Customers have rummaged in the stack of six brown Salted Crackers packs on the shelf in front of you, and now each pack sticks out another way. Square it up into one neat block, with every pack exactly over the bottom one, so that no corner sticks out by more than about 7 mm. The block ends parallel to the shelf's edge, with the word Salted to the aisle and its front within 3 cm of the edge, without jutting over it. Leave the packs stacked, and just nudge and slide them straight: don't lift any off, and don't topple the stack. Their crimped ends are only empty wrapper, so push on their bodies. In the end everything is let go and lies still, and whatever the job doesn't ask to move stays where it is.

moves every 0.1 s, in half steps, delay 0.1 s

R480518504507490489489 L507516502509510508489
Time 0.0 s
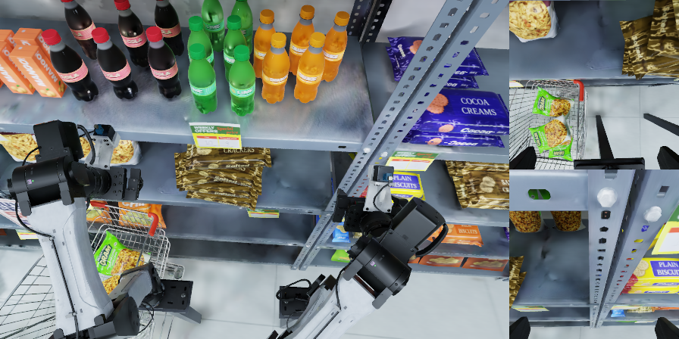C559 R564651323506552585600498493095 L427655331504588547600500492095

R461536508513478480489 L514534504517522514489
R445548510518470470483 L519546509527530519483
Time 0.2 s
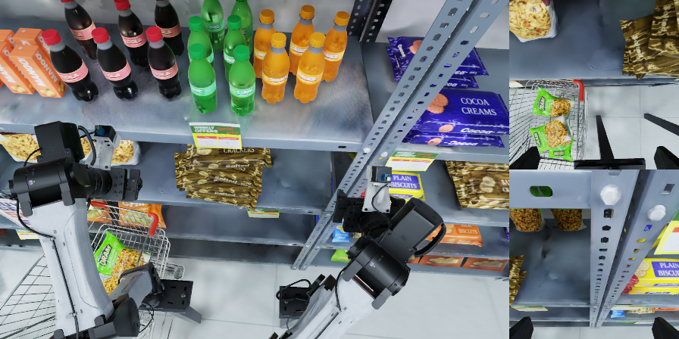C559 R562653323504551586600497497088 L428657331504588547600501490087

R448540515525470463489 L518538518534536523489
R456532521528472462483 L517532528539538526483
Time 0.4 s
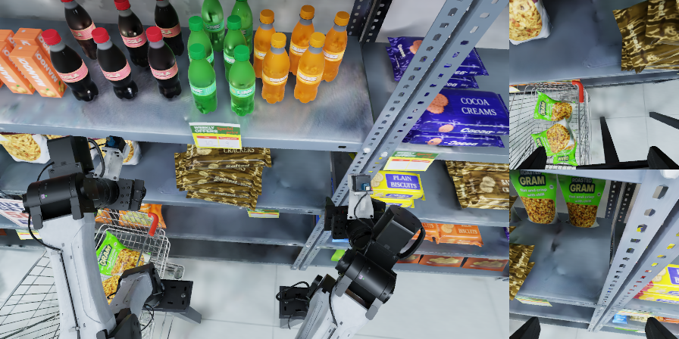C559 R555660323497549587599491508077 L430663329505587550598505483076

R464530525530476462489 L517530535542540527489
R468526526533478463483 L520528538542540527483
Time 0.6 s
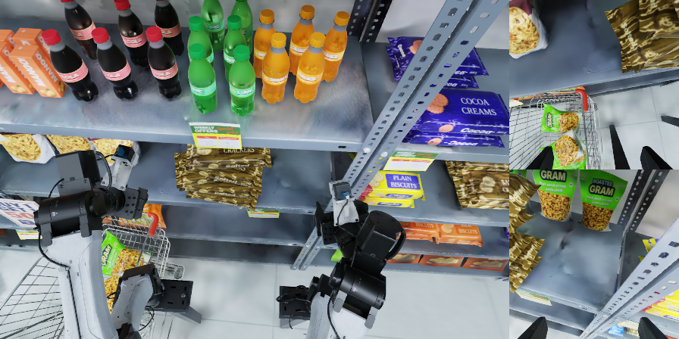C559 R550665324491545589596482519067 L431667329504583556596512475065

R469524528533478463488 L518528540541540525489
R471522529535480462483 L521524542543540525483
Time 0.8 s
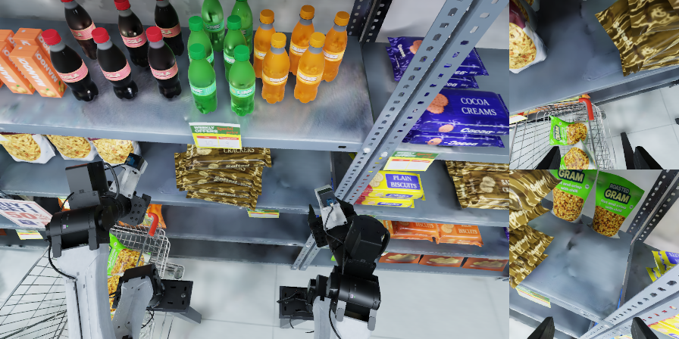C559 R545670326485541590592473527056 L433672330505579561592520467055

R467520531536478460489 L520524540543540525489
R466520531537476462483 L524520539543544525483
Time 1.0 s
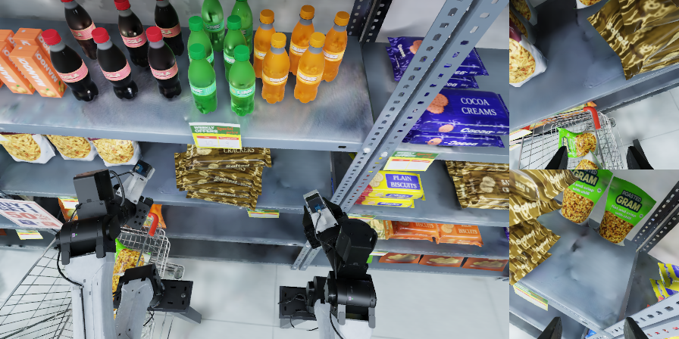C559 R541675327481538590587464534045 L434677332506575566588527461044

R466518531539476461488 L526518538545544524489
R466516531539474463483 L526516538545544526483
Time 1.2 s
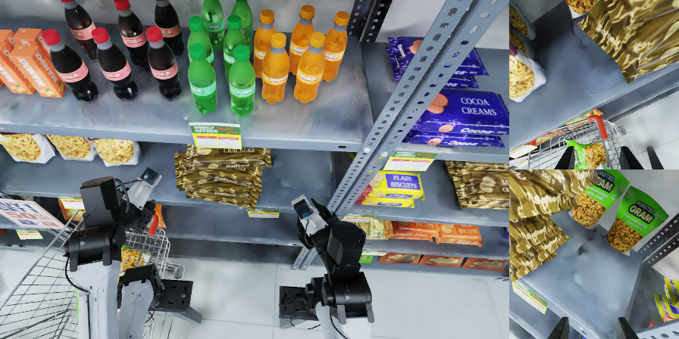C559 R537679329475535590580455539034 L435681333509571570582535455033

R461514529539470463489 L528516538545544526489
R460512527539468463484 L526514538545544526484
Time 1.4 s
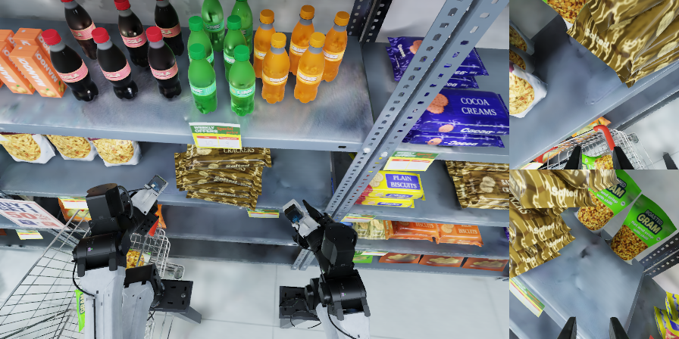C559 R534684331472533590573446543024 L436685335512566574576543450023

R456510526539466463489 L527512536545544524489
R449510526540462465485 L527510534545546524485
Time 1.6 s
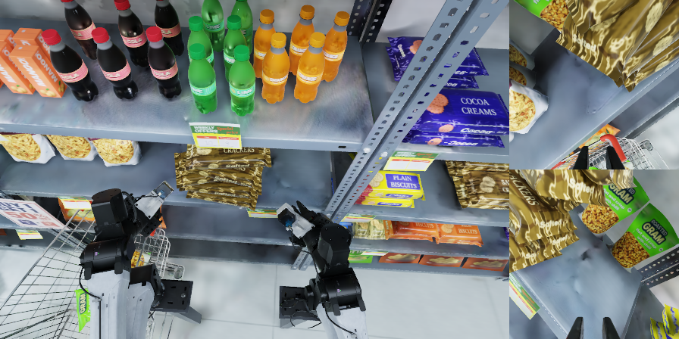C559 R532688333468530590565437544013 L438690336516561577568551446012

R447512524538458466490 L525506534547544526491
R449510524538458466500 L524506532547546526500
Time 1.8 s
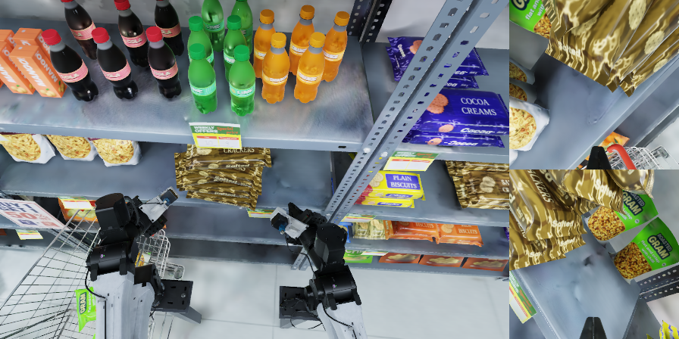C559 R529692335463529588555430546001 L440693338520557580560558444000

R450504521542456466500 L526504530547546526500
R451498519544456466500 L523500529547546526500
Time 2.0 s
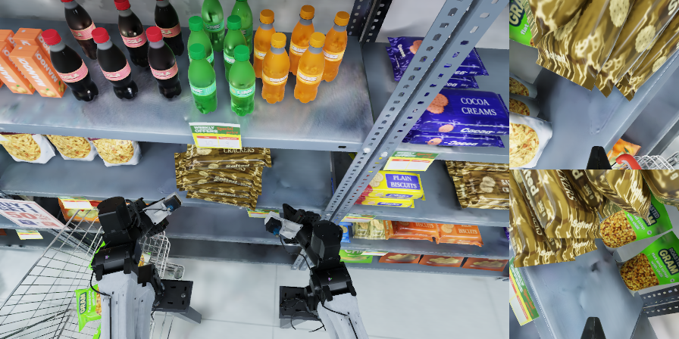C559 R525697336457530585543424549000 L441697340525552582551565443000

R453494518547454467500 L525500528547546526500
R460486518547454467500 L525502526547548526500
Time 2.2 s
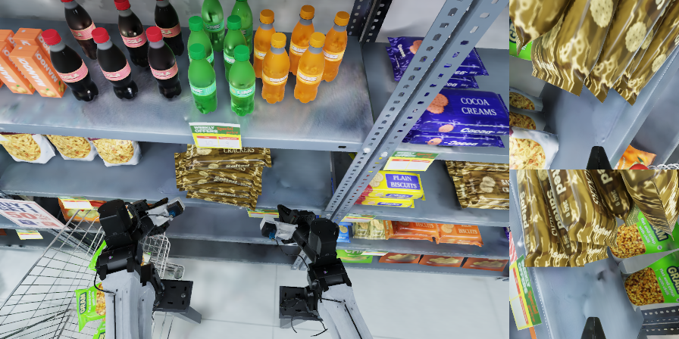C559 R522701337451531581531419550000 L442700341530547583542572444000

R462484520549454469500 L523500522547548526500
R470474513544466479500 L520486517540536521500
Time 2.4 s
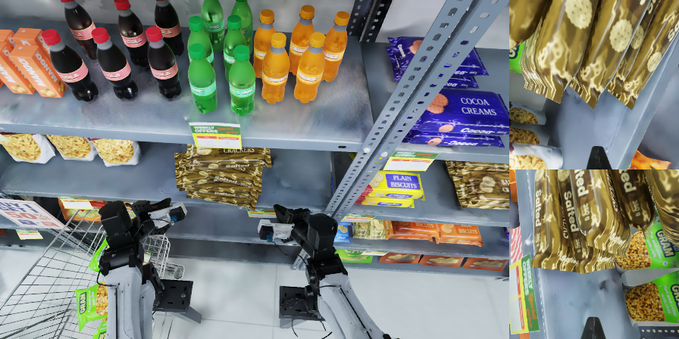C559 R520704339445532577520415549000 L443703343536543583533577445000

R471474509544466479500 L519482515542536521500
R477472507542466479500 L517482514542534521500
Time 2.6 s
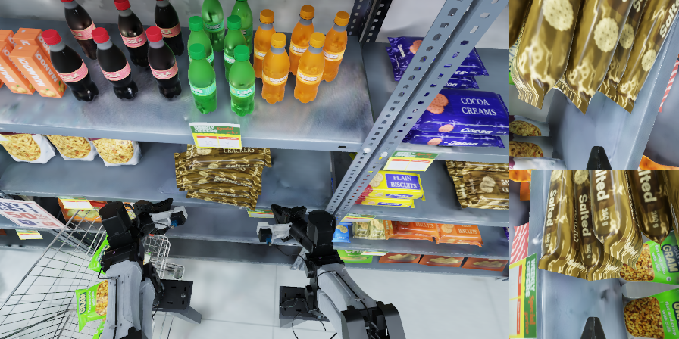C559 R518706340441532574510412546000 L444704344541539582525582448000

R481482508534470481500 L514492511532530517500
R483492507530472481500 L513494509532530517500
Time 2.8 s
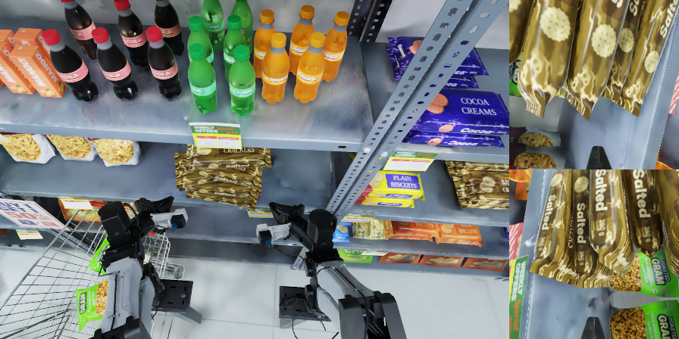C559 R517706340437530572503408540000 L444705345545536582519586452000

R482484510532470480500 L513486509535530519500
R483478513534470480500 L512492507534532517500
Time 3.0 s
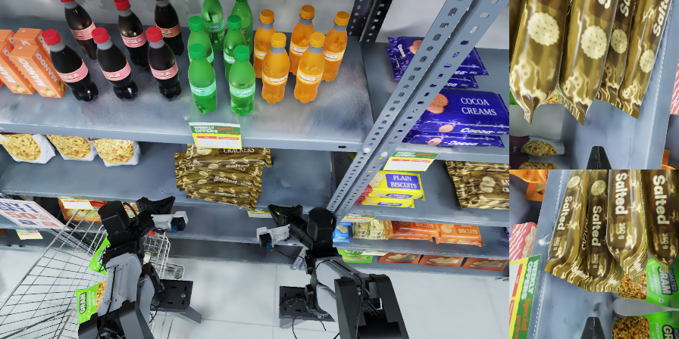C559 R516709340434532568496408538000 L445706345548534581513589455000

R487476512527476486500 L511490503527526513500
R488484508526472482500 L511488503532528516500
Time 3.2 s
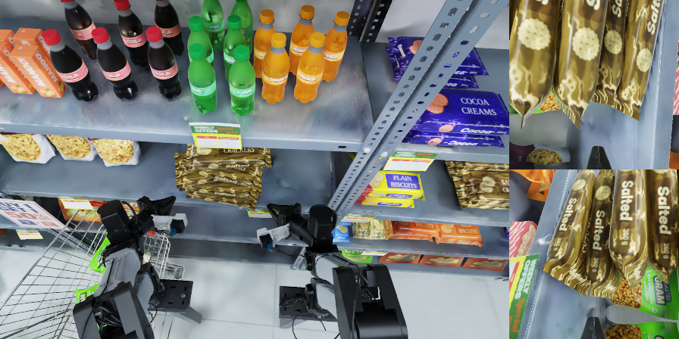C559 R515708341432531566489406533000 L445707346552532579507590458000

R489492505527468477500 L511490503535532519500
R491496505521472479500 L509490502532528516500
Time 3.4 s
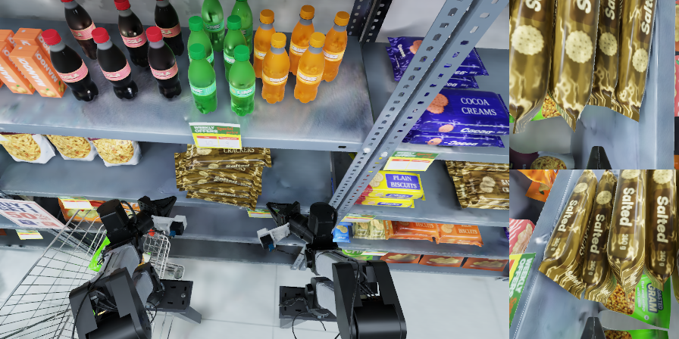C559 R515707341430530564483405527000 L445708346555530578502593462000

R492498500513480488500 L508488500524522512500
R494500493507486494500 L507474502521514508500
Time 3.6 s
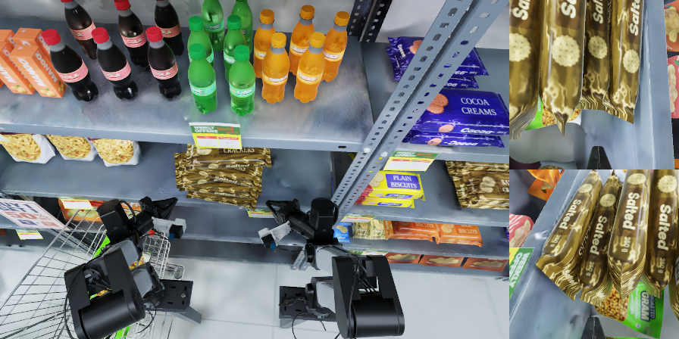C559 R514707342428531562477405521000 L446710346559530575498594465000

R496500495503492497500 L505474503518510505500
R498496499502494499500 L503478503513508502500
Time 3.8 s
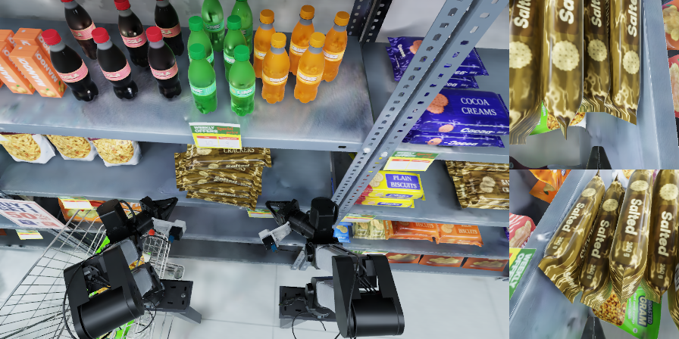C559 R514708342427531560475405519000 L446709346560528575495595469000

R498496501 L503482503509506502500
R498494501 L501486504506504500500
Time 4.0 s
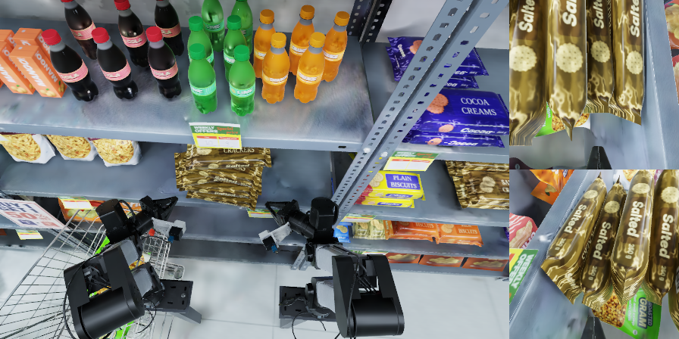C559 R514708341426532560474405518000 L447708346561526575494596471000

R499496502 L499490502
L501496502
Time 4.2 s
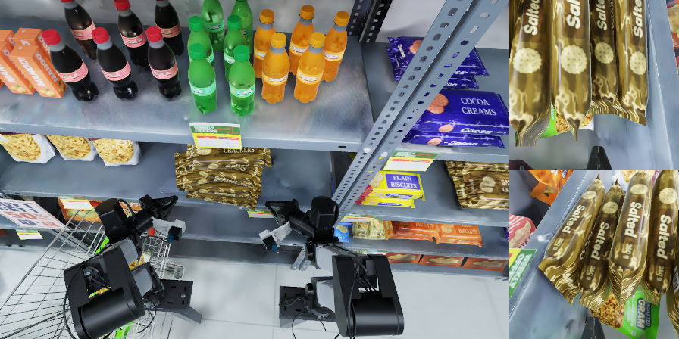C559 R514707342426531559474405517000 L447707346562525574493596473000

L500498500
hold
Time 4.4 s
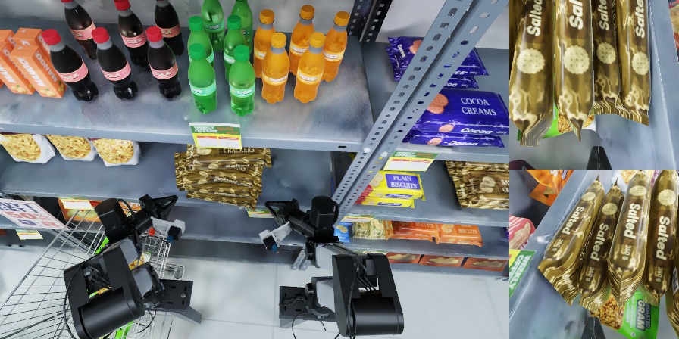C559 R514707342425531559474405517000 L447707346562525574493596474000

hold
hold
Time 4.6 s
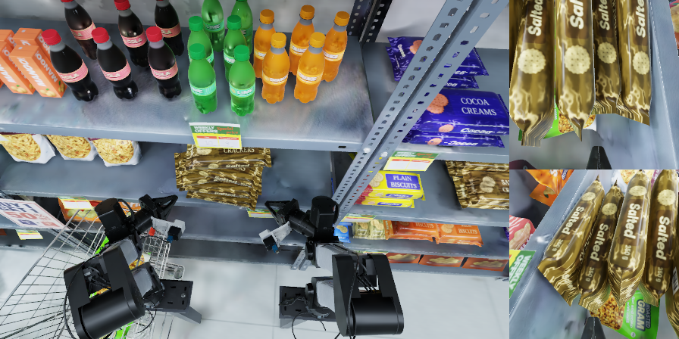C559 R514707342425531558474405517000 L447706346562524574493596474000

hold
R497516511495500497500 L505520515487502500500
R494532521490498495500 L512538532477506501500
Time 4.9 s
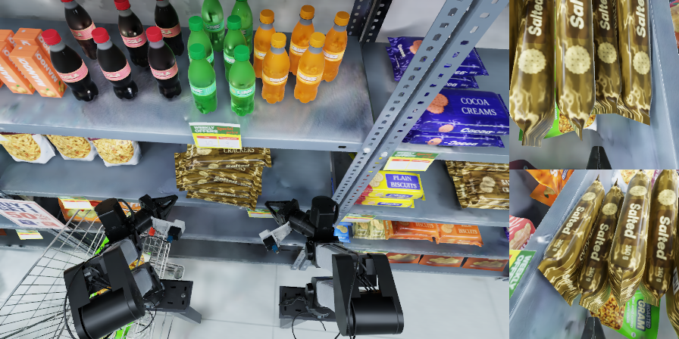C559 R514708342425531558474405518000 L447706347562524574493596475000

R492546529486498494500 L516556545469506501500
R491546534488498493500 L516568547466506504500
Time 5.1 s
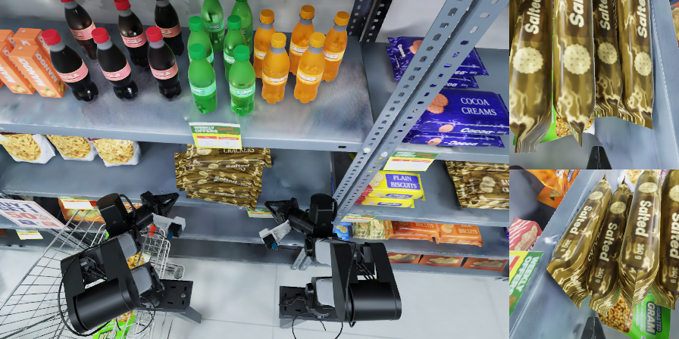C559 R514711343425535556474406523000 L448708349565528571493595469000

R484548536491496490500 L511570551470502511500
R478552538493494490500 L509570558473500514500
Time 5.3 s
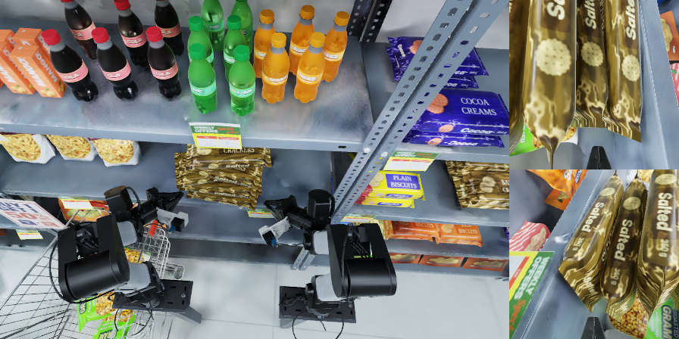C559 R513716346425539554472408528000 L450713353567534566492592461000

R477550536495494489500 L507574552474500516500
R480542537497496490500 L513566550479504513500
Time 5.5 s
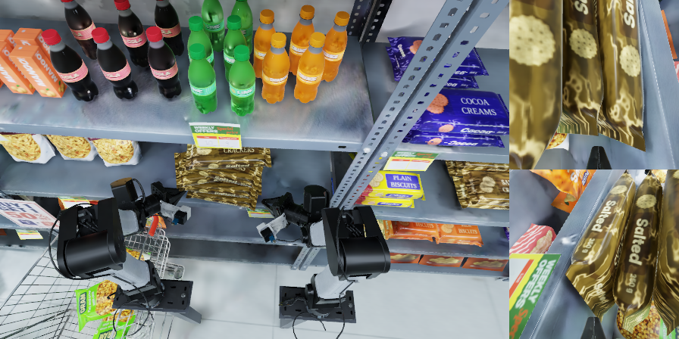C559 R511720349425542550470410531000 L451717359567539563489589456000

R480532539500496492500 L519554551484508509500
R469516530505492494500 L535538527489512505500
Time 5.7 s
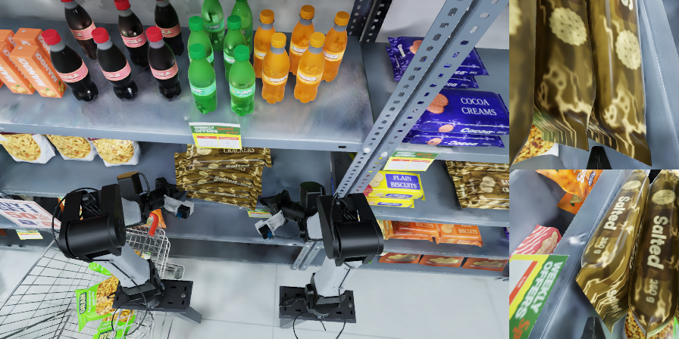C559 R510723352424544548468411532000 L452721363567543560486587452000

R458506519506488498500 L546528499490516503500
R452490502509484502500 L553520467488520495500
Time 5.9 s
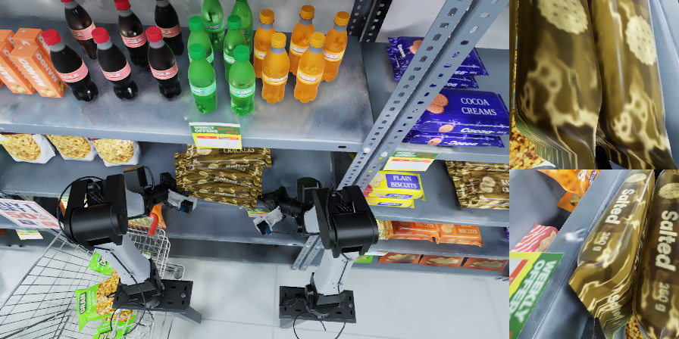C559 R508724355424545547467411531000 L455723367569545557484586452000

R455478495512482505500 L553516453484522490500
R459472489513480509500 L563514439482528482500
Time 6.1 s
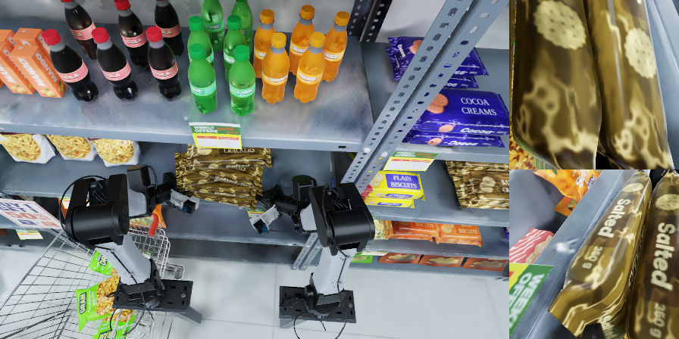C559 R505724356422544545466410528000 L456723367570545556483586452000

R452464485516476510500 L576512427479534477500
R454454501520478511500 L577506431482536476500
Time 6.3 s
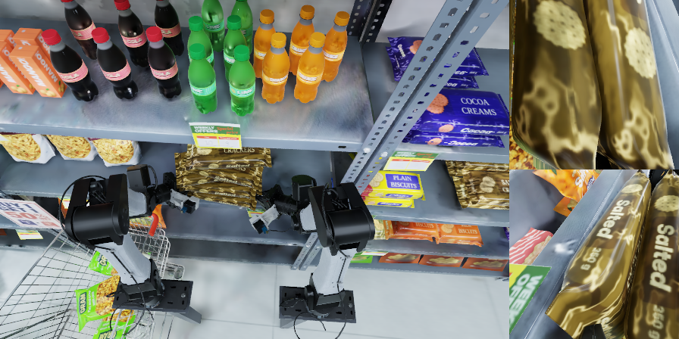C559 R504724356422544545466410528000 L456723367570545556483586452000

R454446514526480511500 L579502435485536477500
R455440524529480512500 L582498438487538477500
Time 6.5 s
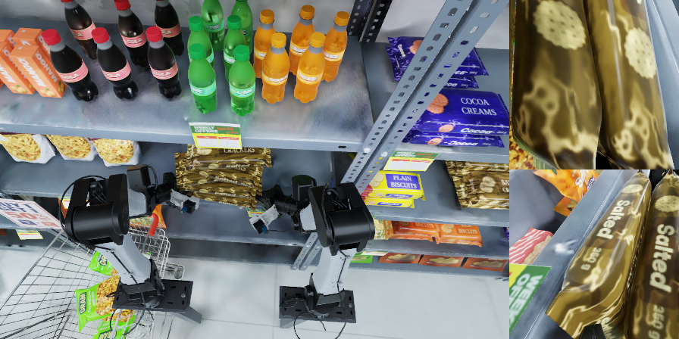C559 R504724356422544545466410528000 L456723367570545556483586452000

R455436530531480514500 L584496439489540476500
R454434528533480513500 L584496437488540474500
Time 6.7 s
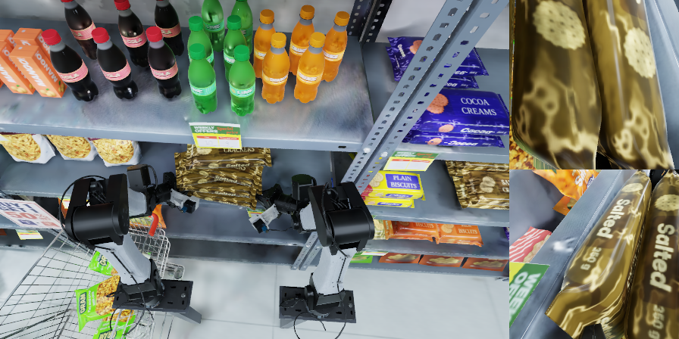C559 R505724357422543545466410528000 L456723367569545556482586452000

R452438523531480514500 L584496437488540474500
R450440521529478512500 L582494438489540476500
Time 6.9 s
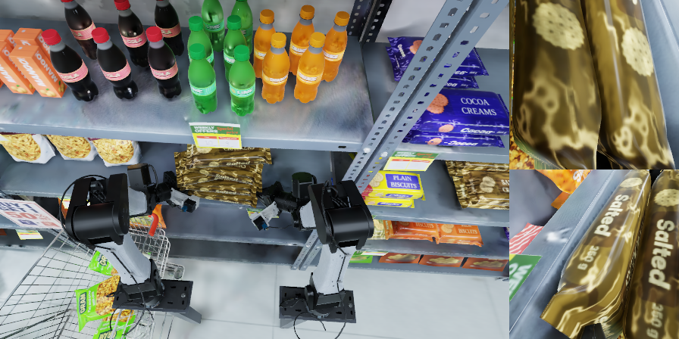C559 R505724359422543546466410527000 L456723368569545556482586453000

R449444524527478513500 L582494440491540476500
R449446524525476513500 L583492442491540476500
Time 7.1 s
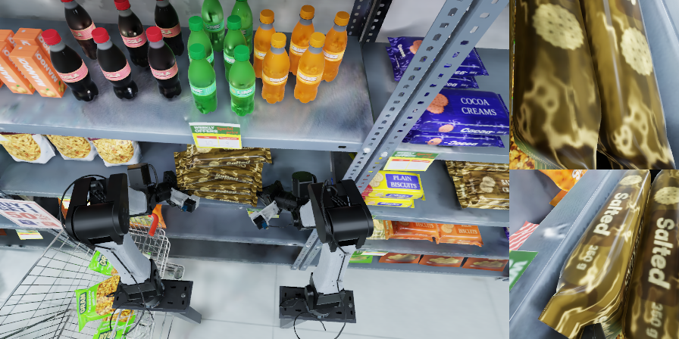C559 R505723360423543547466410526000 L456723368569545556482586453000

R445450519523476514500 L581492444493538475500
R444452515521474515500 L582492446493540477500
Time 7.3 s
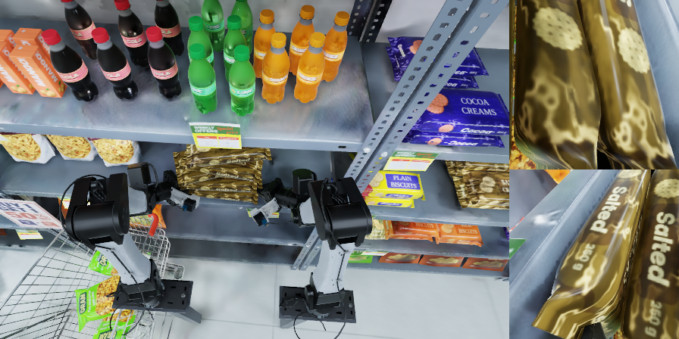C559 R505723363423542548466409525000 L456723368569545556482586453000

R442454503521474515500 L581492444493538477500
R442454494519472513500 L581492442491538478500
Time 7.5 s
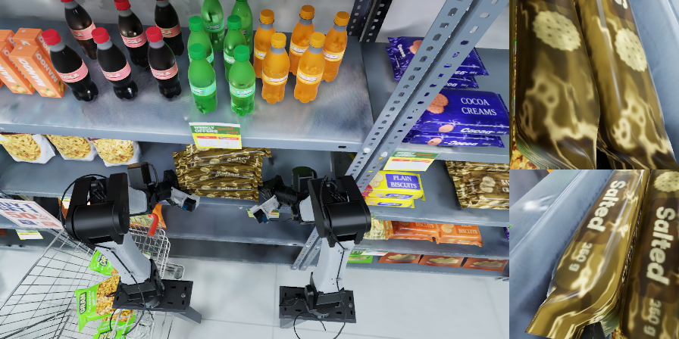C559 R506723365423541549467409525000 L456722369569545556481587453000

R442454486519472513500 L581494442491538476500
R441454484517472514500 L581494442491538476500
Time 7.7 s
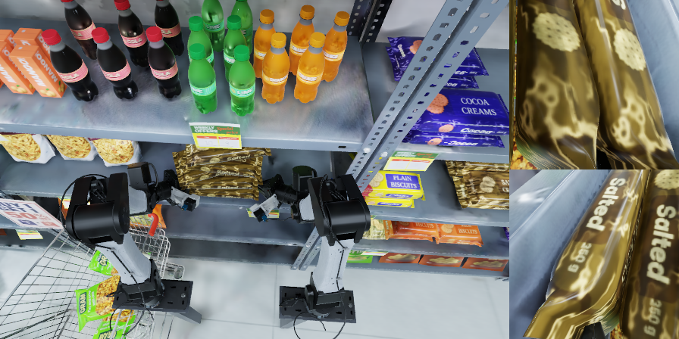C559 R506723366423541549467409524000 L456722369569545556481587454000

R441454484517472514500 L580494440491538476500
R441454484517472514500 L581492442491538476500
R441454484517472514500 L580494440491538476500
R441454484517472514500 L580494440491538476500
R441454484517472514500 L580494440491538476500
R457474482509480510500 L558498456491526484500
R473494479499488504500 L534504469493514492500
R494496487499498502500 L507502483497504497500
R518498497498508499500 L483500499499494502500
R520498498498508499500 L483500499499494502500
R523488508499504504500 L483490499502500493500
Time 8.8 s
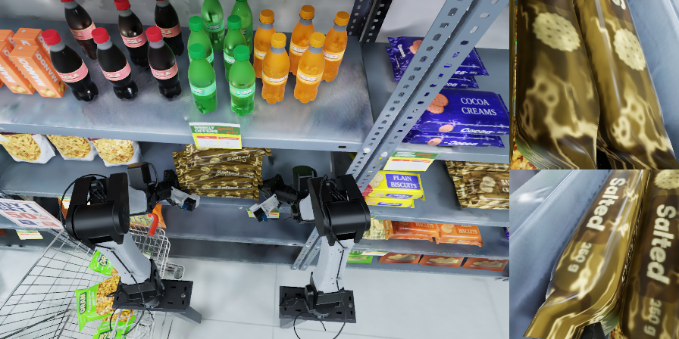C559 R506723366423541549467409524000 L456722369569545557481587454000

R526476517499500511500 L481482499506506486500
R524466524501496516500 L483474499510512478500
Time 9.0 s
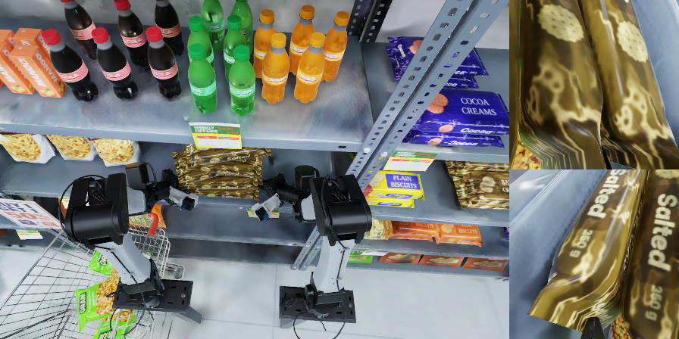C559 R508723367424541551468409525000 L454721369569544558483587454000

R519458528500492521500 L487472498510516472500
R497466526499488519500 L510476493510522476500
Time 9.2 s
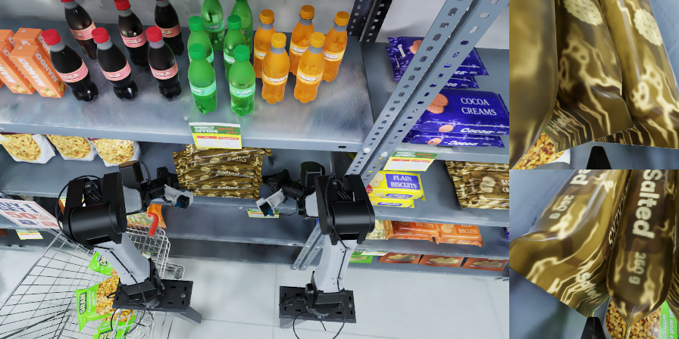C559 R511719371423537552471407523000 L451718371572538558487590457000

R481476527499484517500 L529474491511526482500
R459492508497480511500 L546480493509528489500
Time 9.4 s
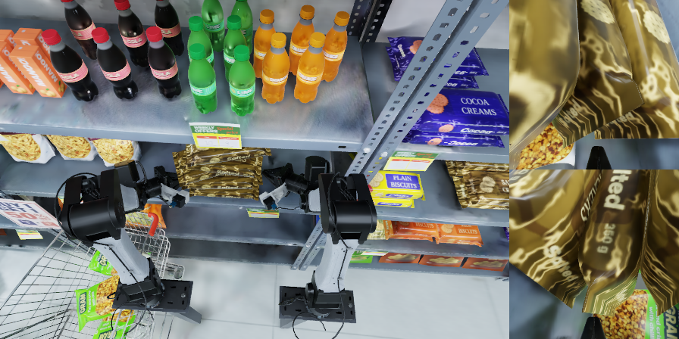C559 R512715375420532551475405519000 L451716371576533556491591460000

R445502491494480508500 L554494492504526493500
R438504466490476509500 L557504483500526492500
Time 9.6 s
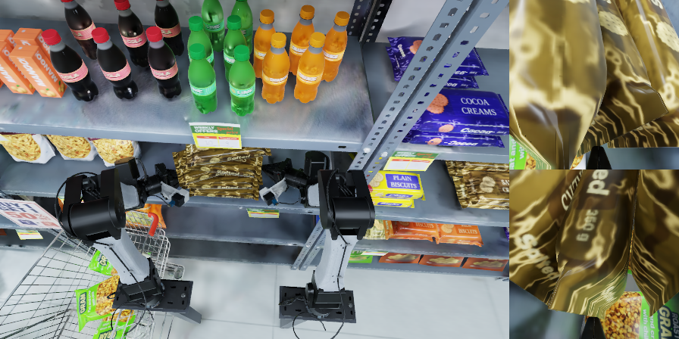C559 R510714377418529549476404517000 L454713371580529553490593464000

R434504453489472512500 L554510471495524489500
R441502451489472512500 L545506468494522487500
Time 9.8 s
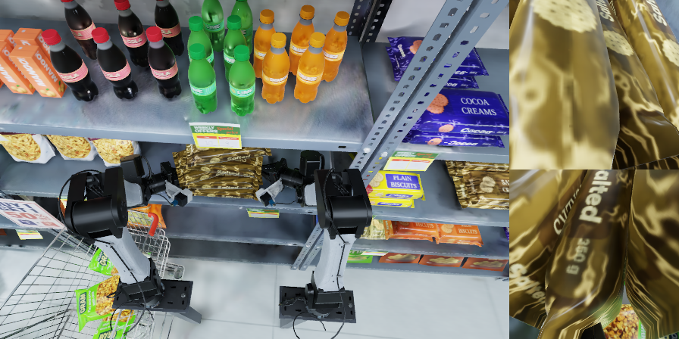C559 R507713376415528545476404516000 L457713371582528549490593465000

R437500442489468512500 L552500464493526485500
R435494421489464514500 L551496460495526485500
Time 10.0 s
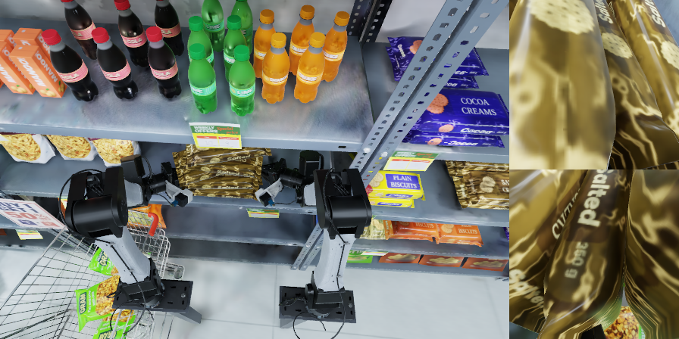C559 R506713376415528545477404516000 L457713371583528549490593465000

R433488403488460516500 L548494457497526484500
R433488403488460516500 L548494457497526484500
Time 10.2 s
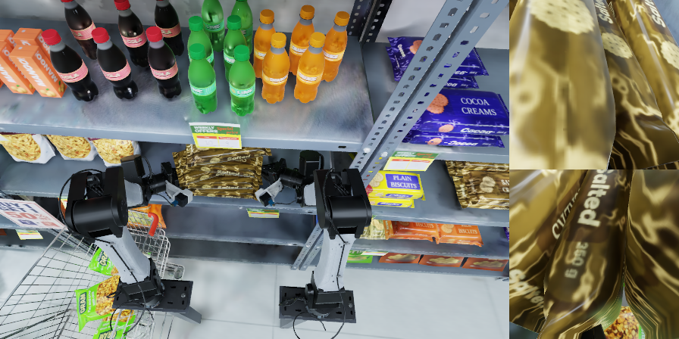C559 R506713375415528545477404516000 L457713371583528549490593465000

R434488392488460514500 L550494450495528483500
R434486390488460514500 L554494444492528481500
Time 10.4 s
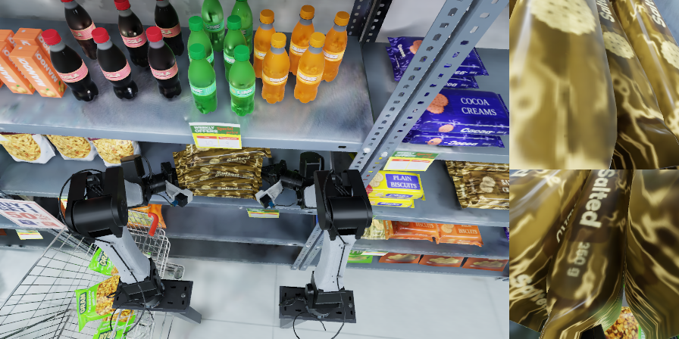C559 R506713374415528545477404516000 L457713371583527549490593465000

R436484385488460514500 L558494441492530479500
R438482389489462514500 L560496436490530480500
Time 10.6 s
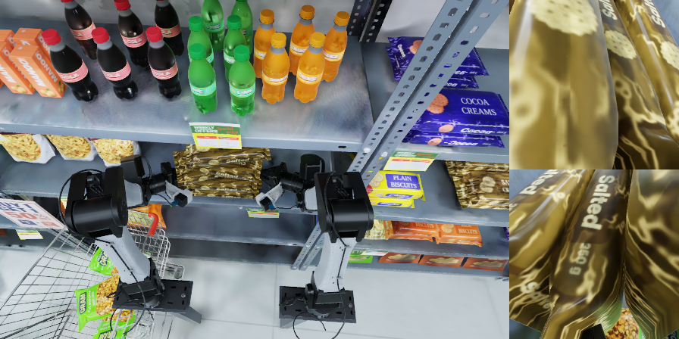C559 R506713371415529544477404517000 L457713371583527549490593466000

R437482400492462515500 L559496439490530480500
R437482408494462514500 L560496436489532478500
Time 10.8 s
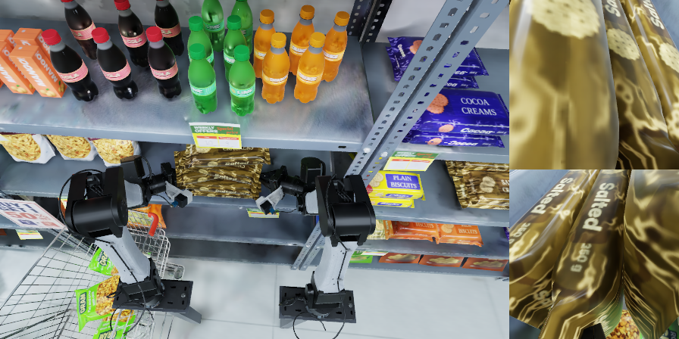C559 R507713368415529544477405519000 L457713370583527549490593466000

R439480414494464514500 L560496436487532479500
R440480411494464514500 L562496434487532479500
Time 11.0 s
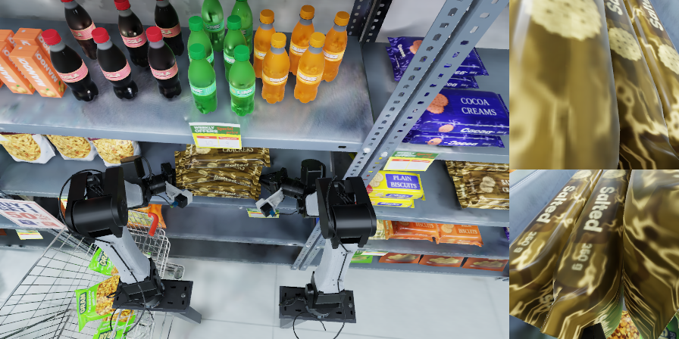C559 R507713366415529543477405519000 L457713370583527549490593466000

R441480413494464514500 L562496434487532479500
R435480423496462514500 L556496435487528479500
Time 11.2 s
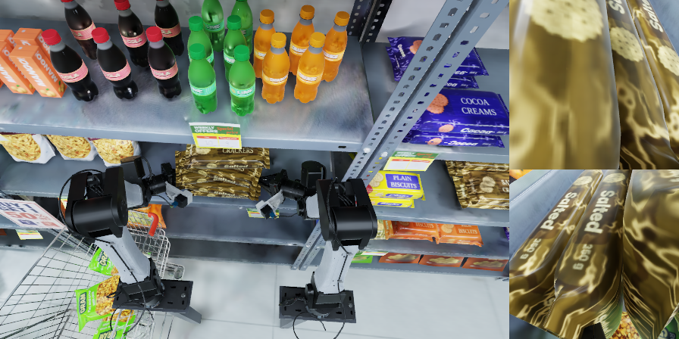C559 R507713365415529543477405519000 L458713370583527548490593466000

R429480431496462514500 L550496437487526479500
R430480433496462514500 L550496437487526479500
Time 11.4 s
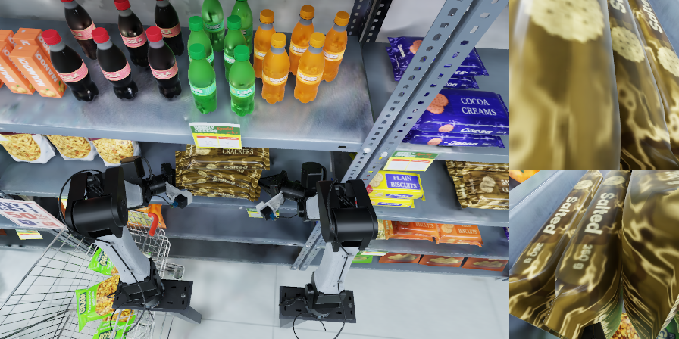C559 R506713364415529543477405519000 L458713370583526549490593466000

R430480433496462514500 L550496437485528479500
R432480433496462514500 L551496439485528479500
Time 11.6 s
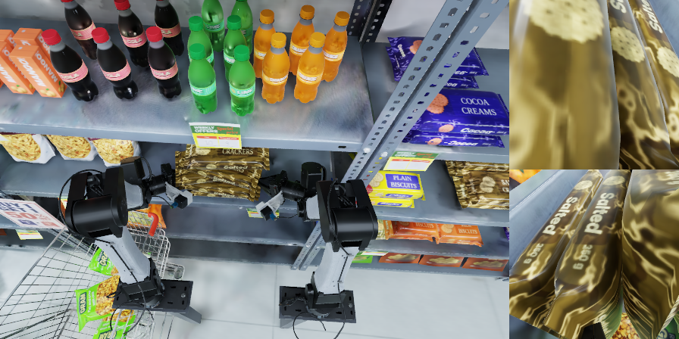C559 R506713364415529543477405519000 L458713370583526549491594466000

R432480433496462514500 L551496439485528479500
R432480433496462514500 L551494439487528479500
R432480433496462514500 L551496439487528479500
R432480433496462514500 L551496439487528479500
R432480433496462514500 L551496439485528479500
R428478442500462513500 L546496444488526481500
R428476448502464512500 L543496448488524481500
R426474455503464511500 L540496453490524482500
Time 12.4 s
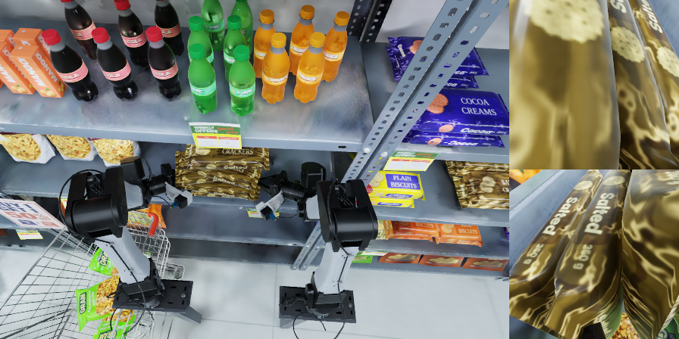C559 R506713364414529543477405519000 L457713370583526549491594466000

R428472461505464511500 L541496454490524482500
R430472467505466511500 L540496459491522484500
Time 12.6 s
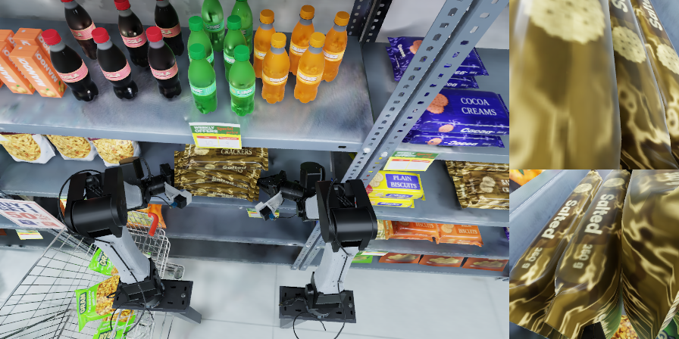C559 R505713364414529542477405519000 L457713370583526550491594466000

R431470473510468512500 L540496461493522485500
R432470474510468512500 L541496463493522485500
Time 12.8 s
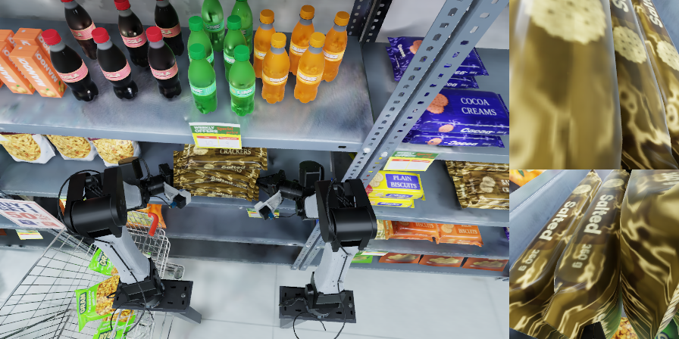C559 R505713364414529541477405519000 L456713370582526550491594466000

R435470471510470512500 L543496462493524485500
R436470469509470510500 L545496462493524485500
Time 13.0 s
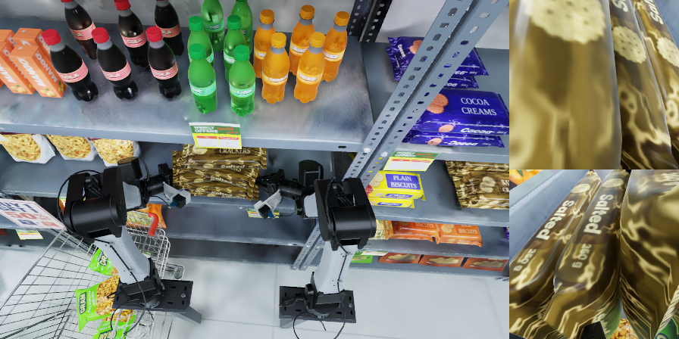C559 R504713365413529541477405518000 L455713370582526551491594466000

R438470466509470510500 L547496461493524485500
R440470466509470510500 L547496461493524485500
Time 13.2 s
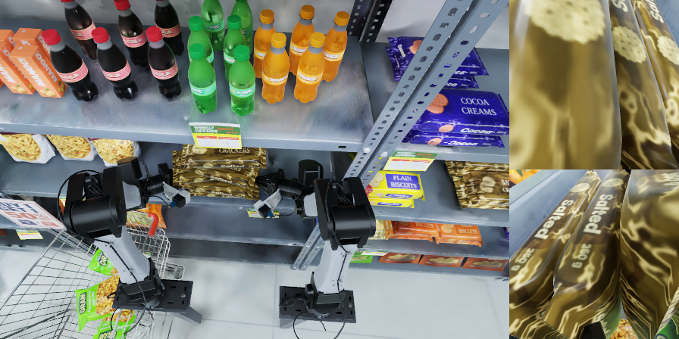C559 R504713365413529541477404518000 L455713370582526551491594466000

R440472466509470510500 L547496461493524485500
R440470466509470510500 L547496461493524485500
R440470466509470510500 L547496461493524485500
R440470466509470510500 L547496461493524485500
R446472466507472510500 L555496454491528484500
R452474464507474510500 L560496451490530482500
R456474465505476509500 L566496447490532482500
R458476465505478509500 L569494444490534480500
R462478463505478509500 L573494438490536480500
R466478464503480510500 L579494435487538479500
R470480463502482508500 L582494434487540479500
R470480463502482508500 L582494432487540479500
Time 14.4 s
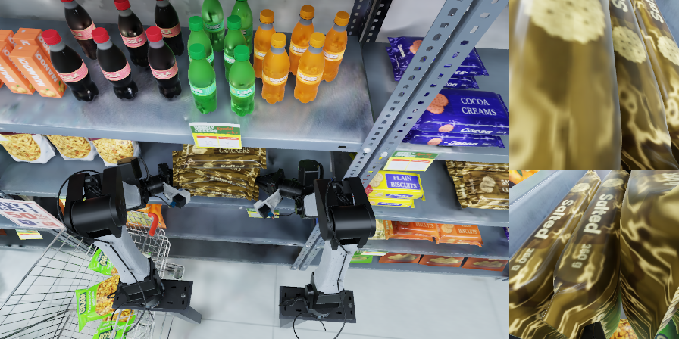C559 R504713365413529541477404518000 L455713370582526551491594466000

R468480462502480508500 L578494433487540479500
R464480463502480508500 L576494433487538479500
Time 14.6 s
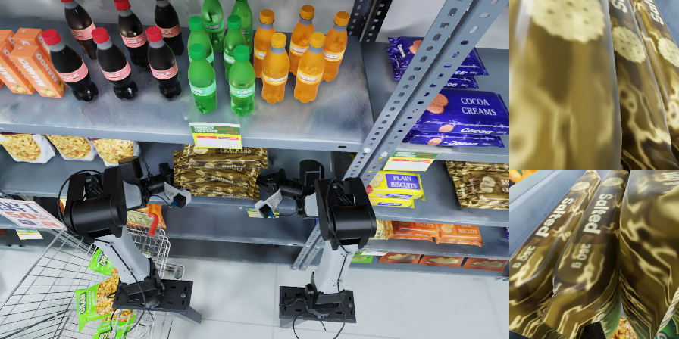C559 R505713365414529541477404519000 L456713370582526550491594466000

R464480463502480508500 L574494434489538478500
R464480463502480508500 L574494434489538478500
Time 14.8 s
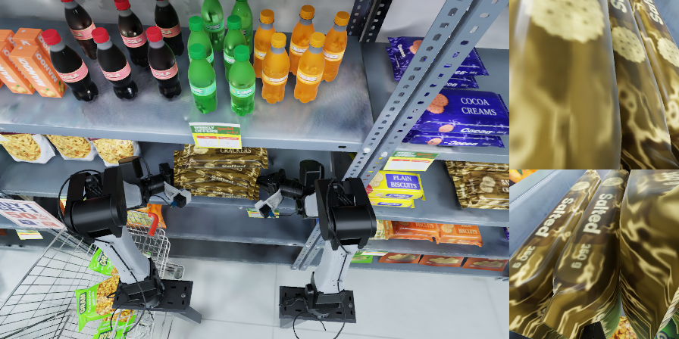C559 R505713365414529541477404519000 L456713370582526550491594466000

R464480463502480508500 L574494434487538477500
R464480463502480508500 L574494434487538477500
R464480463502480508500 L574494434487538477500
R471488471500486506500 L551500453490524486500
R479498479497492503500 L529506472492512494500
R480498481494492502500 L528506475492512494500
R501498489496502501500 L504504486495502497500
R522498498496510499500 L481500499498492501500
R526486488498512499500 L471490494504488505500
R524476476501514498500 L466478489511484507500
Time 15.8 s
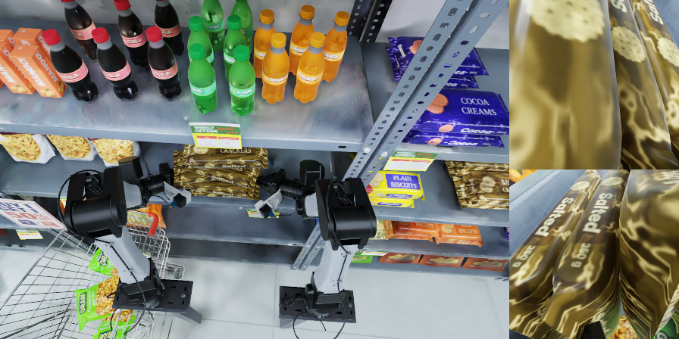C559 R506713365414529542477404519000 L455713371582526551491594466000

R519468465503514497500 L462472484514480512500
R516468464504514499500 L465476481517478514500
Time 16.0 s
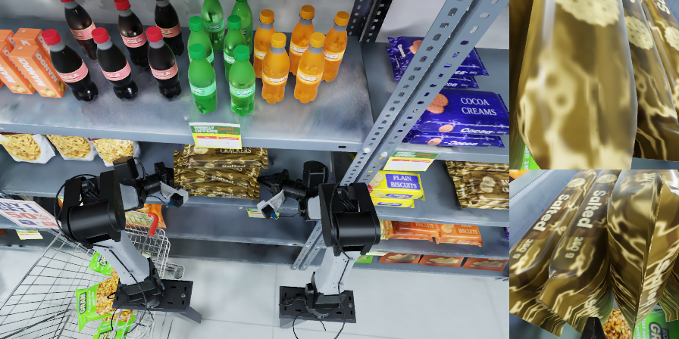C559 R508710363415528545477404517000 L452710370580525555491595469000

R494474464502506499500 L479478479515484514500
R469478466502498499500 L495478476514490512500
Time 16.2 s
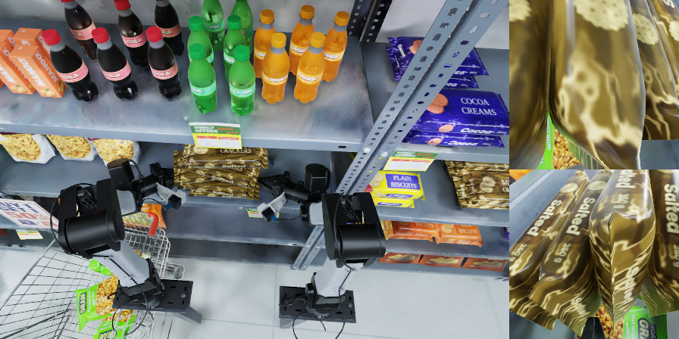C559 R508706361416527547477404515000 L450707369576525559489596474000

R453488476500492500500 L519488480509500508500
R445498483498488499500 L536504481503508503500
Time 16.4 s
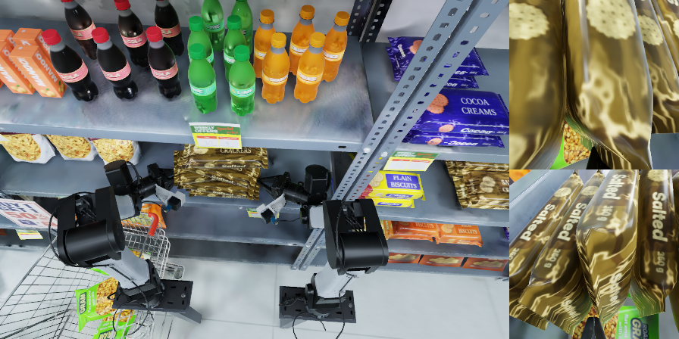C559 R506704359415526546477403513000 L450704367575524562487597478000

R457500488498488501500 L546516474495516497500
R466494489499488502500 L550518464491520492500
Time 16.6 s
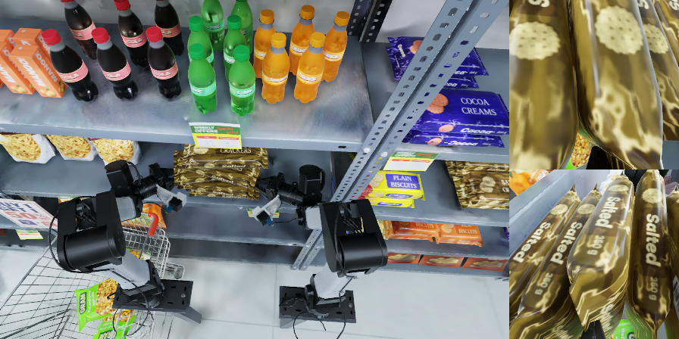C559 R502703357413526542477403511000 L452703367576523561486597480000

R469492486499488504500 L549516456488522489500
R463488482502484506500 L559516447487528485500
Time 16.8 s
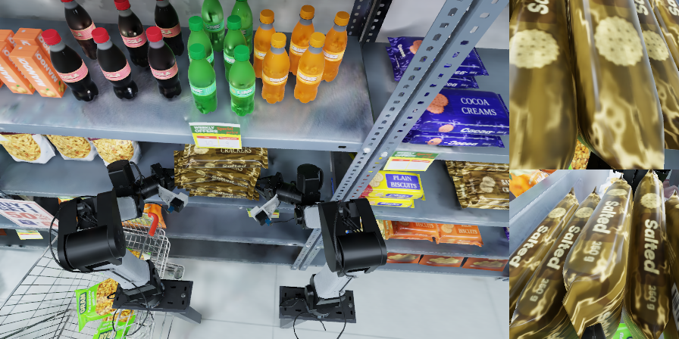C559 R501703357413526542477403511000 L453703367576523560486597481000

R468480499506486507500 L565512451489532484500
R472474511510490505500 L568508455492534486500
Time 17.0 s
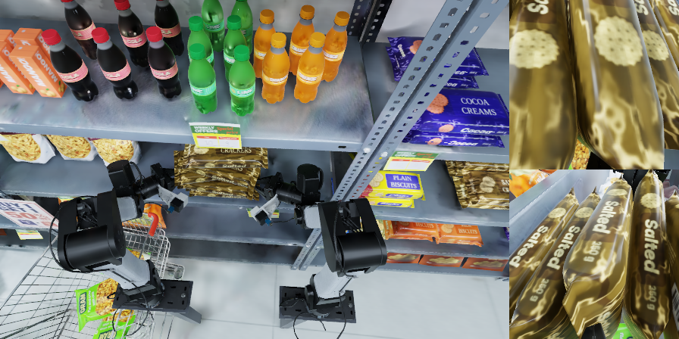C559 R501703357413526542477403511000 L453703367576523560486597481000

R475468520512490507500 L571504458493538485500
R475468514512490507500 L572504455492538486500
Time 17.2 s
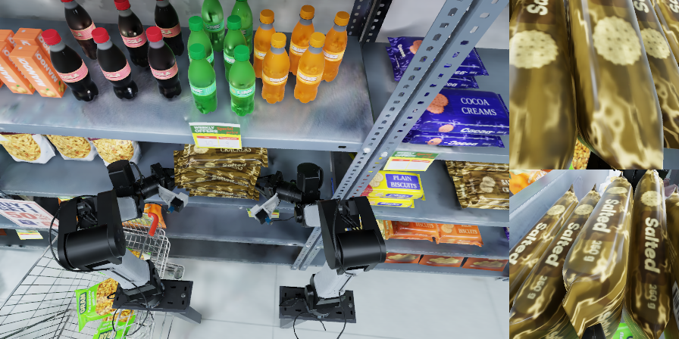C559 R501703359413525542477403511000 L453703367576523561485597482000

R475470514512490507500 L573504457492538486500
R474472512511490507500 L575504457492538486500
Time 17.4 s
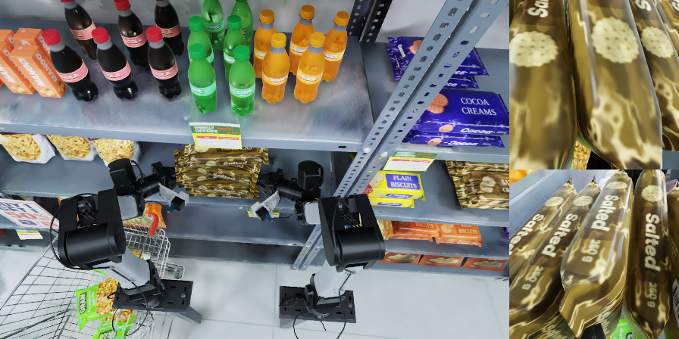C559 R502703361413525543477403511000 L453703368577523560485597482000

R473472508510488505500 L572504455492538486500
R471474507510488505500 L572504455493538485500
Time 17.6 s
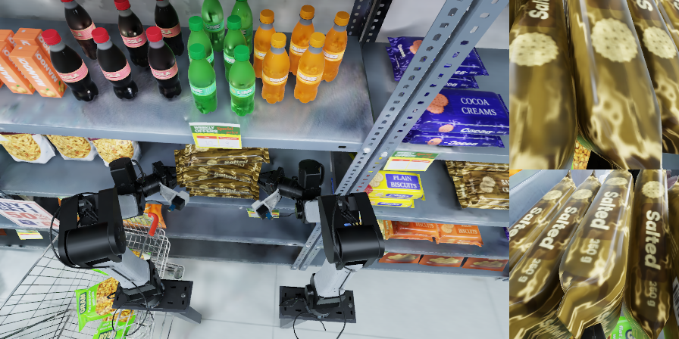C559 R503703363414525544477403510000 L454702368577523560485597482000

R470476503508486506500 L572504455494536487500
R470476503508486506500 L571504458494536487500
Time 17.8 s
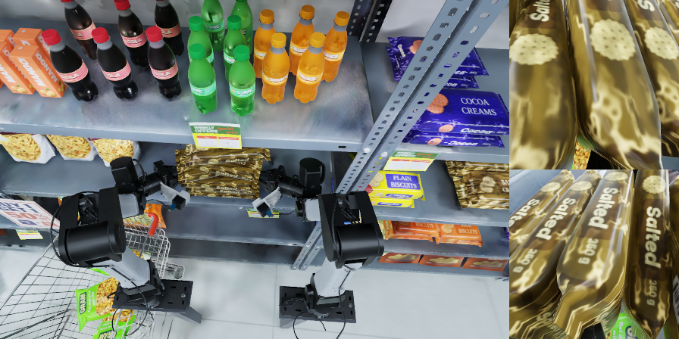C559 R504703364414525545477403510000 L454702369577523559485597483000

R474478495508486506500 L574504455492538488500
R476478488506486507500 L578504454492540488500
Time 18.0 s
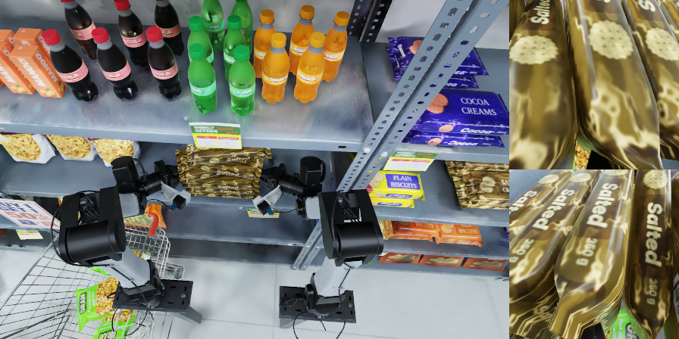C559 R504703366415525546477403510000 L455702369578523559484597483000

R472478483506484507500 L574504453492538488500
R467480481506484507500 L569504452492536488500
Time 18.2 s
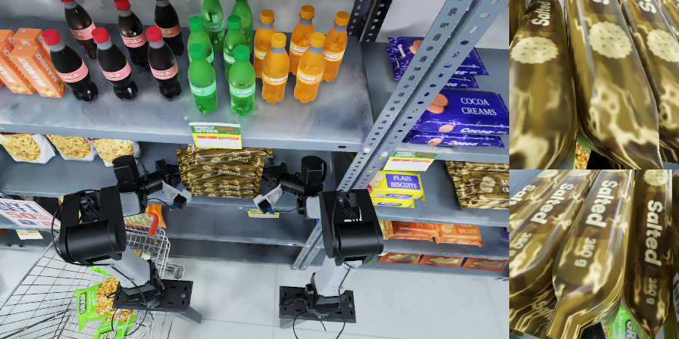C559 R505703367416525547477403510000 L456702369579523558484597484000

R464480477506482507500 L567504451492534486500
R462480476506480507500 L565506451492534486500
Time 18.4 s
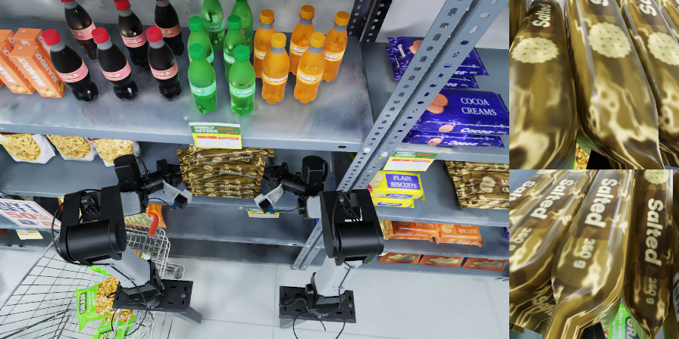C559 R506703367416525548478403510000 L457702369579523557484597484000

R462480478506482507500 L563506452492534486500
R462480476506482507500 L563506452492534486500
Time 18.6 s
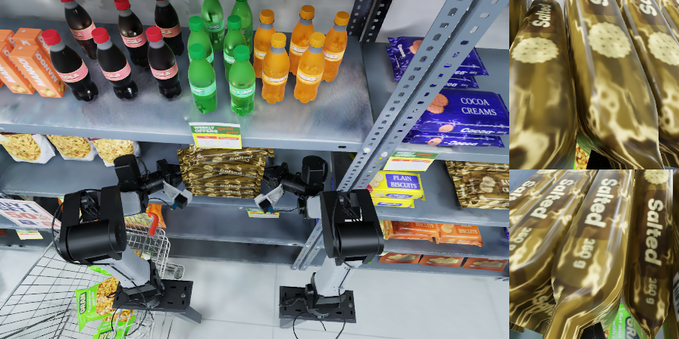C559 R506703367416525548478403510000 L457702369579523557484597484000

R462480476506480507500 L563506452492534486500
R462480476506480507500 L563506452492534486500
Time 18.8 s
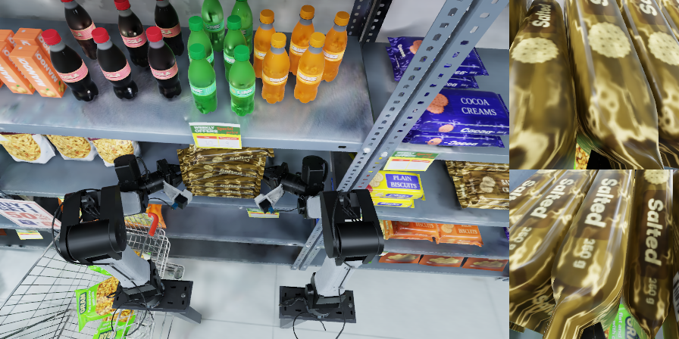C559 R506703367416525548478403510000 L457702369579523557484597484000

R470492478499486504500 L544508464491522490500
R479502479494492502500 L524512476490510495500
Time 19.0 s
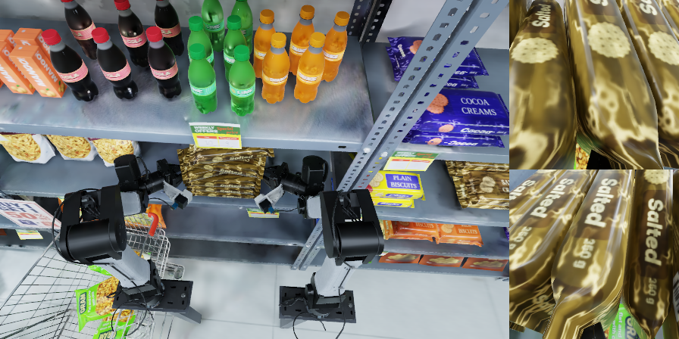C559 R506703367416525548478403510000 L457702369579522557484597484000

R501500489496502501500 L502506487494500500500
R522498498496510499500 L479500500499492502500
R526488511506506500500 L470492490501486504500
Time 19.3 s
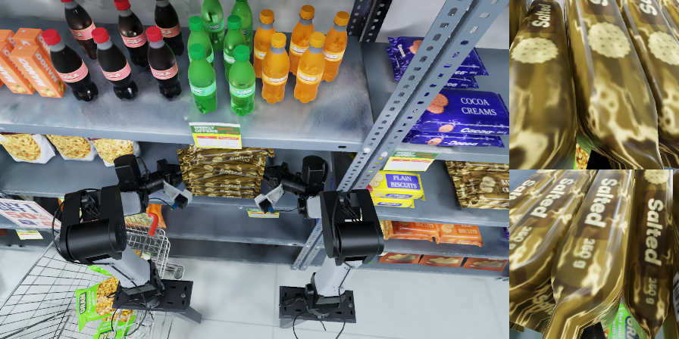C559 R506703367416525548478403510000 L457702369579523557484597484000

R527478521517502501500 L463484480506480507500
R521470529528496502500 L462480470509478508500
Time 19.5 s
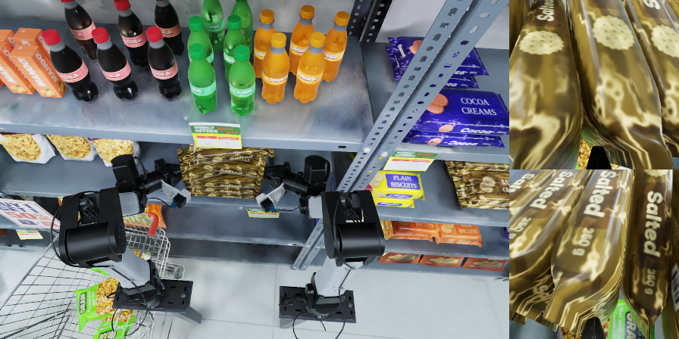C559 R508702368417524550478403510000 L454701369577522560483597485000

R515462535536492502500 L462482465509476508500
R483464541534484500500 L481484472509484508500
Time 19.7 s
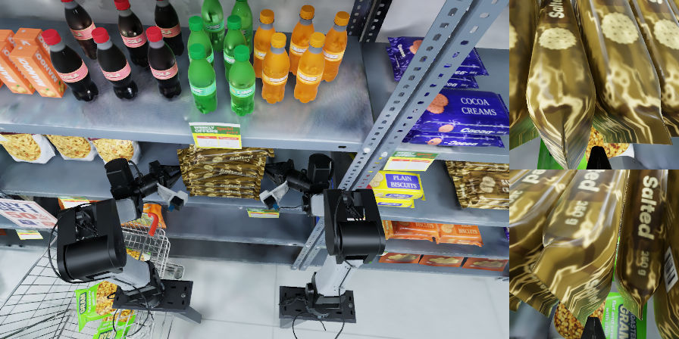C559 R511700371417521551478402504000 L452697367574521564482598488000

R452464542532478501500 L501494477506492507500
R447472533525480501500 L510502484502496506500
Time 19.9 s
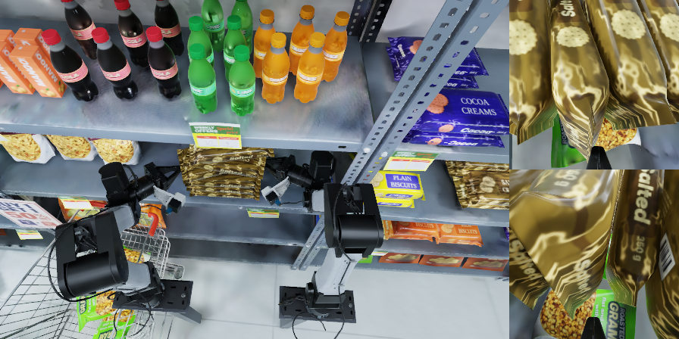C559 R511698375415516550479402496000 L450694365571519568481598492000

R441486505517480501500 L523512493497504503500
R443496484508480500500 L537516499494510502500
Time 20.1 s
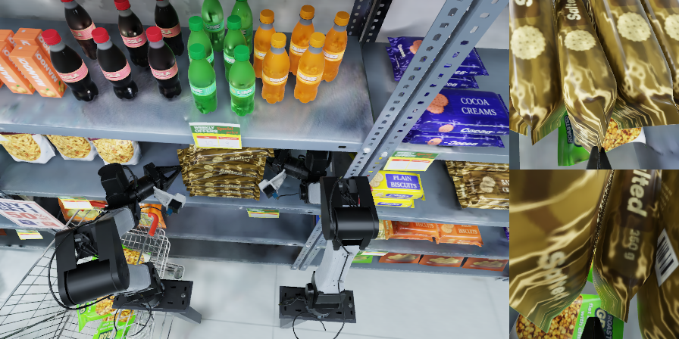C559 R507695378413513547480403489000 L451693364571519568480598494000

R443498469504478501500 L542518494493514498500
R443498463501474502500 L535514492493514498500
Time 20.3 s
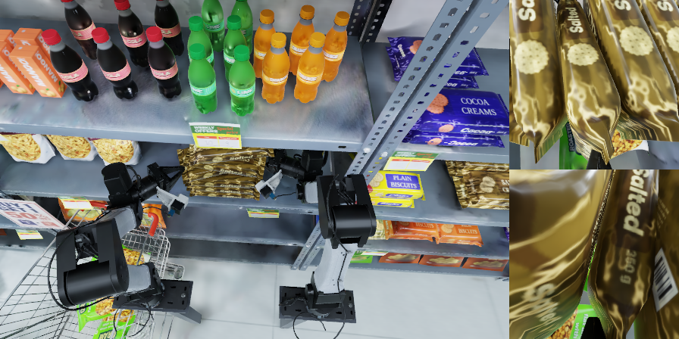C559 R503695377411512543480403486000 L454693364573519566480598494000

R449502457499474502500 L530508489495514497500
R440502447497468505500 L537506485496518495500
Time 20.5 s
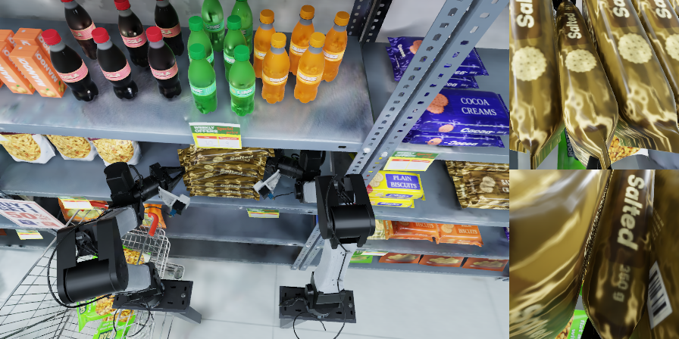C559 R502695377410512542480403486000 L454694364574519565480598494000

R448496430499468504500 L543500485498522494500
R454488416501468504500 L550496487501526496500
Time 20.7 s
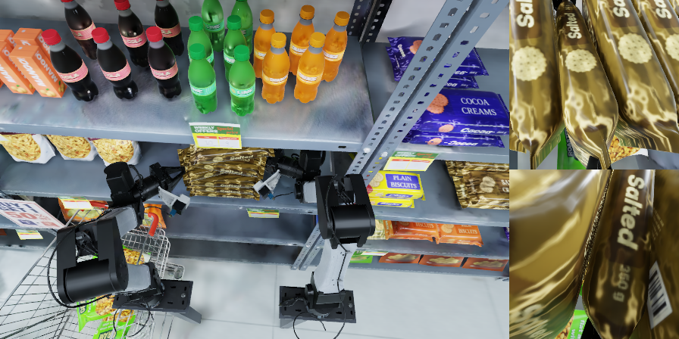C559 R502695377410512542480403486000 L454694364574519565480598494000

R460490408499470504500 L554496486498528494500
R464490402499470504500 L556498483498530494500
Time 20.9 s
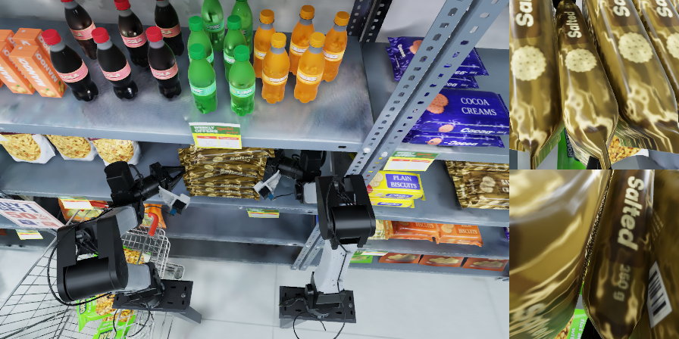C559 R503695376410512543480403486000 L455693364574519564480598494000

R463488405499470504500 L557498481498530492500
R464488406499472504500 L558500478498532492500
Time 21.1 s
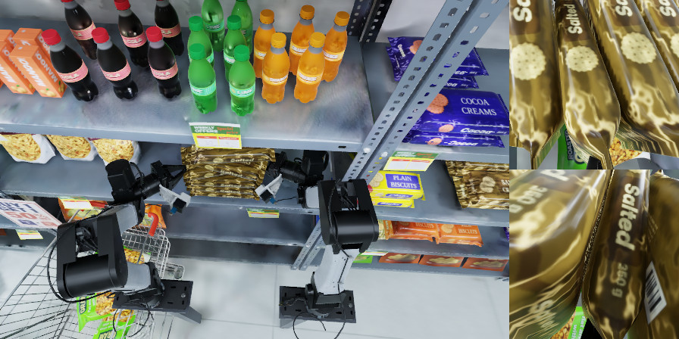C559 R504695373411512544480403487000 L455693365575519563480598494000

R458488416499470504500 L557500475498530492500
R459488420501472504500 L558500472496530493500
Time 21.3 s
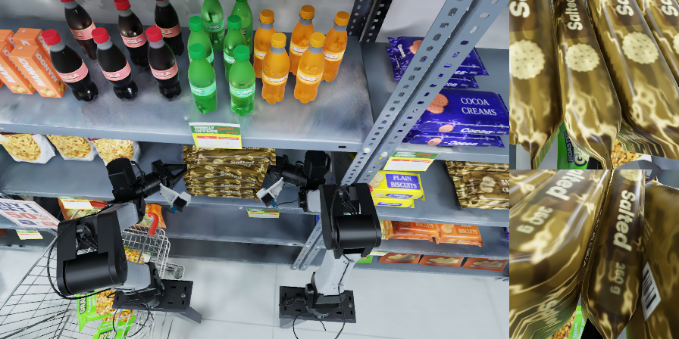C559 R505694370411513544480403487000 L456693366575519563480598494000

R459488425501472504500 L560502470496532493500
R461488424501474504500 L562502469495532491500
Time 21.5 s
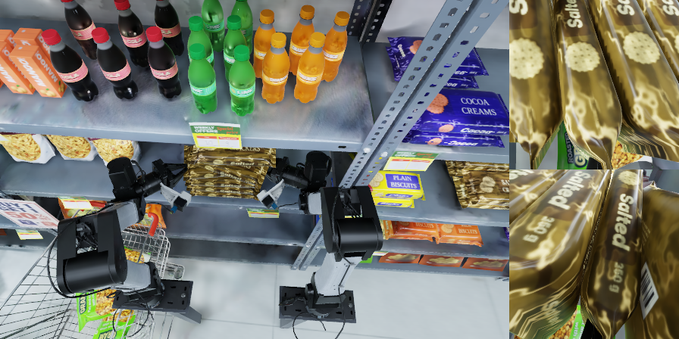C559 R505694369411513545480403488000 L456693366576519562480598494000

R458488431501472504500 L559502468495532491500
R459488433504472505500 L559502466495532491500
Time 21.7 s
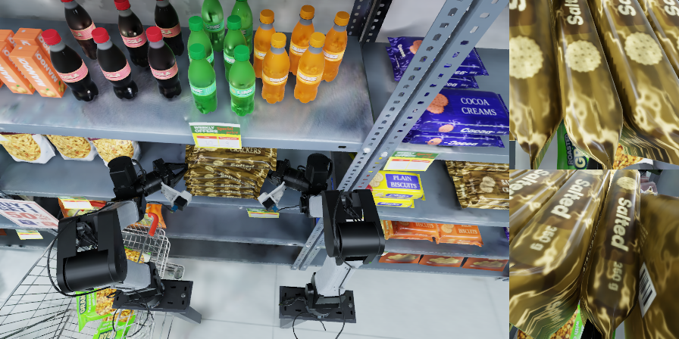C559 R506694367412513545480403488000 L457693366576519562480598494000

R461486432504474505500 L561502465495532491500
R462486430504474505500 L565504466493534492500
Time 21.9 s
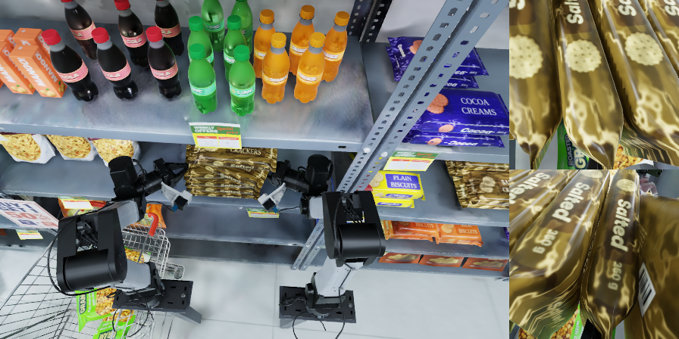C559 R506694366412513545480403488000 L457693366576519562480598495000

R463486434501476504500 L562504465493534492500
R459486441503474503500 L560504463493534492500
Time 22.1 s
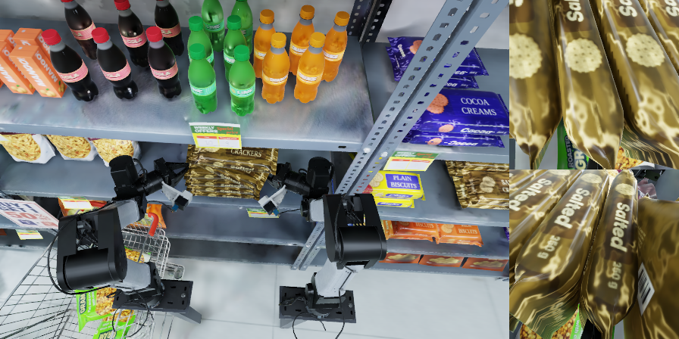C559 R507694364412513546479403488000 L457693367577519561480598495000

R459488446503474503500 L559504461495532491500
R458488450504474505500 L557504460495532491500
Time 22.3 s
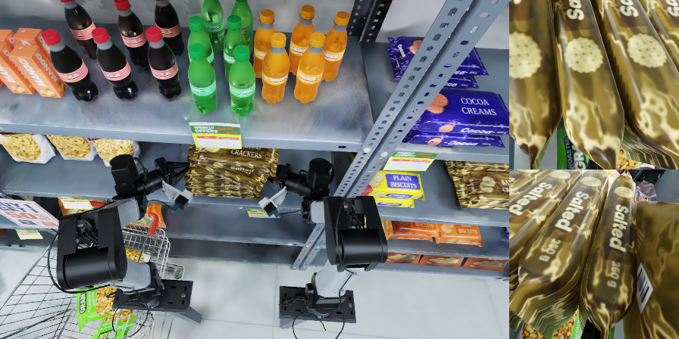C559 R507694363412513546479403489000 L458693367577520561480598494000

R458488450504474505500 L557504460495532491500
R458486450504474505500 L557504460495532491500
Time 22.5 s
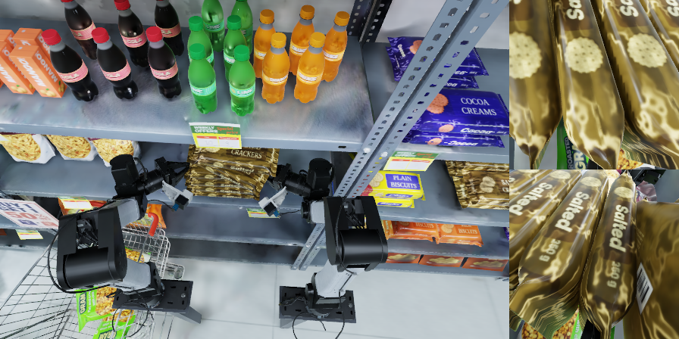C559 R507694363412513546479403489000 L458693367577520561480598494000

R458488450504474505500 L557504460495532491500
R458488450504474505500 L557504460495532491500
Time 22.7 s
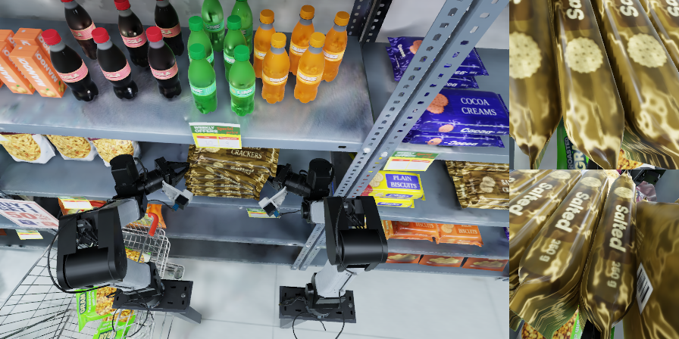C559 R507694363412513546479403489000 L458693367577520561480598494000

R458486450504474505500 L557504460495532491500
R458488452503474503500 L557504460495532491500
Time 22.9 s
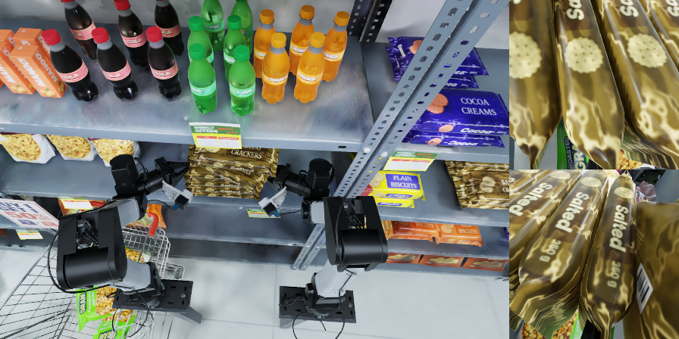C559 R507694363412513546479403488000 L458693367577520561480598494000

R458488452503474503500 L557504460495532491500
R453486447504472505500 L553504461495530491500
R449486442504470505500 L551504462495528491500
R446486437504468505500 L547504461495526491500
R443486434502466506500 L543506462495526491500
R440486430502466506500 L541506463495524491500
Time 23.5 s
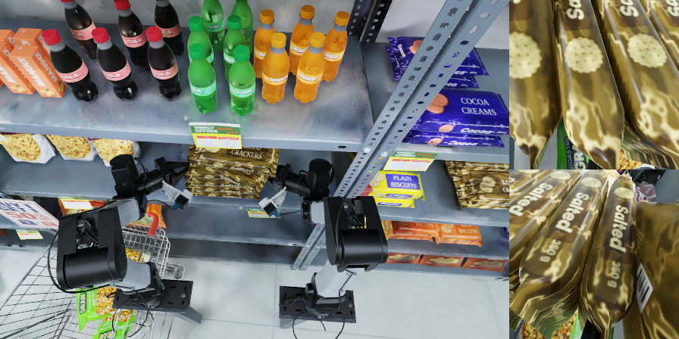C559 R507694363412513546479403488000 L458693367577520561480598494000

R440486432502466506500 L541506463495524491500
R441486434502466506500 L543506462495524491500
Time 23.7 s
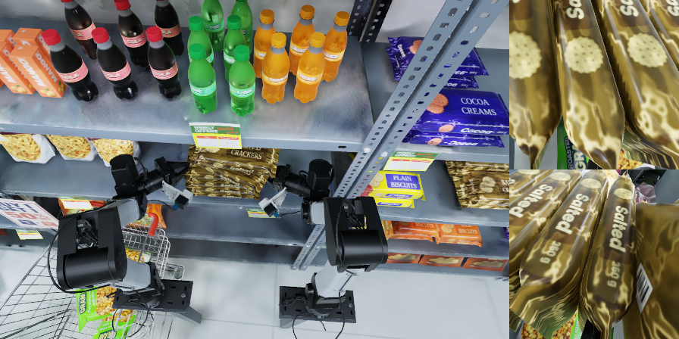C559 R507694363412513546479403488000 L457693367577520561479598494000

R444486438502466506500 L544506460495526491500
R444486438502468506500 L544506460495526491500
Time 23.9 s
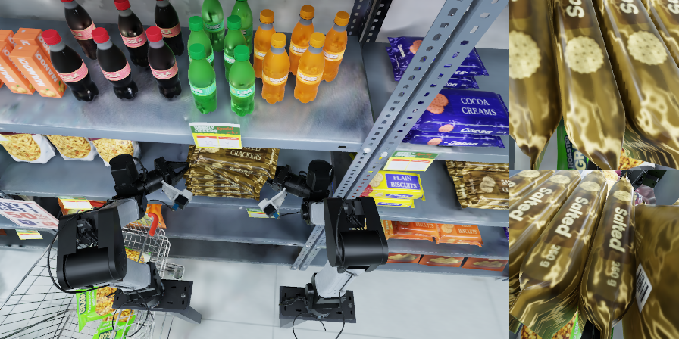C559 R506694362412513545479403488000 L457693367577520561479598495000

R444486438502468506500 L544506460495526491500
R444488438502468506500 L544506460495526491500
R444486439502468506500 L544506460495526491500
R444488439502468506500 L544506460493526492500
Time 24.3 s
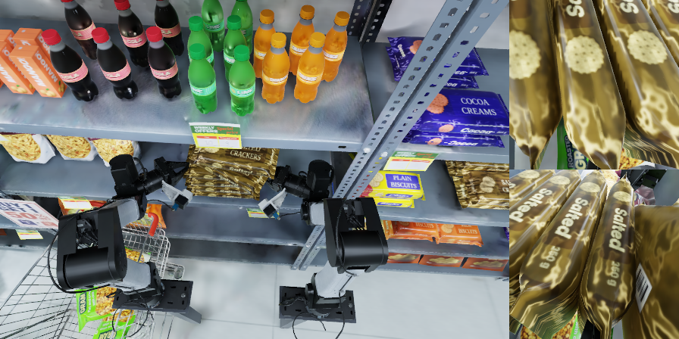C559 R506694362412513545479403488000 L457693367577520561479598495000

R444486439502468506500 L544506460495526491500
R463494461499480502500 L533508471494518495500
R482500482496492501500 L522510483495508497500
R501500489498500501500 L500506492498498501500
R522498496498508501500 L479500500501488502500
R534484473499514502500 L476490511502492501500
R541470448499520504500 L478482523502496499500
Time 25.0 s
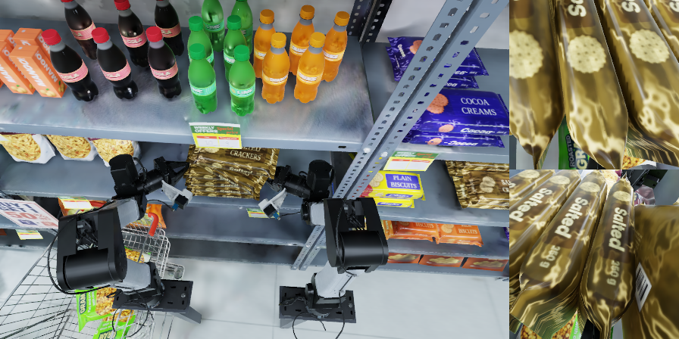C559 R507694362412513546479403488000 L457692367576519562479598495000

R527474452499516504500 L484488522
R527474452500518506500 L487484527501502498500
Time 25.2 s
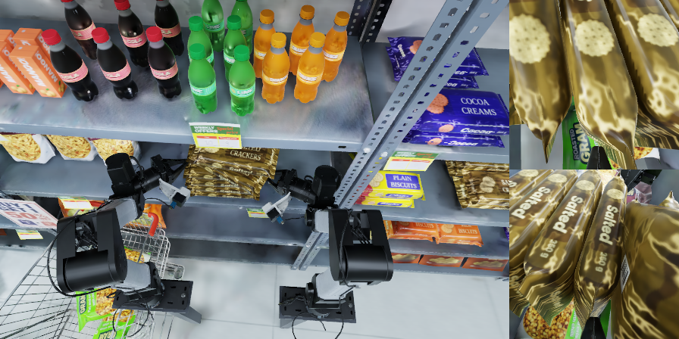C559 R511691357414511550480403487000 L455690369575518563479598497000

R533476450498522507500 L489490526499504496500
R530474460500518506500 L490498522497504497500
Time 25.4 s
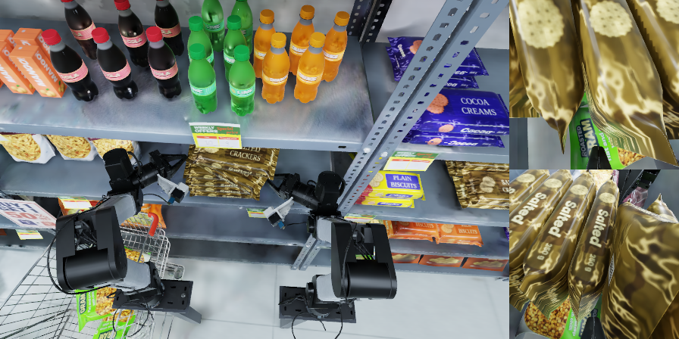C559 R512689354416511552480403488000 L454688371576516563479598500000

R508476472501510504500 L522496518497512497500
R489494484495502504500 L553496517498520499500
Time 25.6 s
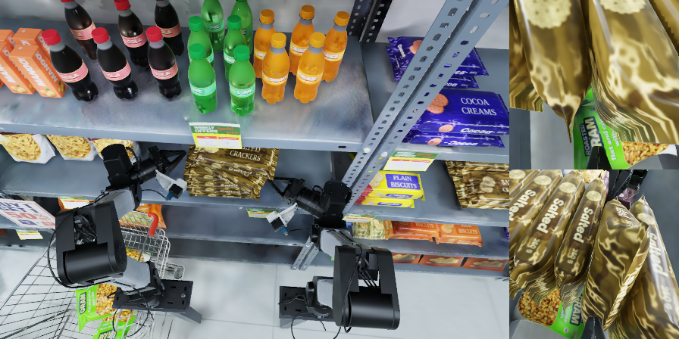C559 R515685350417507556481403484000 L453686374577515562479598501000

R480502481493498504500 L577494521498528499500
R480498483495498504500 L568496517498524499500
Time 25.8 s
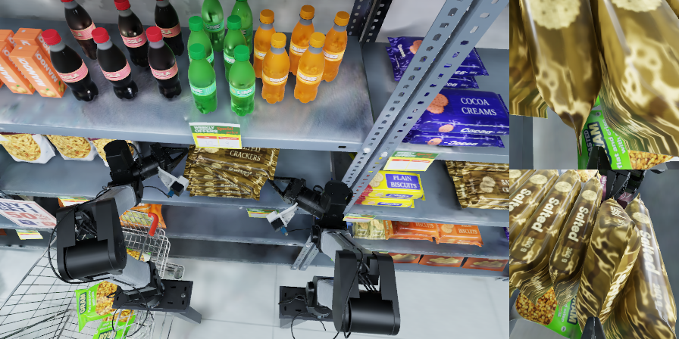C559 R514684350417507556481403484000 L457685375580515558480598503000

R473504493492496502500 L554508498493518498500
R467508508490494503500 L546516480491516498500
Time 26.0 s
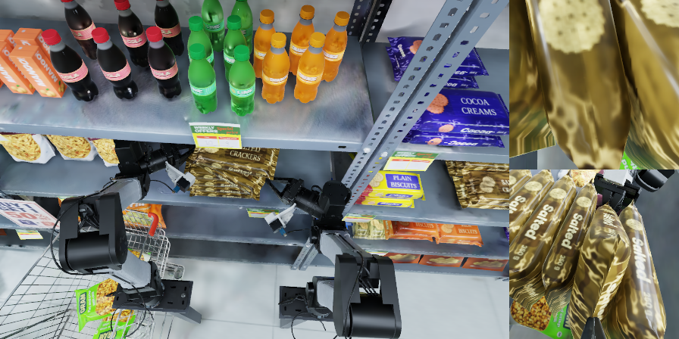C559 R512683348416506554482403483000 L463683377584514553480598506000

R469506509492494502500 L554520457488526493500
R476496511496496501500 L563520437484536490500
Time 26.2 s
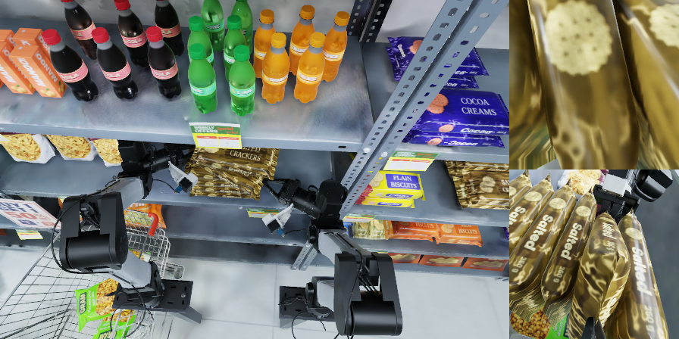C559 R510684348414507551483403485000 L466683376586514549481598507000

R487488506 L552520443484532490500
R483482520504498501500 L537518441487526491500
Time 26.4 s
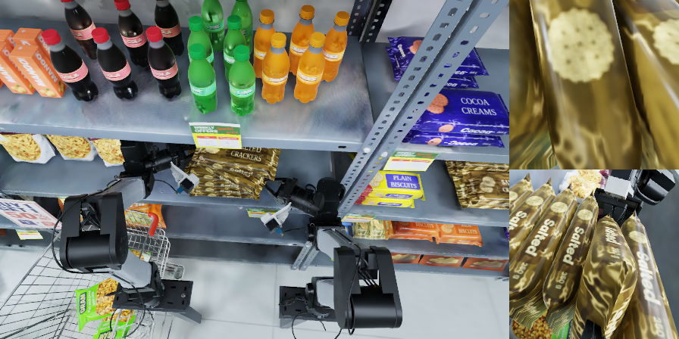C559 R509684349414508550483402486000 L467683375586514548481598507000

R479476534505496503500 L523514439489522491500
R474476539505494503500 L514514435489518493500
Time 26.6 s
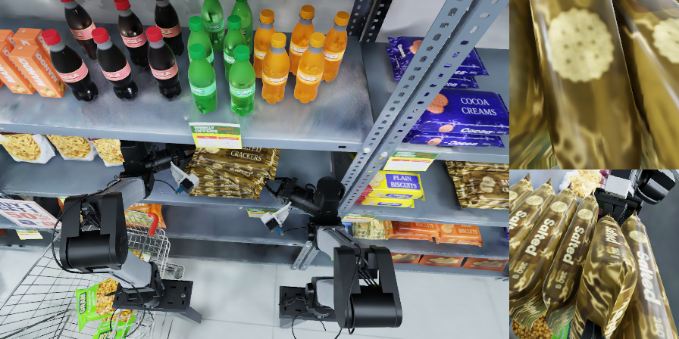C559 R509684350413508549483402486000 L466683375586514549481598507000

R471478536505494503500 L515514433489518493500
R467480531504492501500 L517512432489518493500
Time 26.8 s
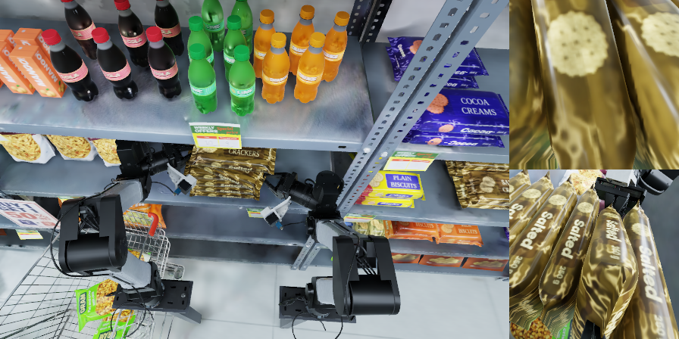C559 R508684353413508549484402487000 L464683374584514552481598506000

R465480529504490501500 L520512435491518492500
R462482526504488501500 L521512437491518492500
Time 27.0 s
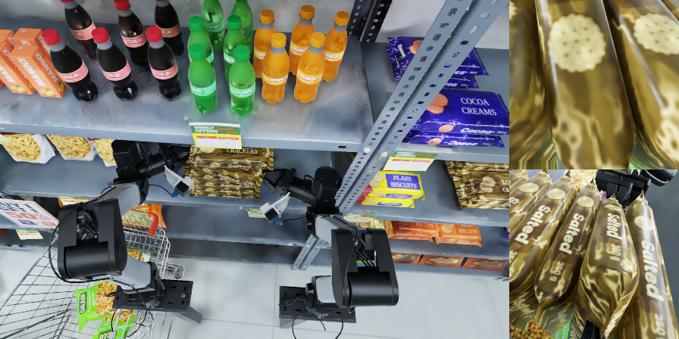C559 R508684356413508548484402487000 L461683373583514554480598505000

R460484520505488503500 L526510440493520492500
R457486511505486503500 L529510443493520492500
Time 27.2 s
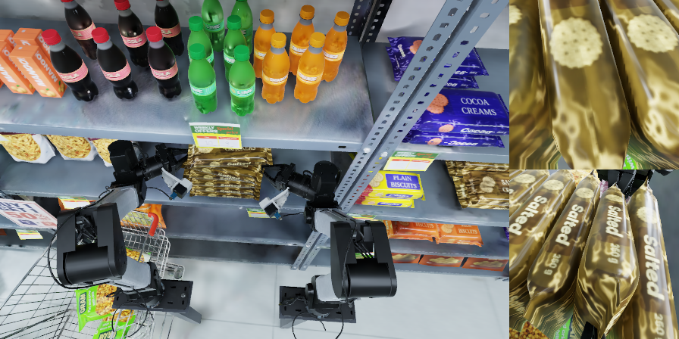C559 R508684359413509548484402488000 L460683372582514556480598505000

R460486499505488503500 L535510448493522492500
R459486496504486501500 L535510450494522493500
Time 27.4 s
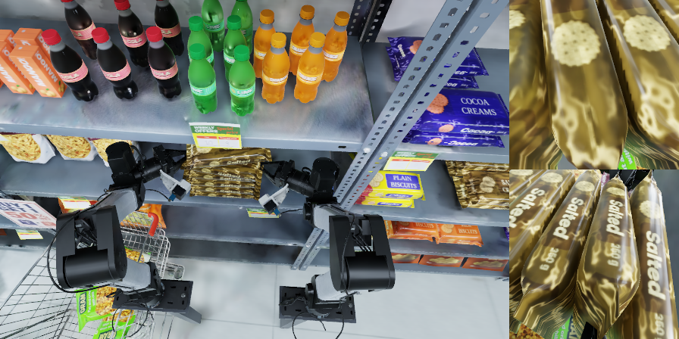C559 R507684361413508548484402487000 L459683371581513557480598505000

R457488496502484501500 L535508450494522493500
R454488499502484501500 L533508450494522493500
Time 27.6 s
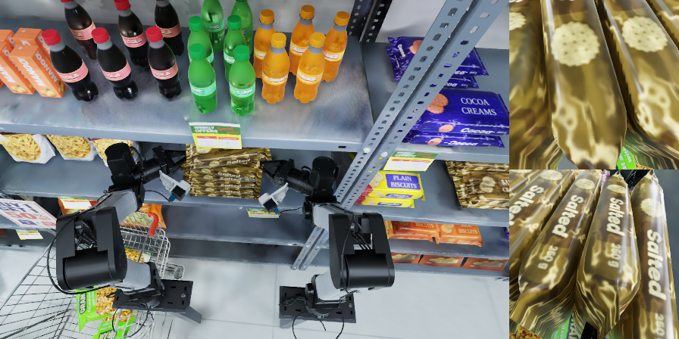C559 R507684362413508548484402488000 L458683370580513558480598505000

R452488500505482503500 L531508451494520493500
R453490491505482503500 L534508452494522493500
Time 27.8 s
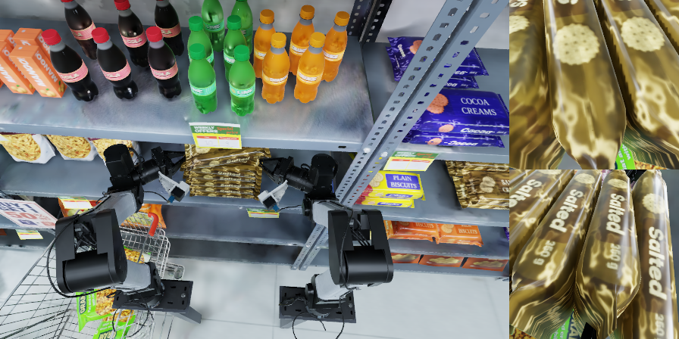C559 R506683364412509548484402488000 L457683370580513559480598504000

R456490484505484503500 L537508456494522493500
R458490477502484501500 L539508457494524493500
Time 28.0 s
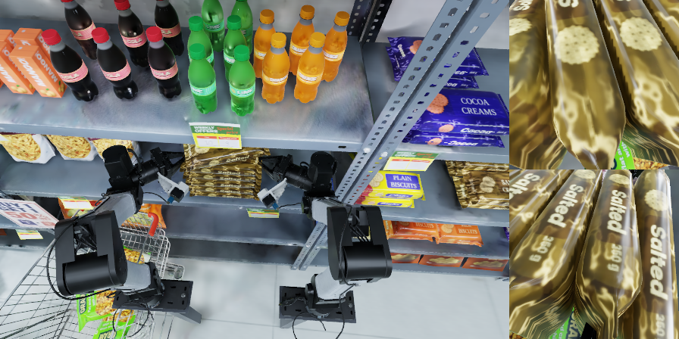C559 R506684365412508547484402487000 L457683369579513559480598504000

R458490477502484501500 L540510459494524493500
R458490477502484501500 L540508459494524493500
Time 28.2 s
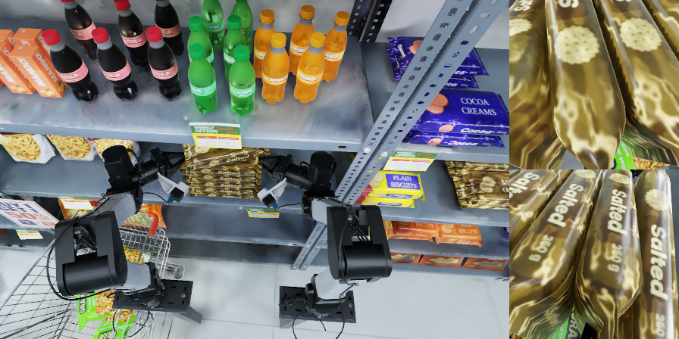C559 R506684365412508547484402487000 L457683369579513559480598504000

R458490477502484501500 L540508459494524493500
R458490477502484501500 L540508459494524493500
R458490477502484501500 L540508459494524493500
R458490477502484501500 L540508459494524493500
R471496481499490502500 L529508471494516495500
R484502488496496501500 L518508484495508497500
R502502493496504501500 L498504492498500501500
R522500498498512501500 L479500500501492502500
R542470527504522501500 L470476490507482504500
R559442558511532501500 L463454482516474506500
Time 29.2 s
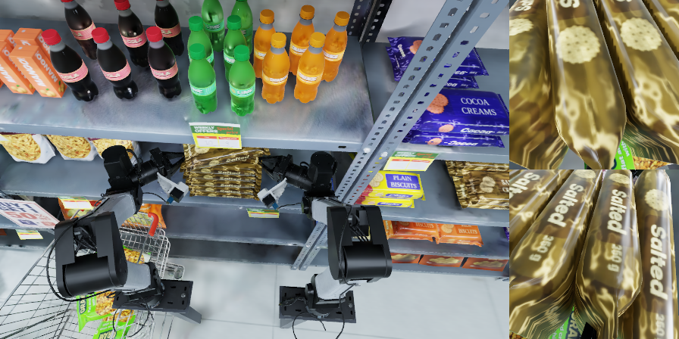C559 R507683366413508548484402487000 L456682369579513560480598505000

R536434571513524500500 L494450473518484505500
R504438570513514500500 L525464474511496503500
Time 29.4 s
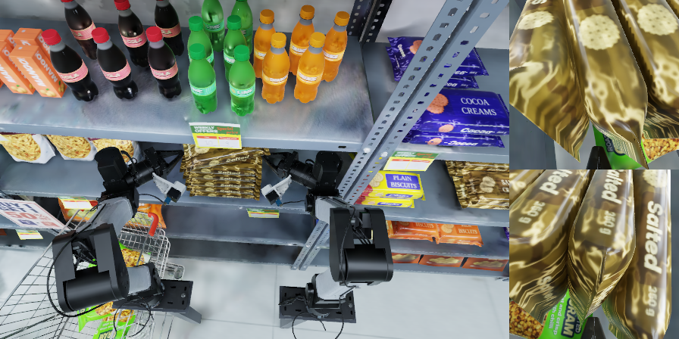C559 R511679369416506553483403485000 L454677367576510564478597511000

R472468538505500503500 L543494491500506500500
R455500511494494502500 L551514502493512498500
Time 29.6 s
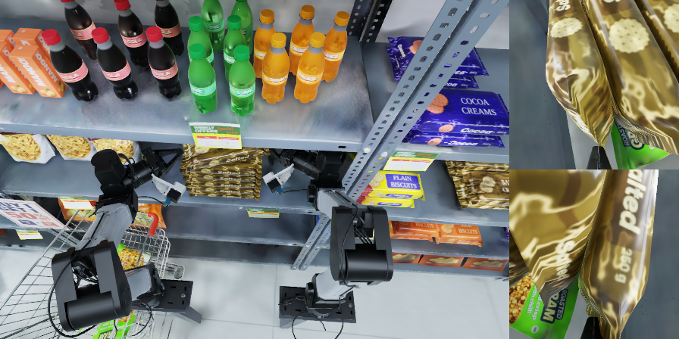C559 R512672375417503556482404478000 L456672365576508565477596516000

R441514478490482503500 L541518498491514498500
R439508464492476502500 L536514494493514498500
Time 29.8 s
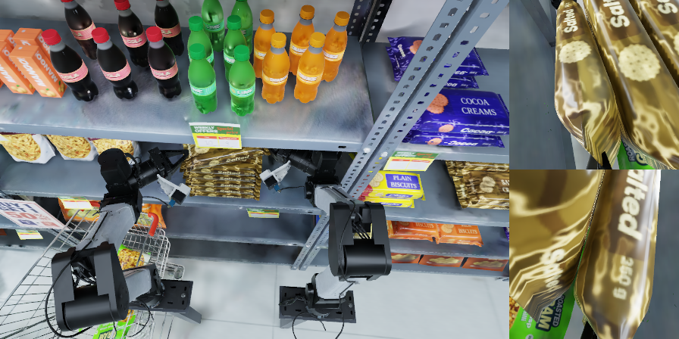C559 R509673376416503554483404479000 L460673364579508561478596516000

R448504465494476502500 L529506491496512499500
R446502452497476503500 L521506500496510499500
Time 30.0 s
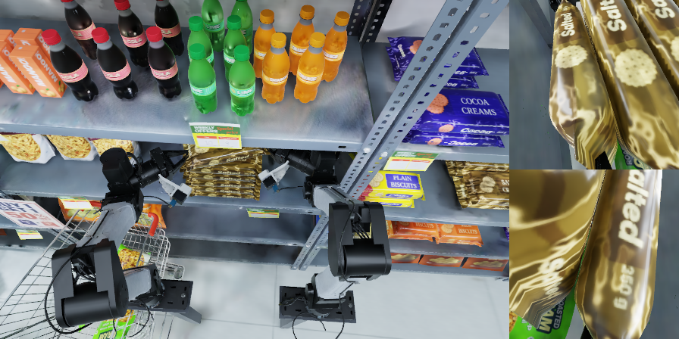C559 R508673376416504554483404479000 L460673365579508561478596515000

R444500438497474503500 L516506506498510499500
R443500436497474503500 L516504506498510499500
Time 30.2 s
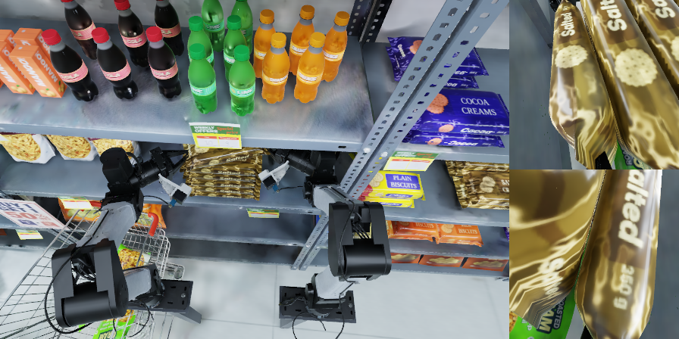C559 R508673376416503554483404479000 L460673365579509561478596515000

R443500427499474502500 L515504502498510499500
R444500423499474502500 L515506500497510497500
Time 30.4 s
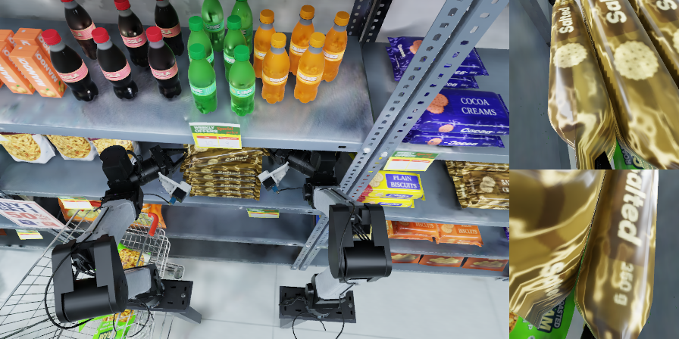C559 R508673374416503555483404480000 L460673366579509561478596515000

R445500429499474502500 L516506497497510497500
R445498429499474502500 L518504499495512497500
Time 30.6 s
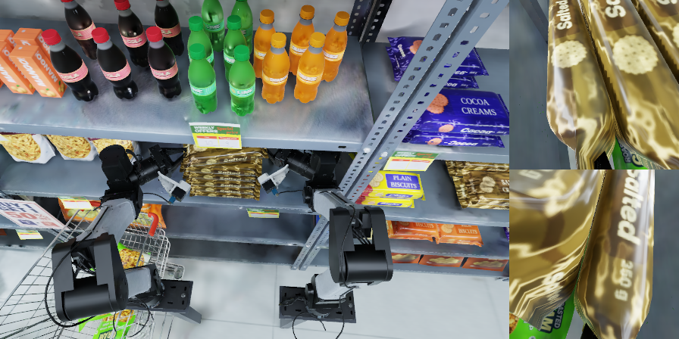C559 R508673372416503555483404480000 L459673367579509561478596515000

R446498433499474502500 L522504496495512497500
R446498433499474502500 L522506496495514497500
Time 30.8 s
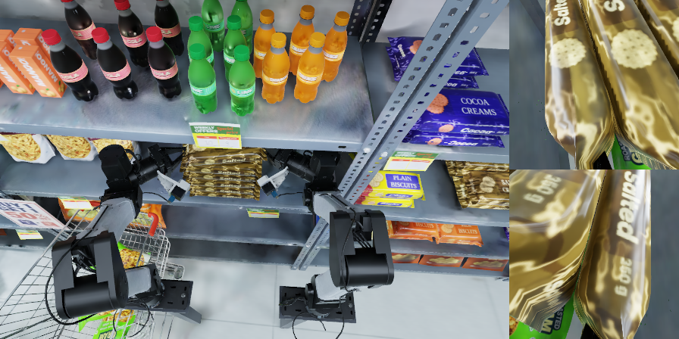C559 R508673371416503554483404479000 L458673368578509562478597514000

R446498433499474502500 L521506494495514497500
R446498433499474502500 L523506493495514497500
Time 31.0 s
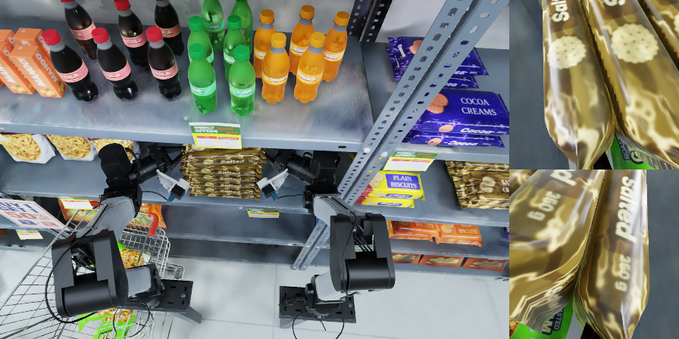C559 R507673369416503554483404479000 L458673368578509562478597514000

R447498434499476502500 L525506493495516497500
R449498440499476502500 L526506490495516497500
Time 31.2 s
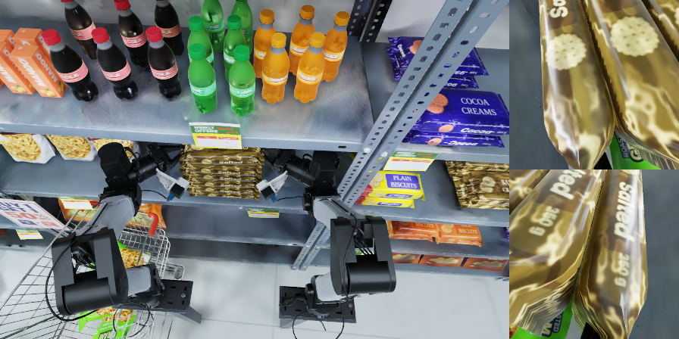C559 R507673367416503554483404479000 L457673369578509562478597513000

R450498446499476502500 L528506488495516497500
R454498451499476502500 L531506485497518497500
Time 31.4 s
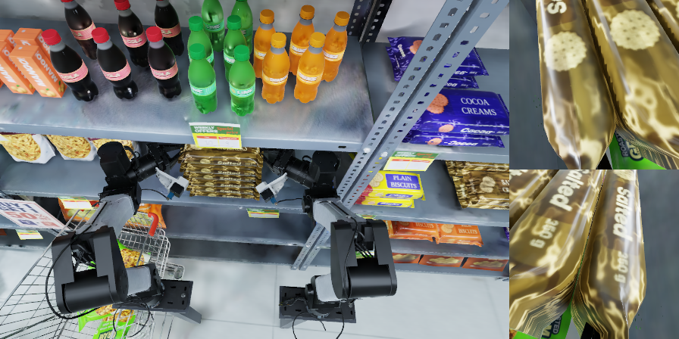C559 R506673366415503553483404479000 L457673370577509563478597513000

R455498453499478502500 L531506485497518497500
R455498453499478502500 L531506485497518497500
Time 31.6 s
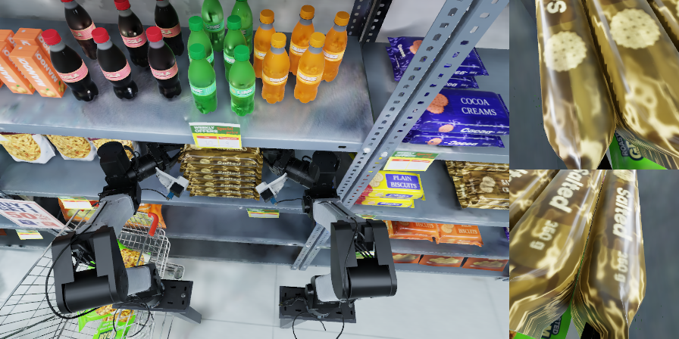C559 R506673366415503553483404479000 L457673370577509563478597513000

R455498453499478502500 L530506483497518497500
R455498455499478502500 L532506482497518497500
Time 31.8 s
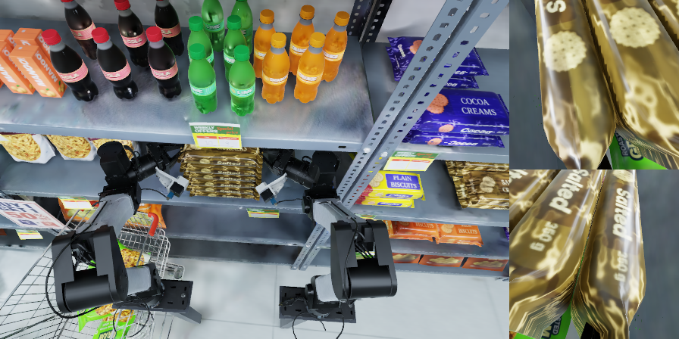C559 R506673366415503553483404479000 L457673370577509563478597513000

R455498455499478502500 L532506482495518497500
R455498455499478502500 L532506482495518497500
R468500470498486501500 L523506487498510499500
R483502486496492501500 L516506491498504499500
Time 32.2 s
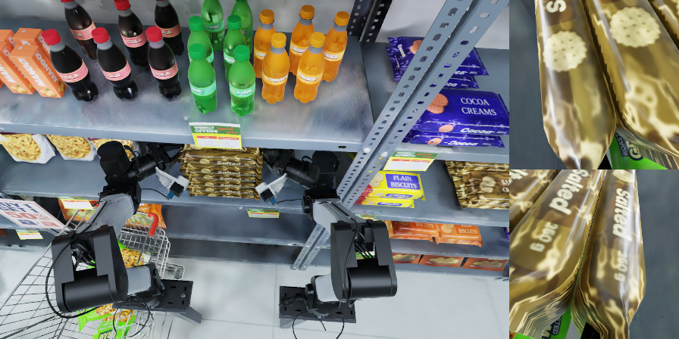C559 R506673366415503553483404479000 L457673370577509563478597513000

R503500491496500501500 L497504497498496501500
R522500498498508501500 L479500500501488502500
R541500475500514500514 L465500479503482503514
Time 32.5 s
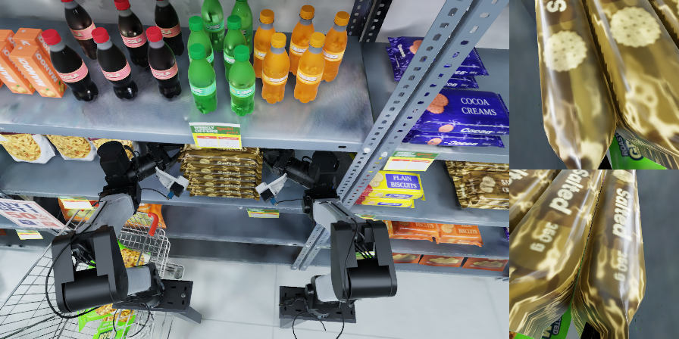C559 R506673366415503553483404479000 L457673370577509563478597513000

R553500455502518501514 L456504457505476503514
R539510428501516502538 L462522434505474503538
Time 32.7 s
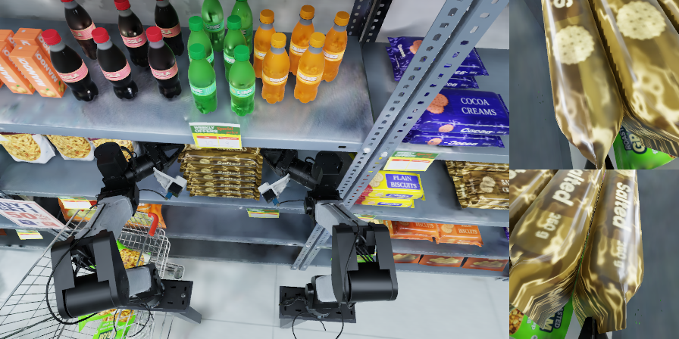C559 R510673365417503556483404480008 L455671368575508566477596515008

R520518421501510502528 L474536426503476503527
R507520439498504501515 L484536446501482502514
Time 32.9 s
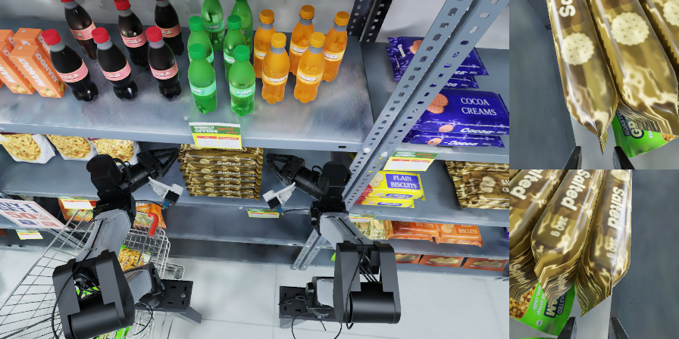C559 R513673359419502559482404479033 L452672362571506570475595516033

R506522450498504501528 L483534457502482501527
R506522457498506501527 L483534465502484501527
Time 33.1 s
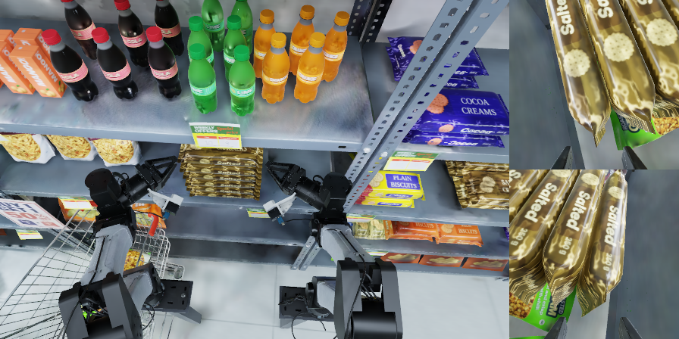C559 R513674353419502559482404478047 L451673357569505573474595518046

R505526453498504501514 L485536463502484501515
R504522459 L486524469505484503500
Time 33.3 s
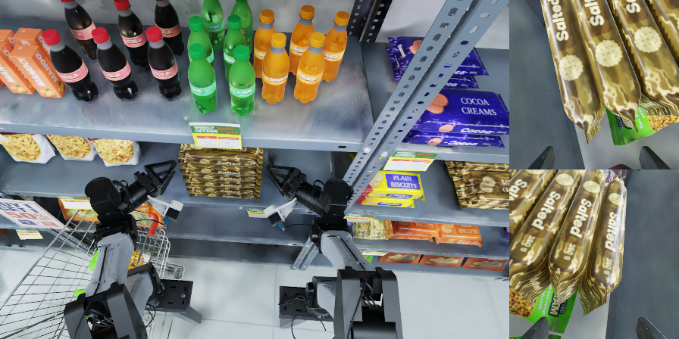C559 R514675350420502559482404478067 L450675353566505575473595518067

R505518474 L489520478505488503500
R504520478496504501528 L489524484501488502527
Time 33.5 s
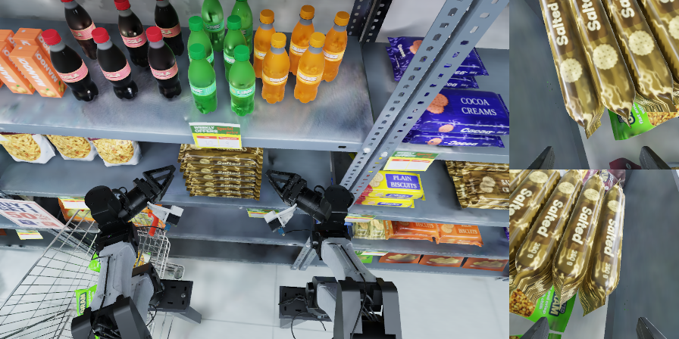C559 R514676347420501560482404477067 L450675350565503576471594521067

R504520480496504501528 L488528489498488501527
R506522479496506501515 L488530489498488501514
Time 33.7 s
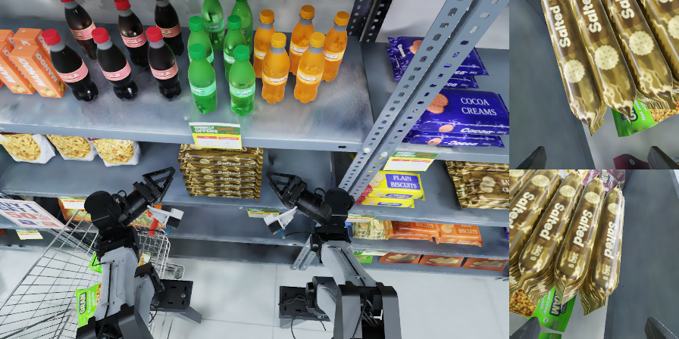C559 R514677346420501560481404477087 L450675349563502577470593522087

R506520479496506501500 L488532489498488501500
R505520482496506501500 L486530489498488501500
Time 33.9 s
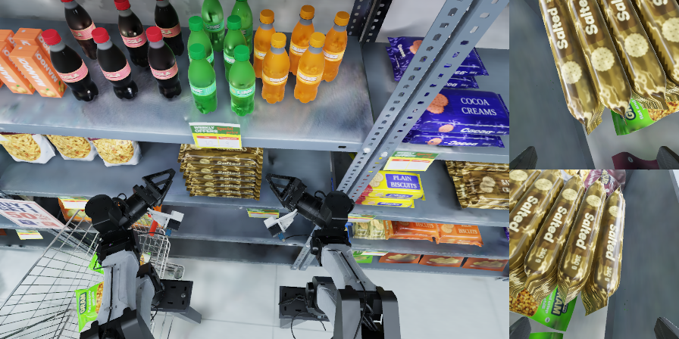C559 R514677344420501560481404477094 L450676347562502578470593522094

R506522484496506501500 L487530491498488501500
R505520490496506501500 L488526495498490499500
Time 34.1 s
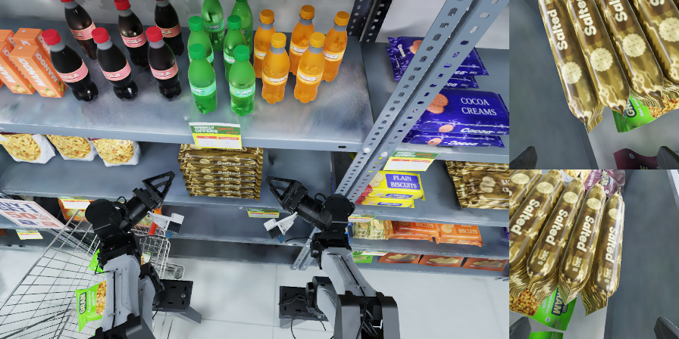C559 R514678343420501560481404477094 L449677346561501579468592524094

R507516494496506501500 L491524498496492499500
R505510496 L492520502496492499500
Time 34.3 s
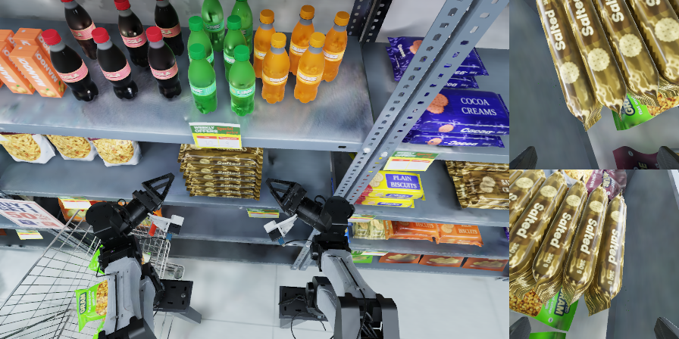C559 R514679342420502560481404478094 L449678346560501580468592524094

R505508496 L492518502496494499500
R505510496 L492520502495494497500
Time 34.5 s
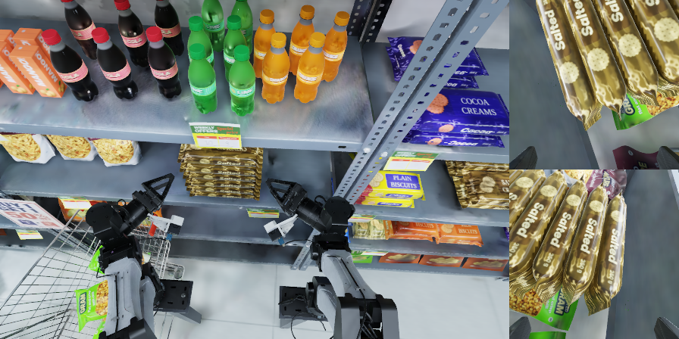C559 R514679342420501560481404478094 L449678345560500580468592524094

R504512499 L493520504495494497500
R504510499 L493518504496494499500
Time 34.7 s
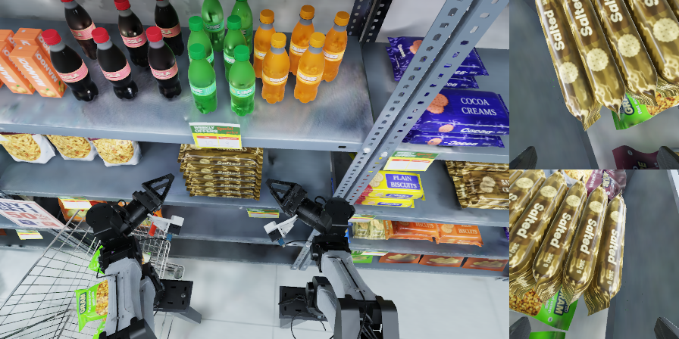C559 R514679341420501560481404478094 L449678345560501580468592523094

R502504501 L495508504
L497502503
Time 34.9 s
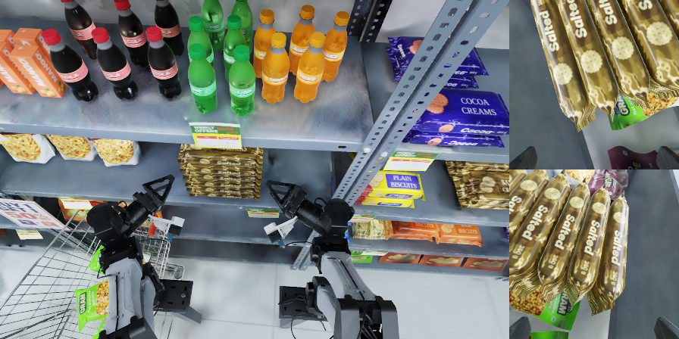C559 R515680341421502561481404479094 L448680345559501580468592522094

hold
hold
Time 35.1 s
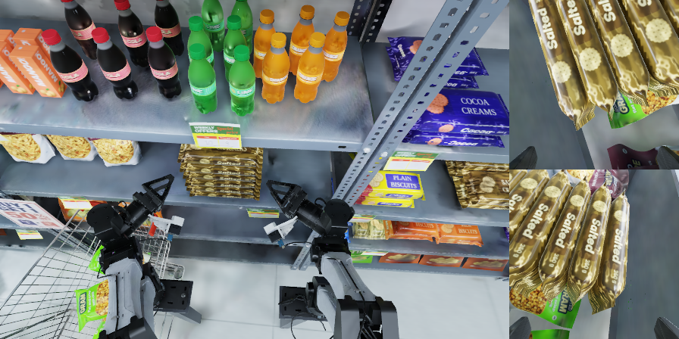C559 R515680341421502562481404479094 L448680346559501581468592521094

hold
hold
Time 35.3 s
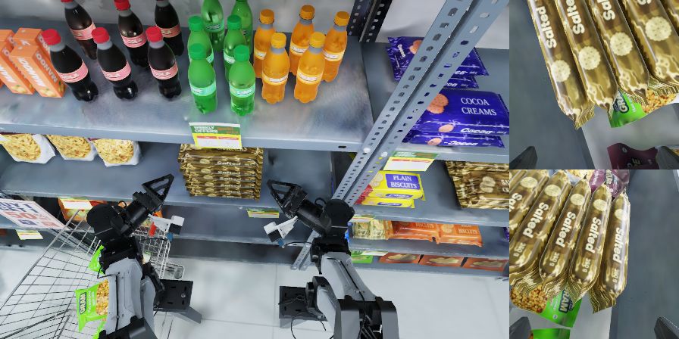C559 R515680342422502562481404480094 L448680346558501581468592521094

hold
hold
hold
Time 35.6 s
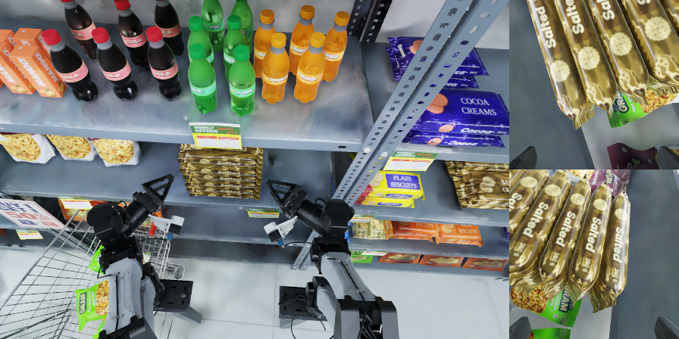C559 R515680342422502562481404480094 L448680346558502581468592521094

hold
hold
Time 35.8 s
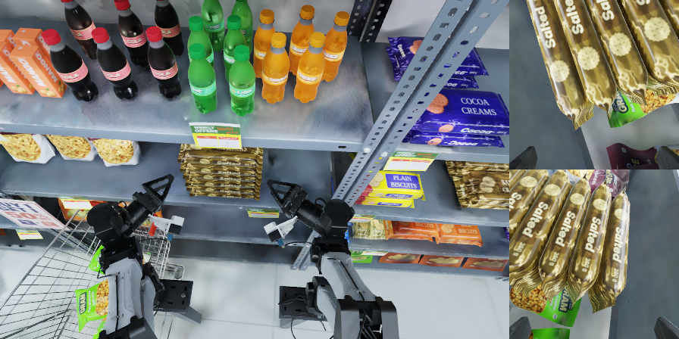C559 R515680342422502562481404479094 L448680346558502581468592521094

hold
hold
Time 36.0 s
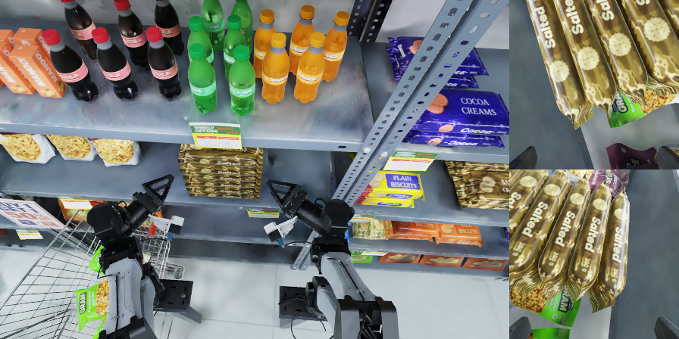C559 R515680342422502562481404479094 L448680346558502581468592521094

hold
hold
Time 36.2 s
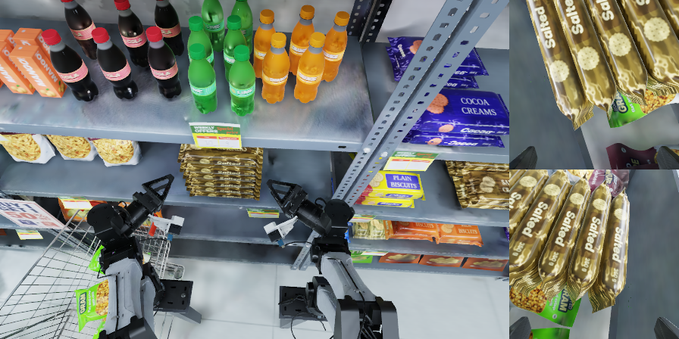C559 R515680342422502562481404479094 L448680346558502581468592521094

hold
hold
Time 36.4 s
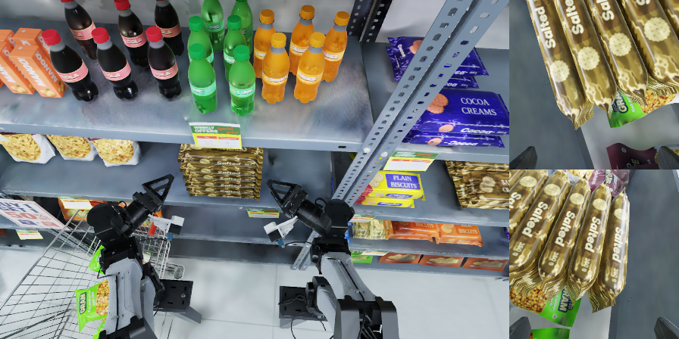C559 R515680342422502562481404479094 L448680346558502581468592521094

done
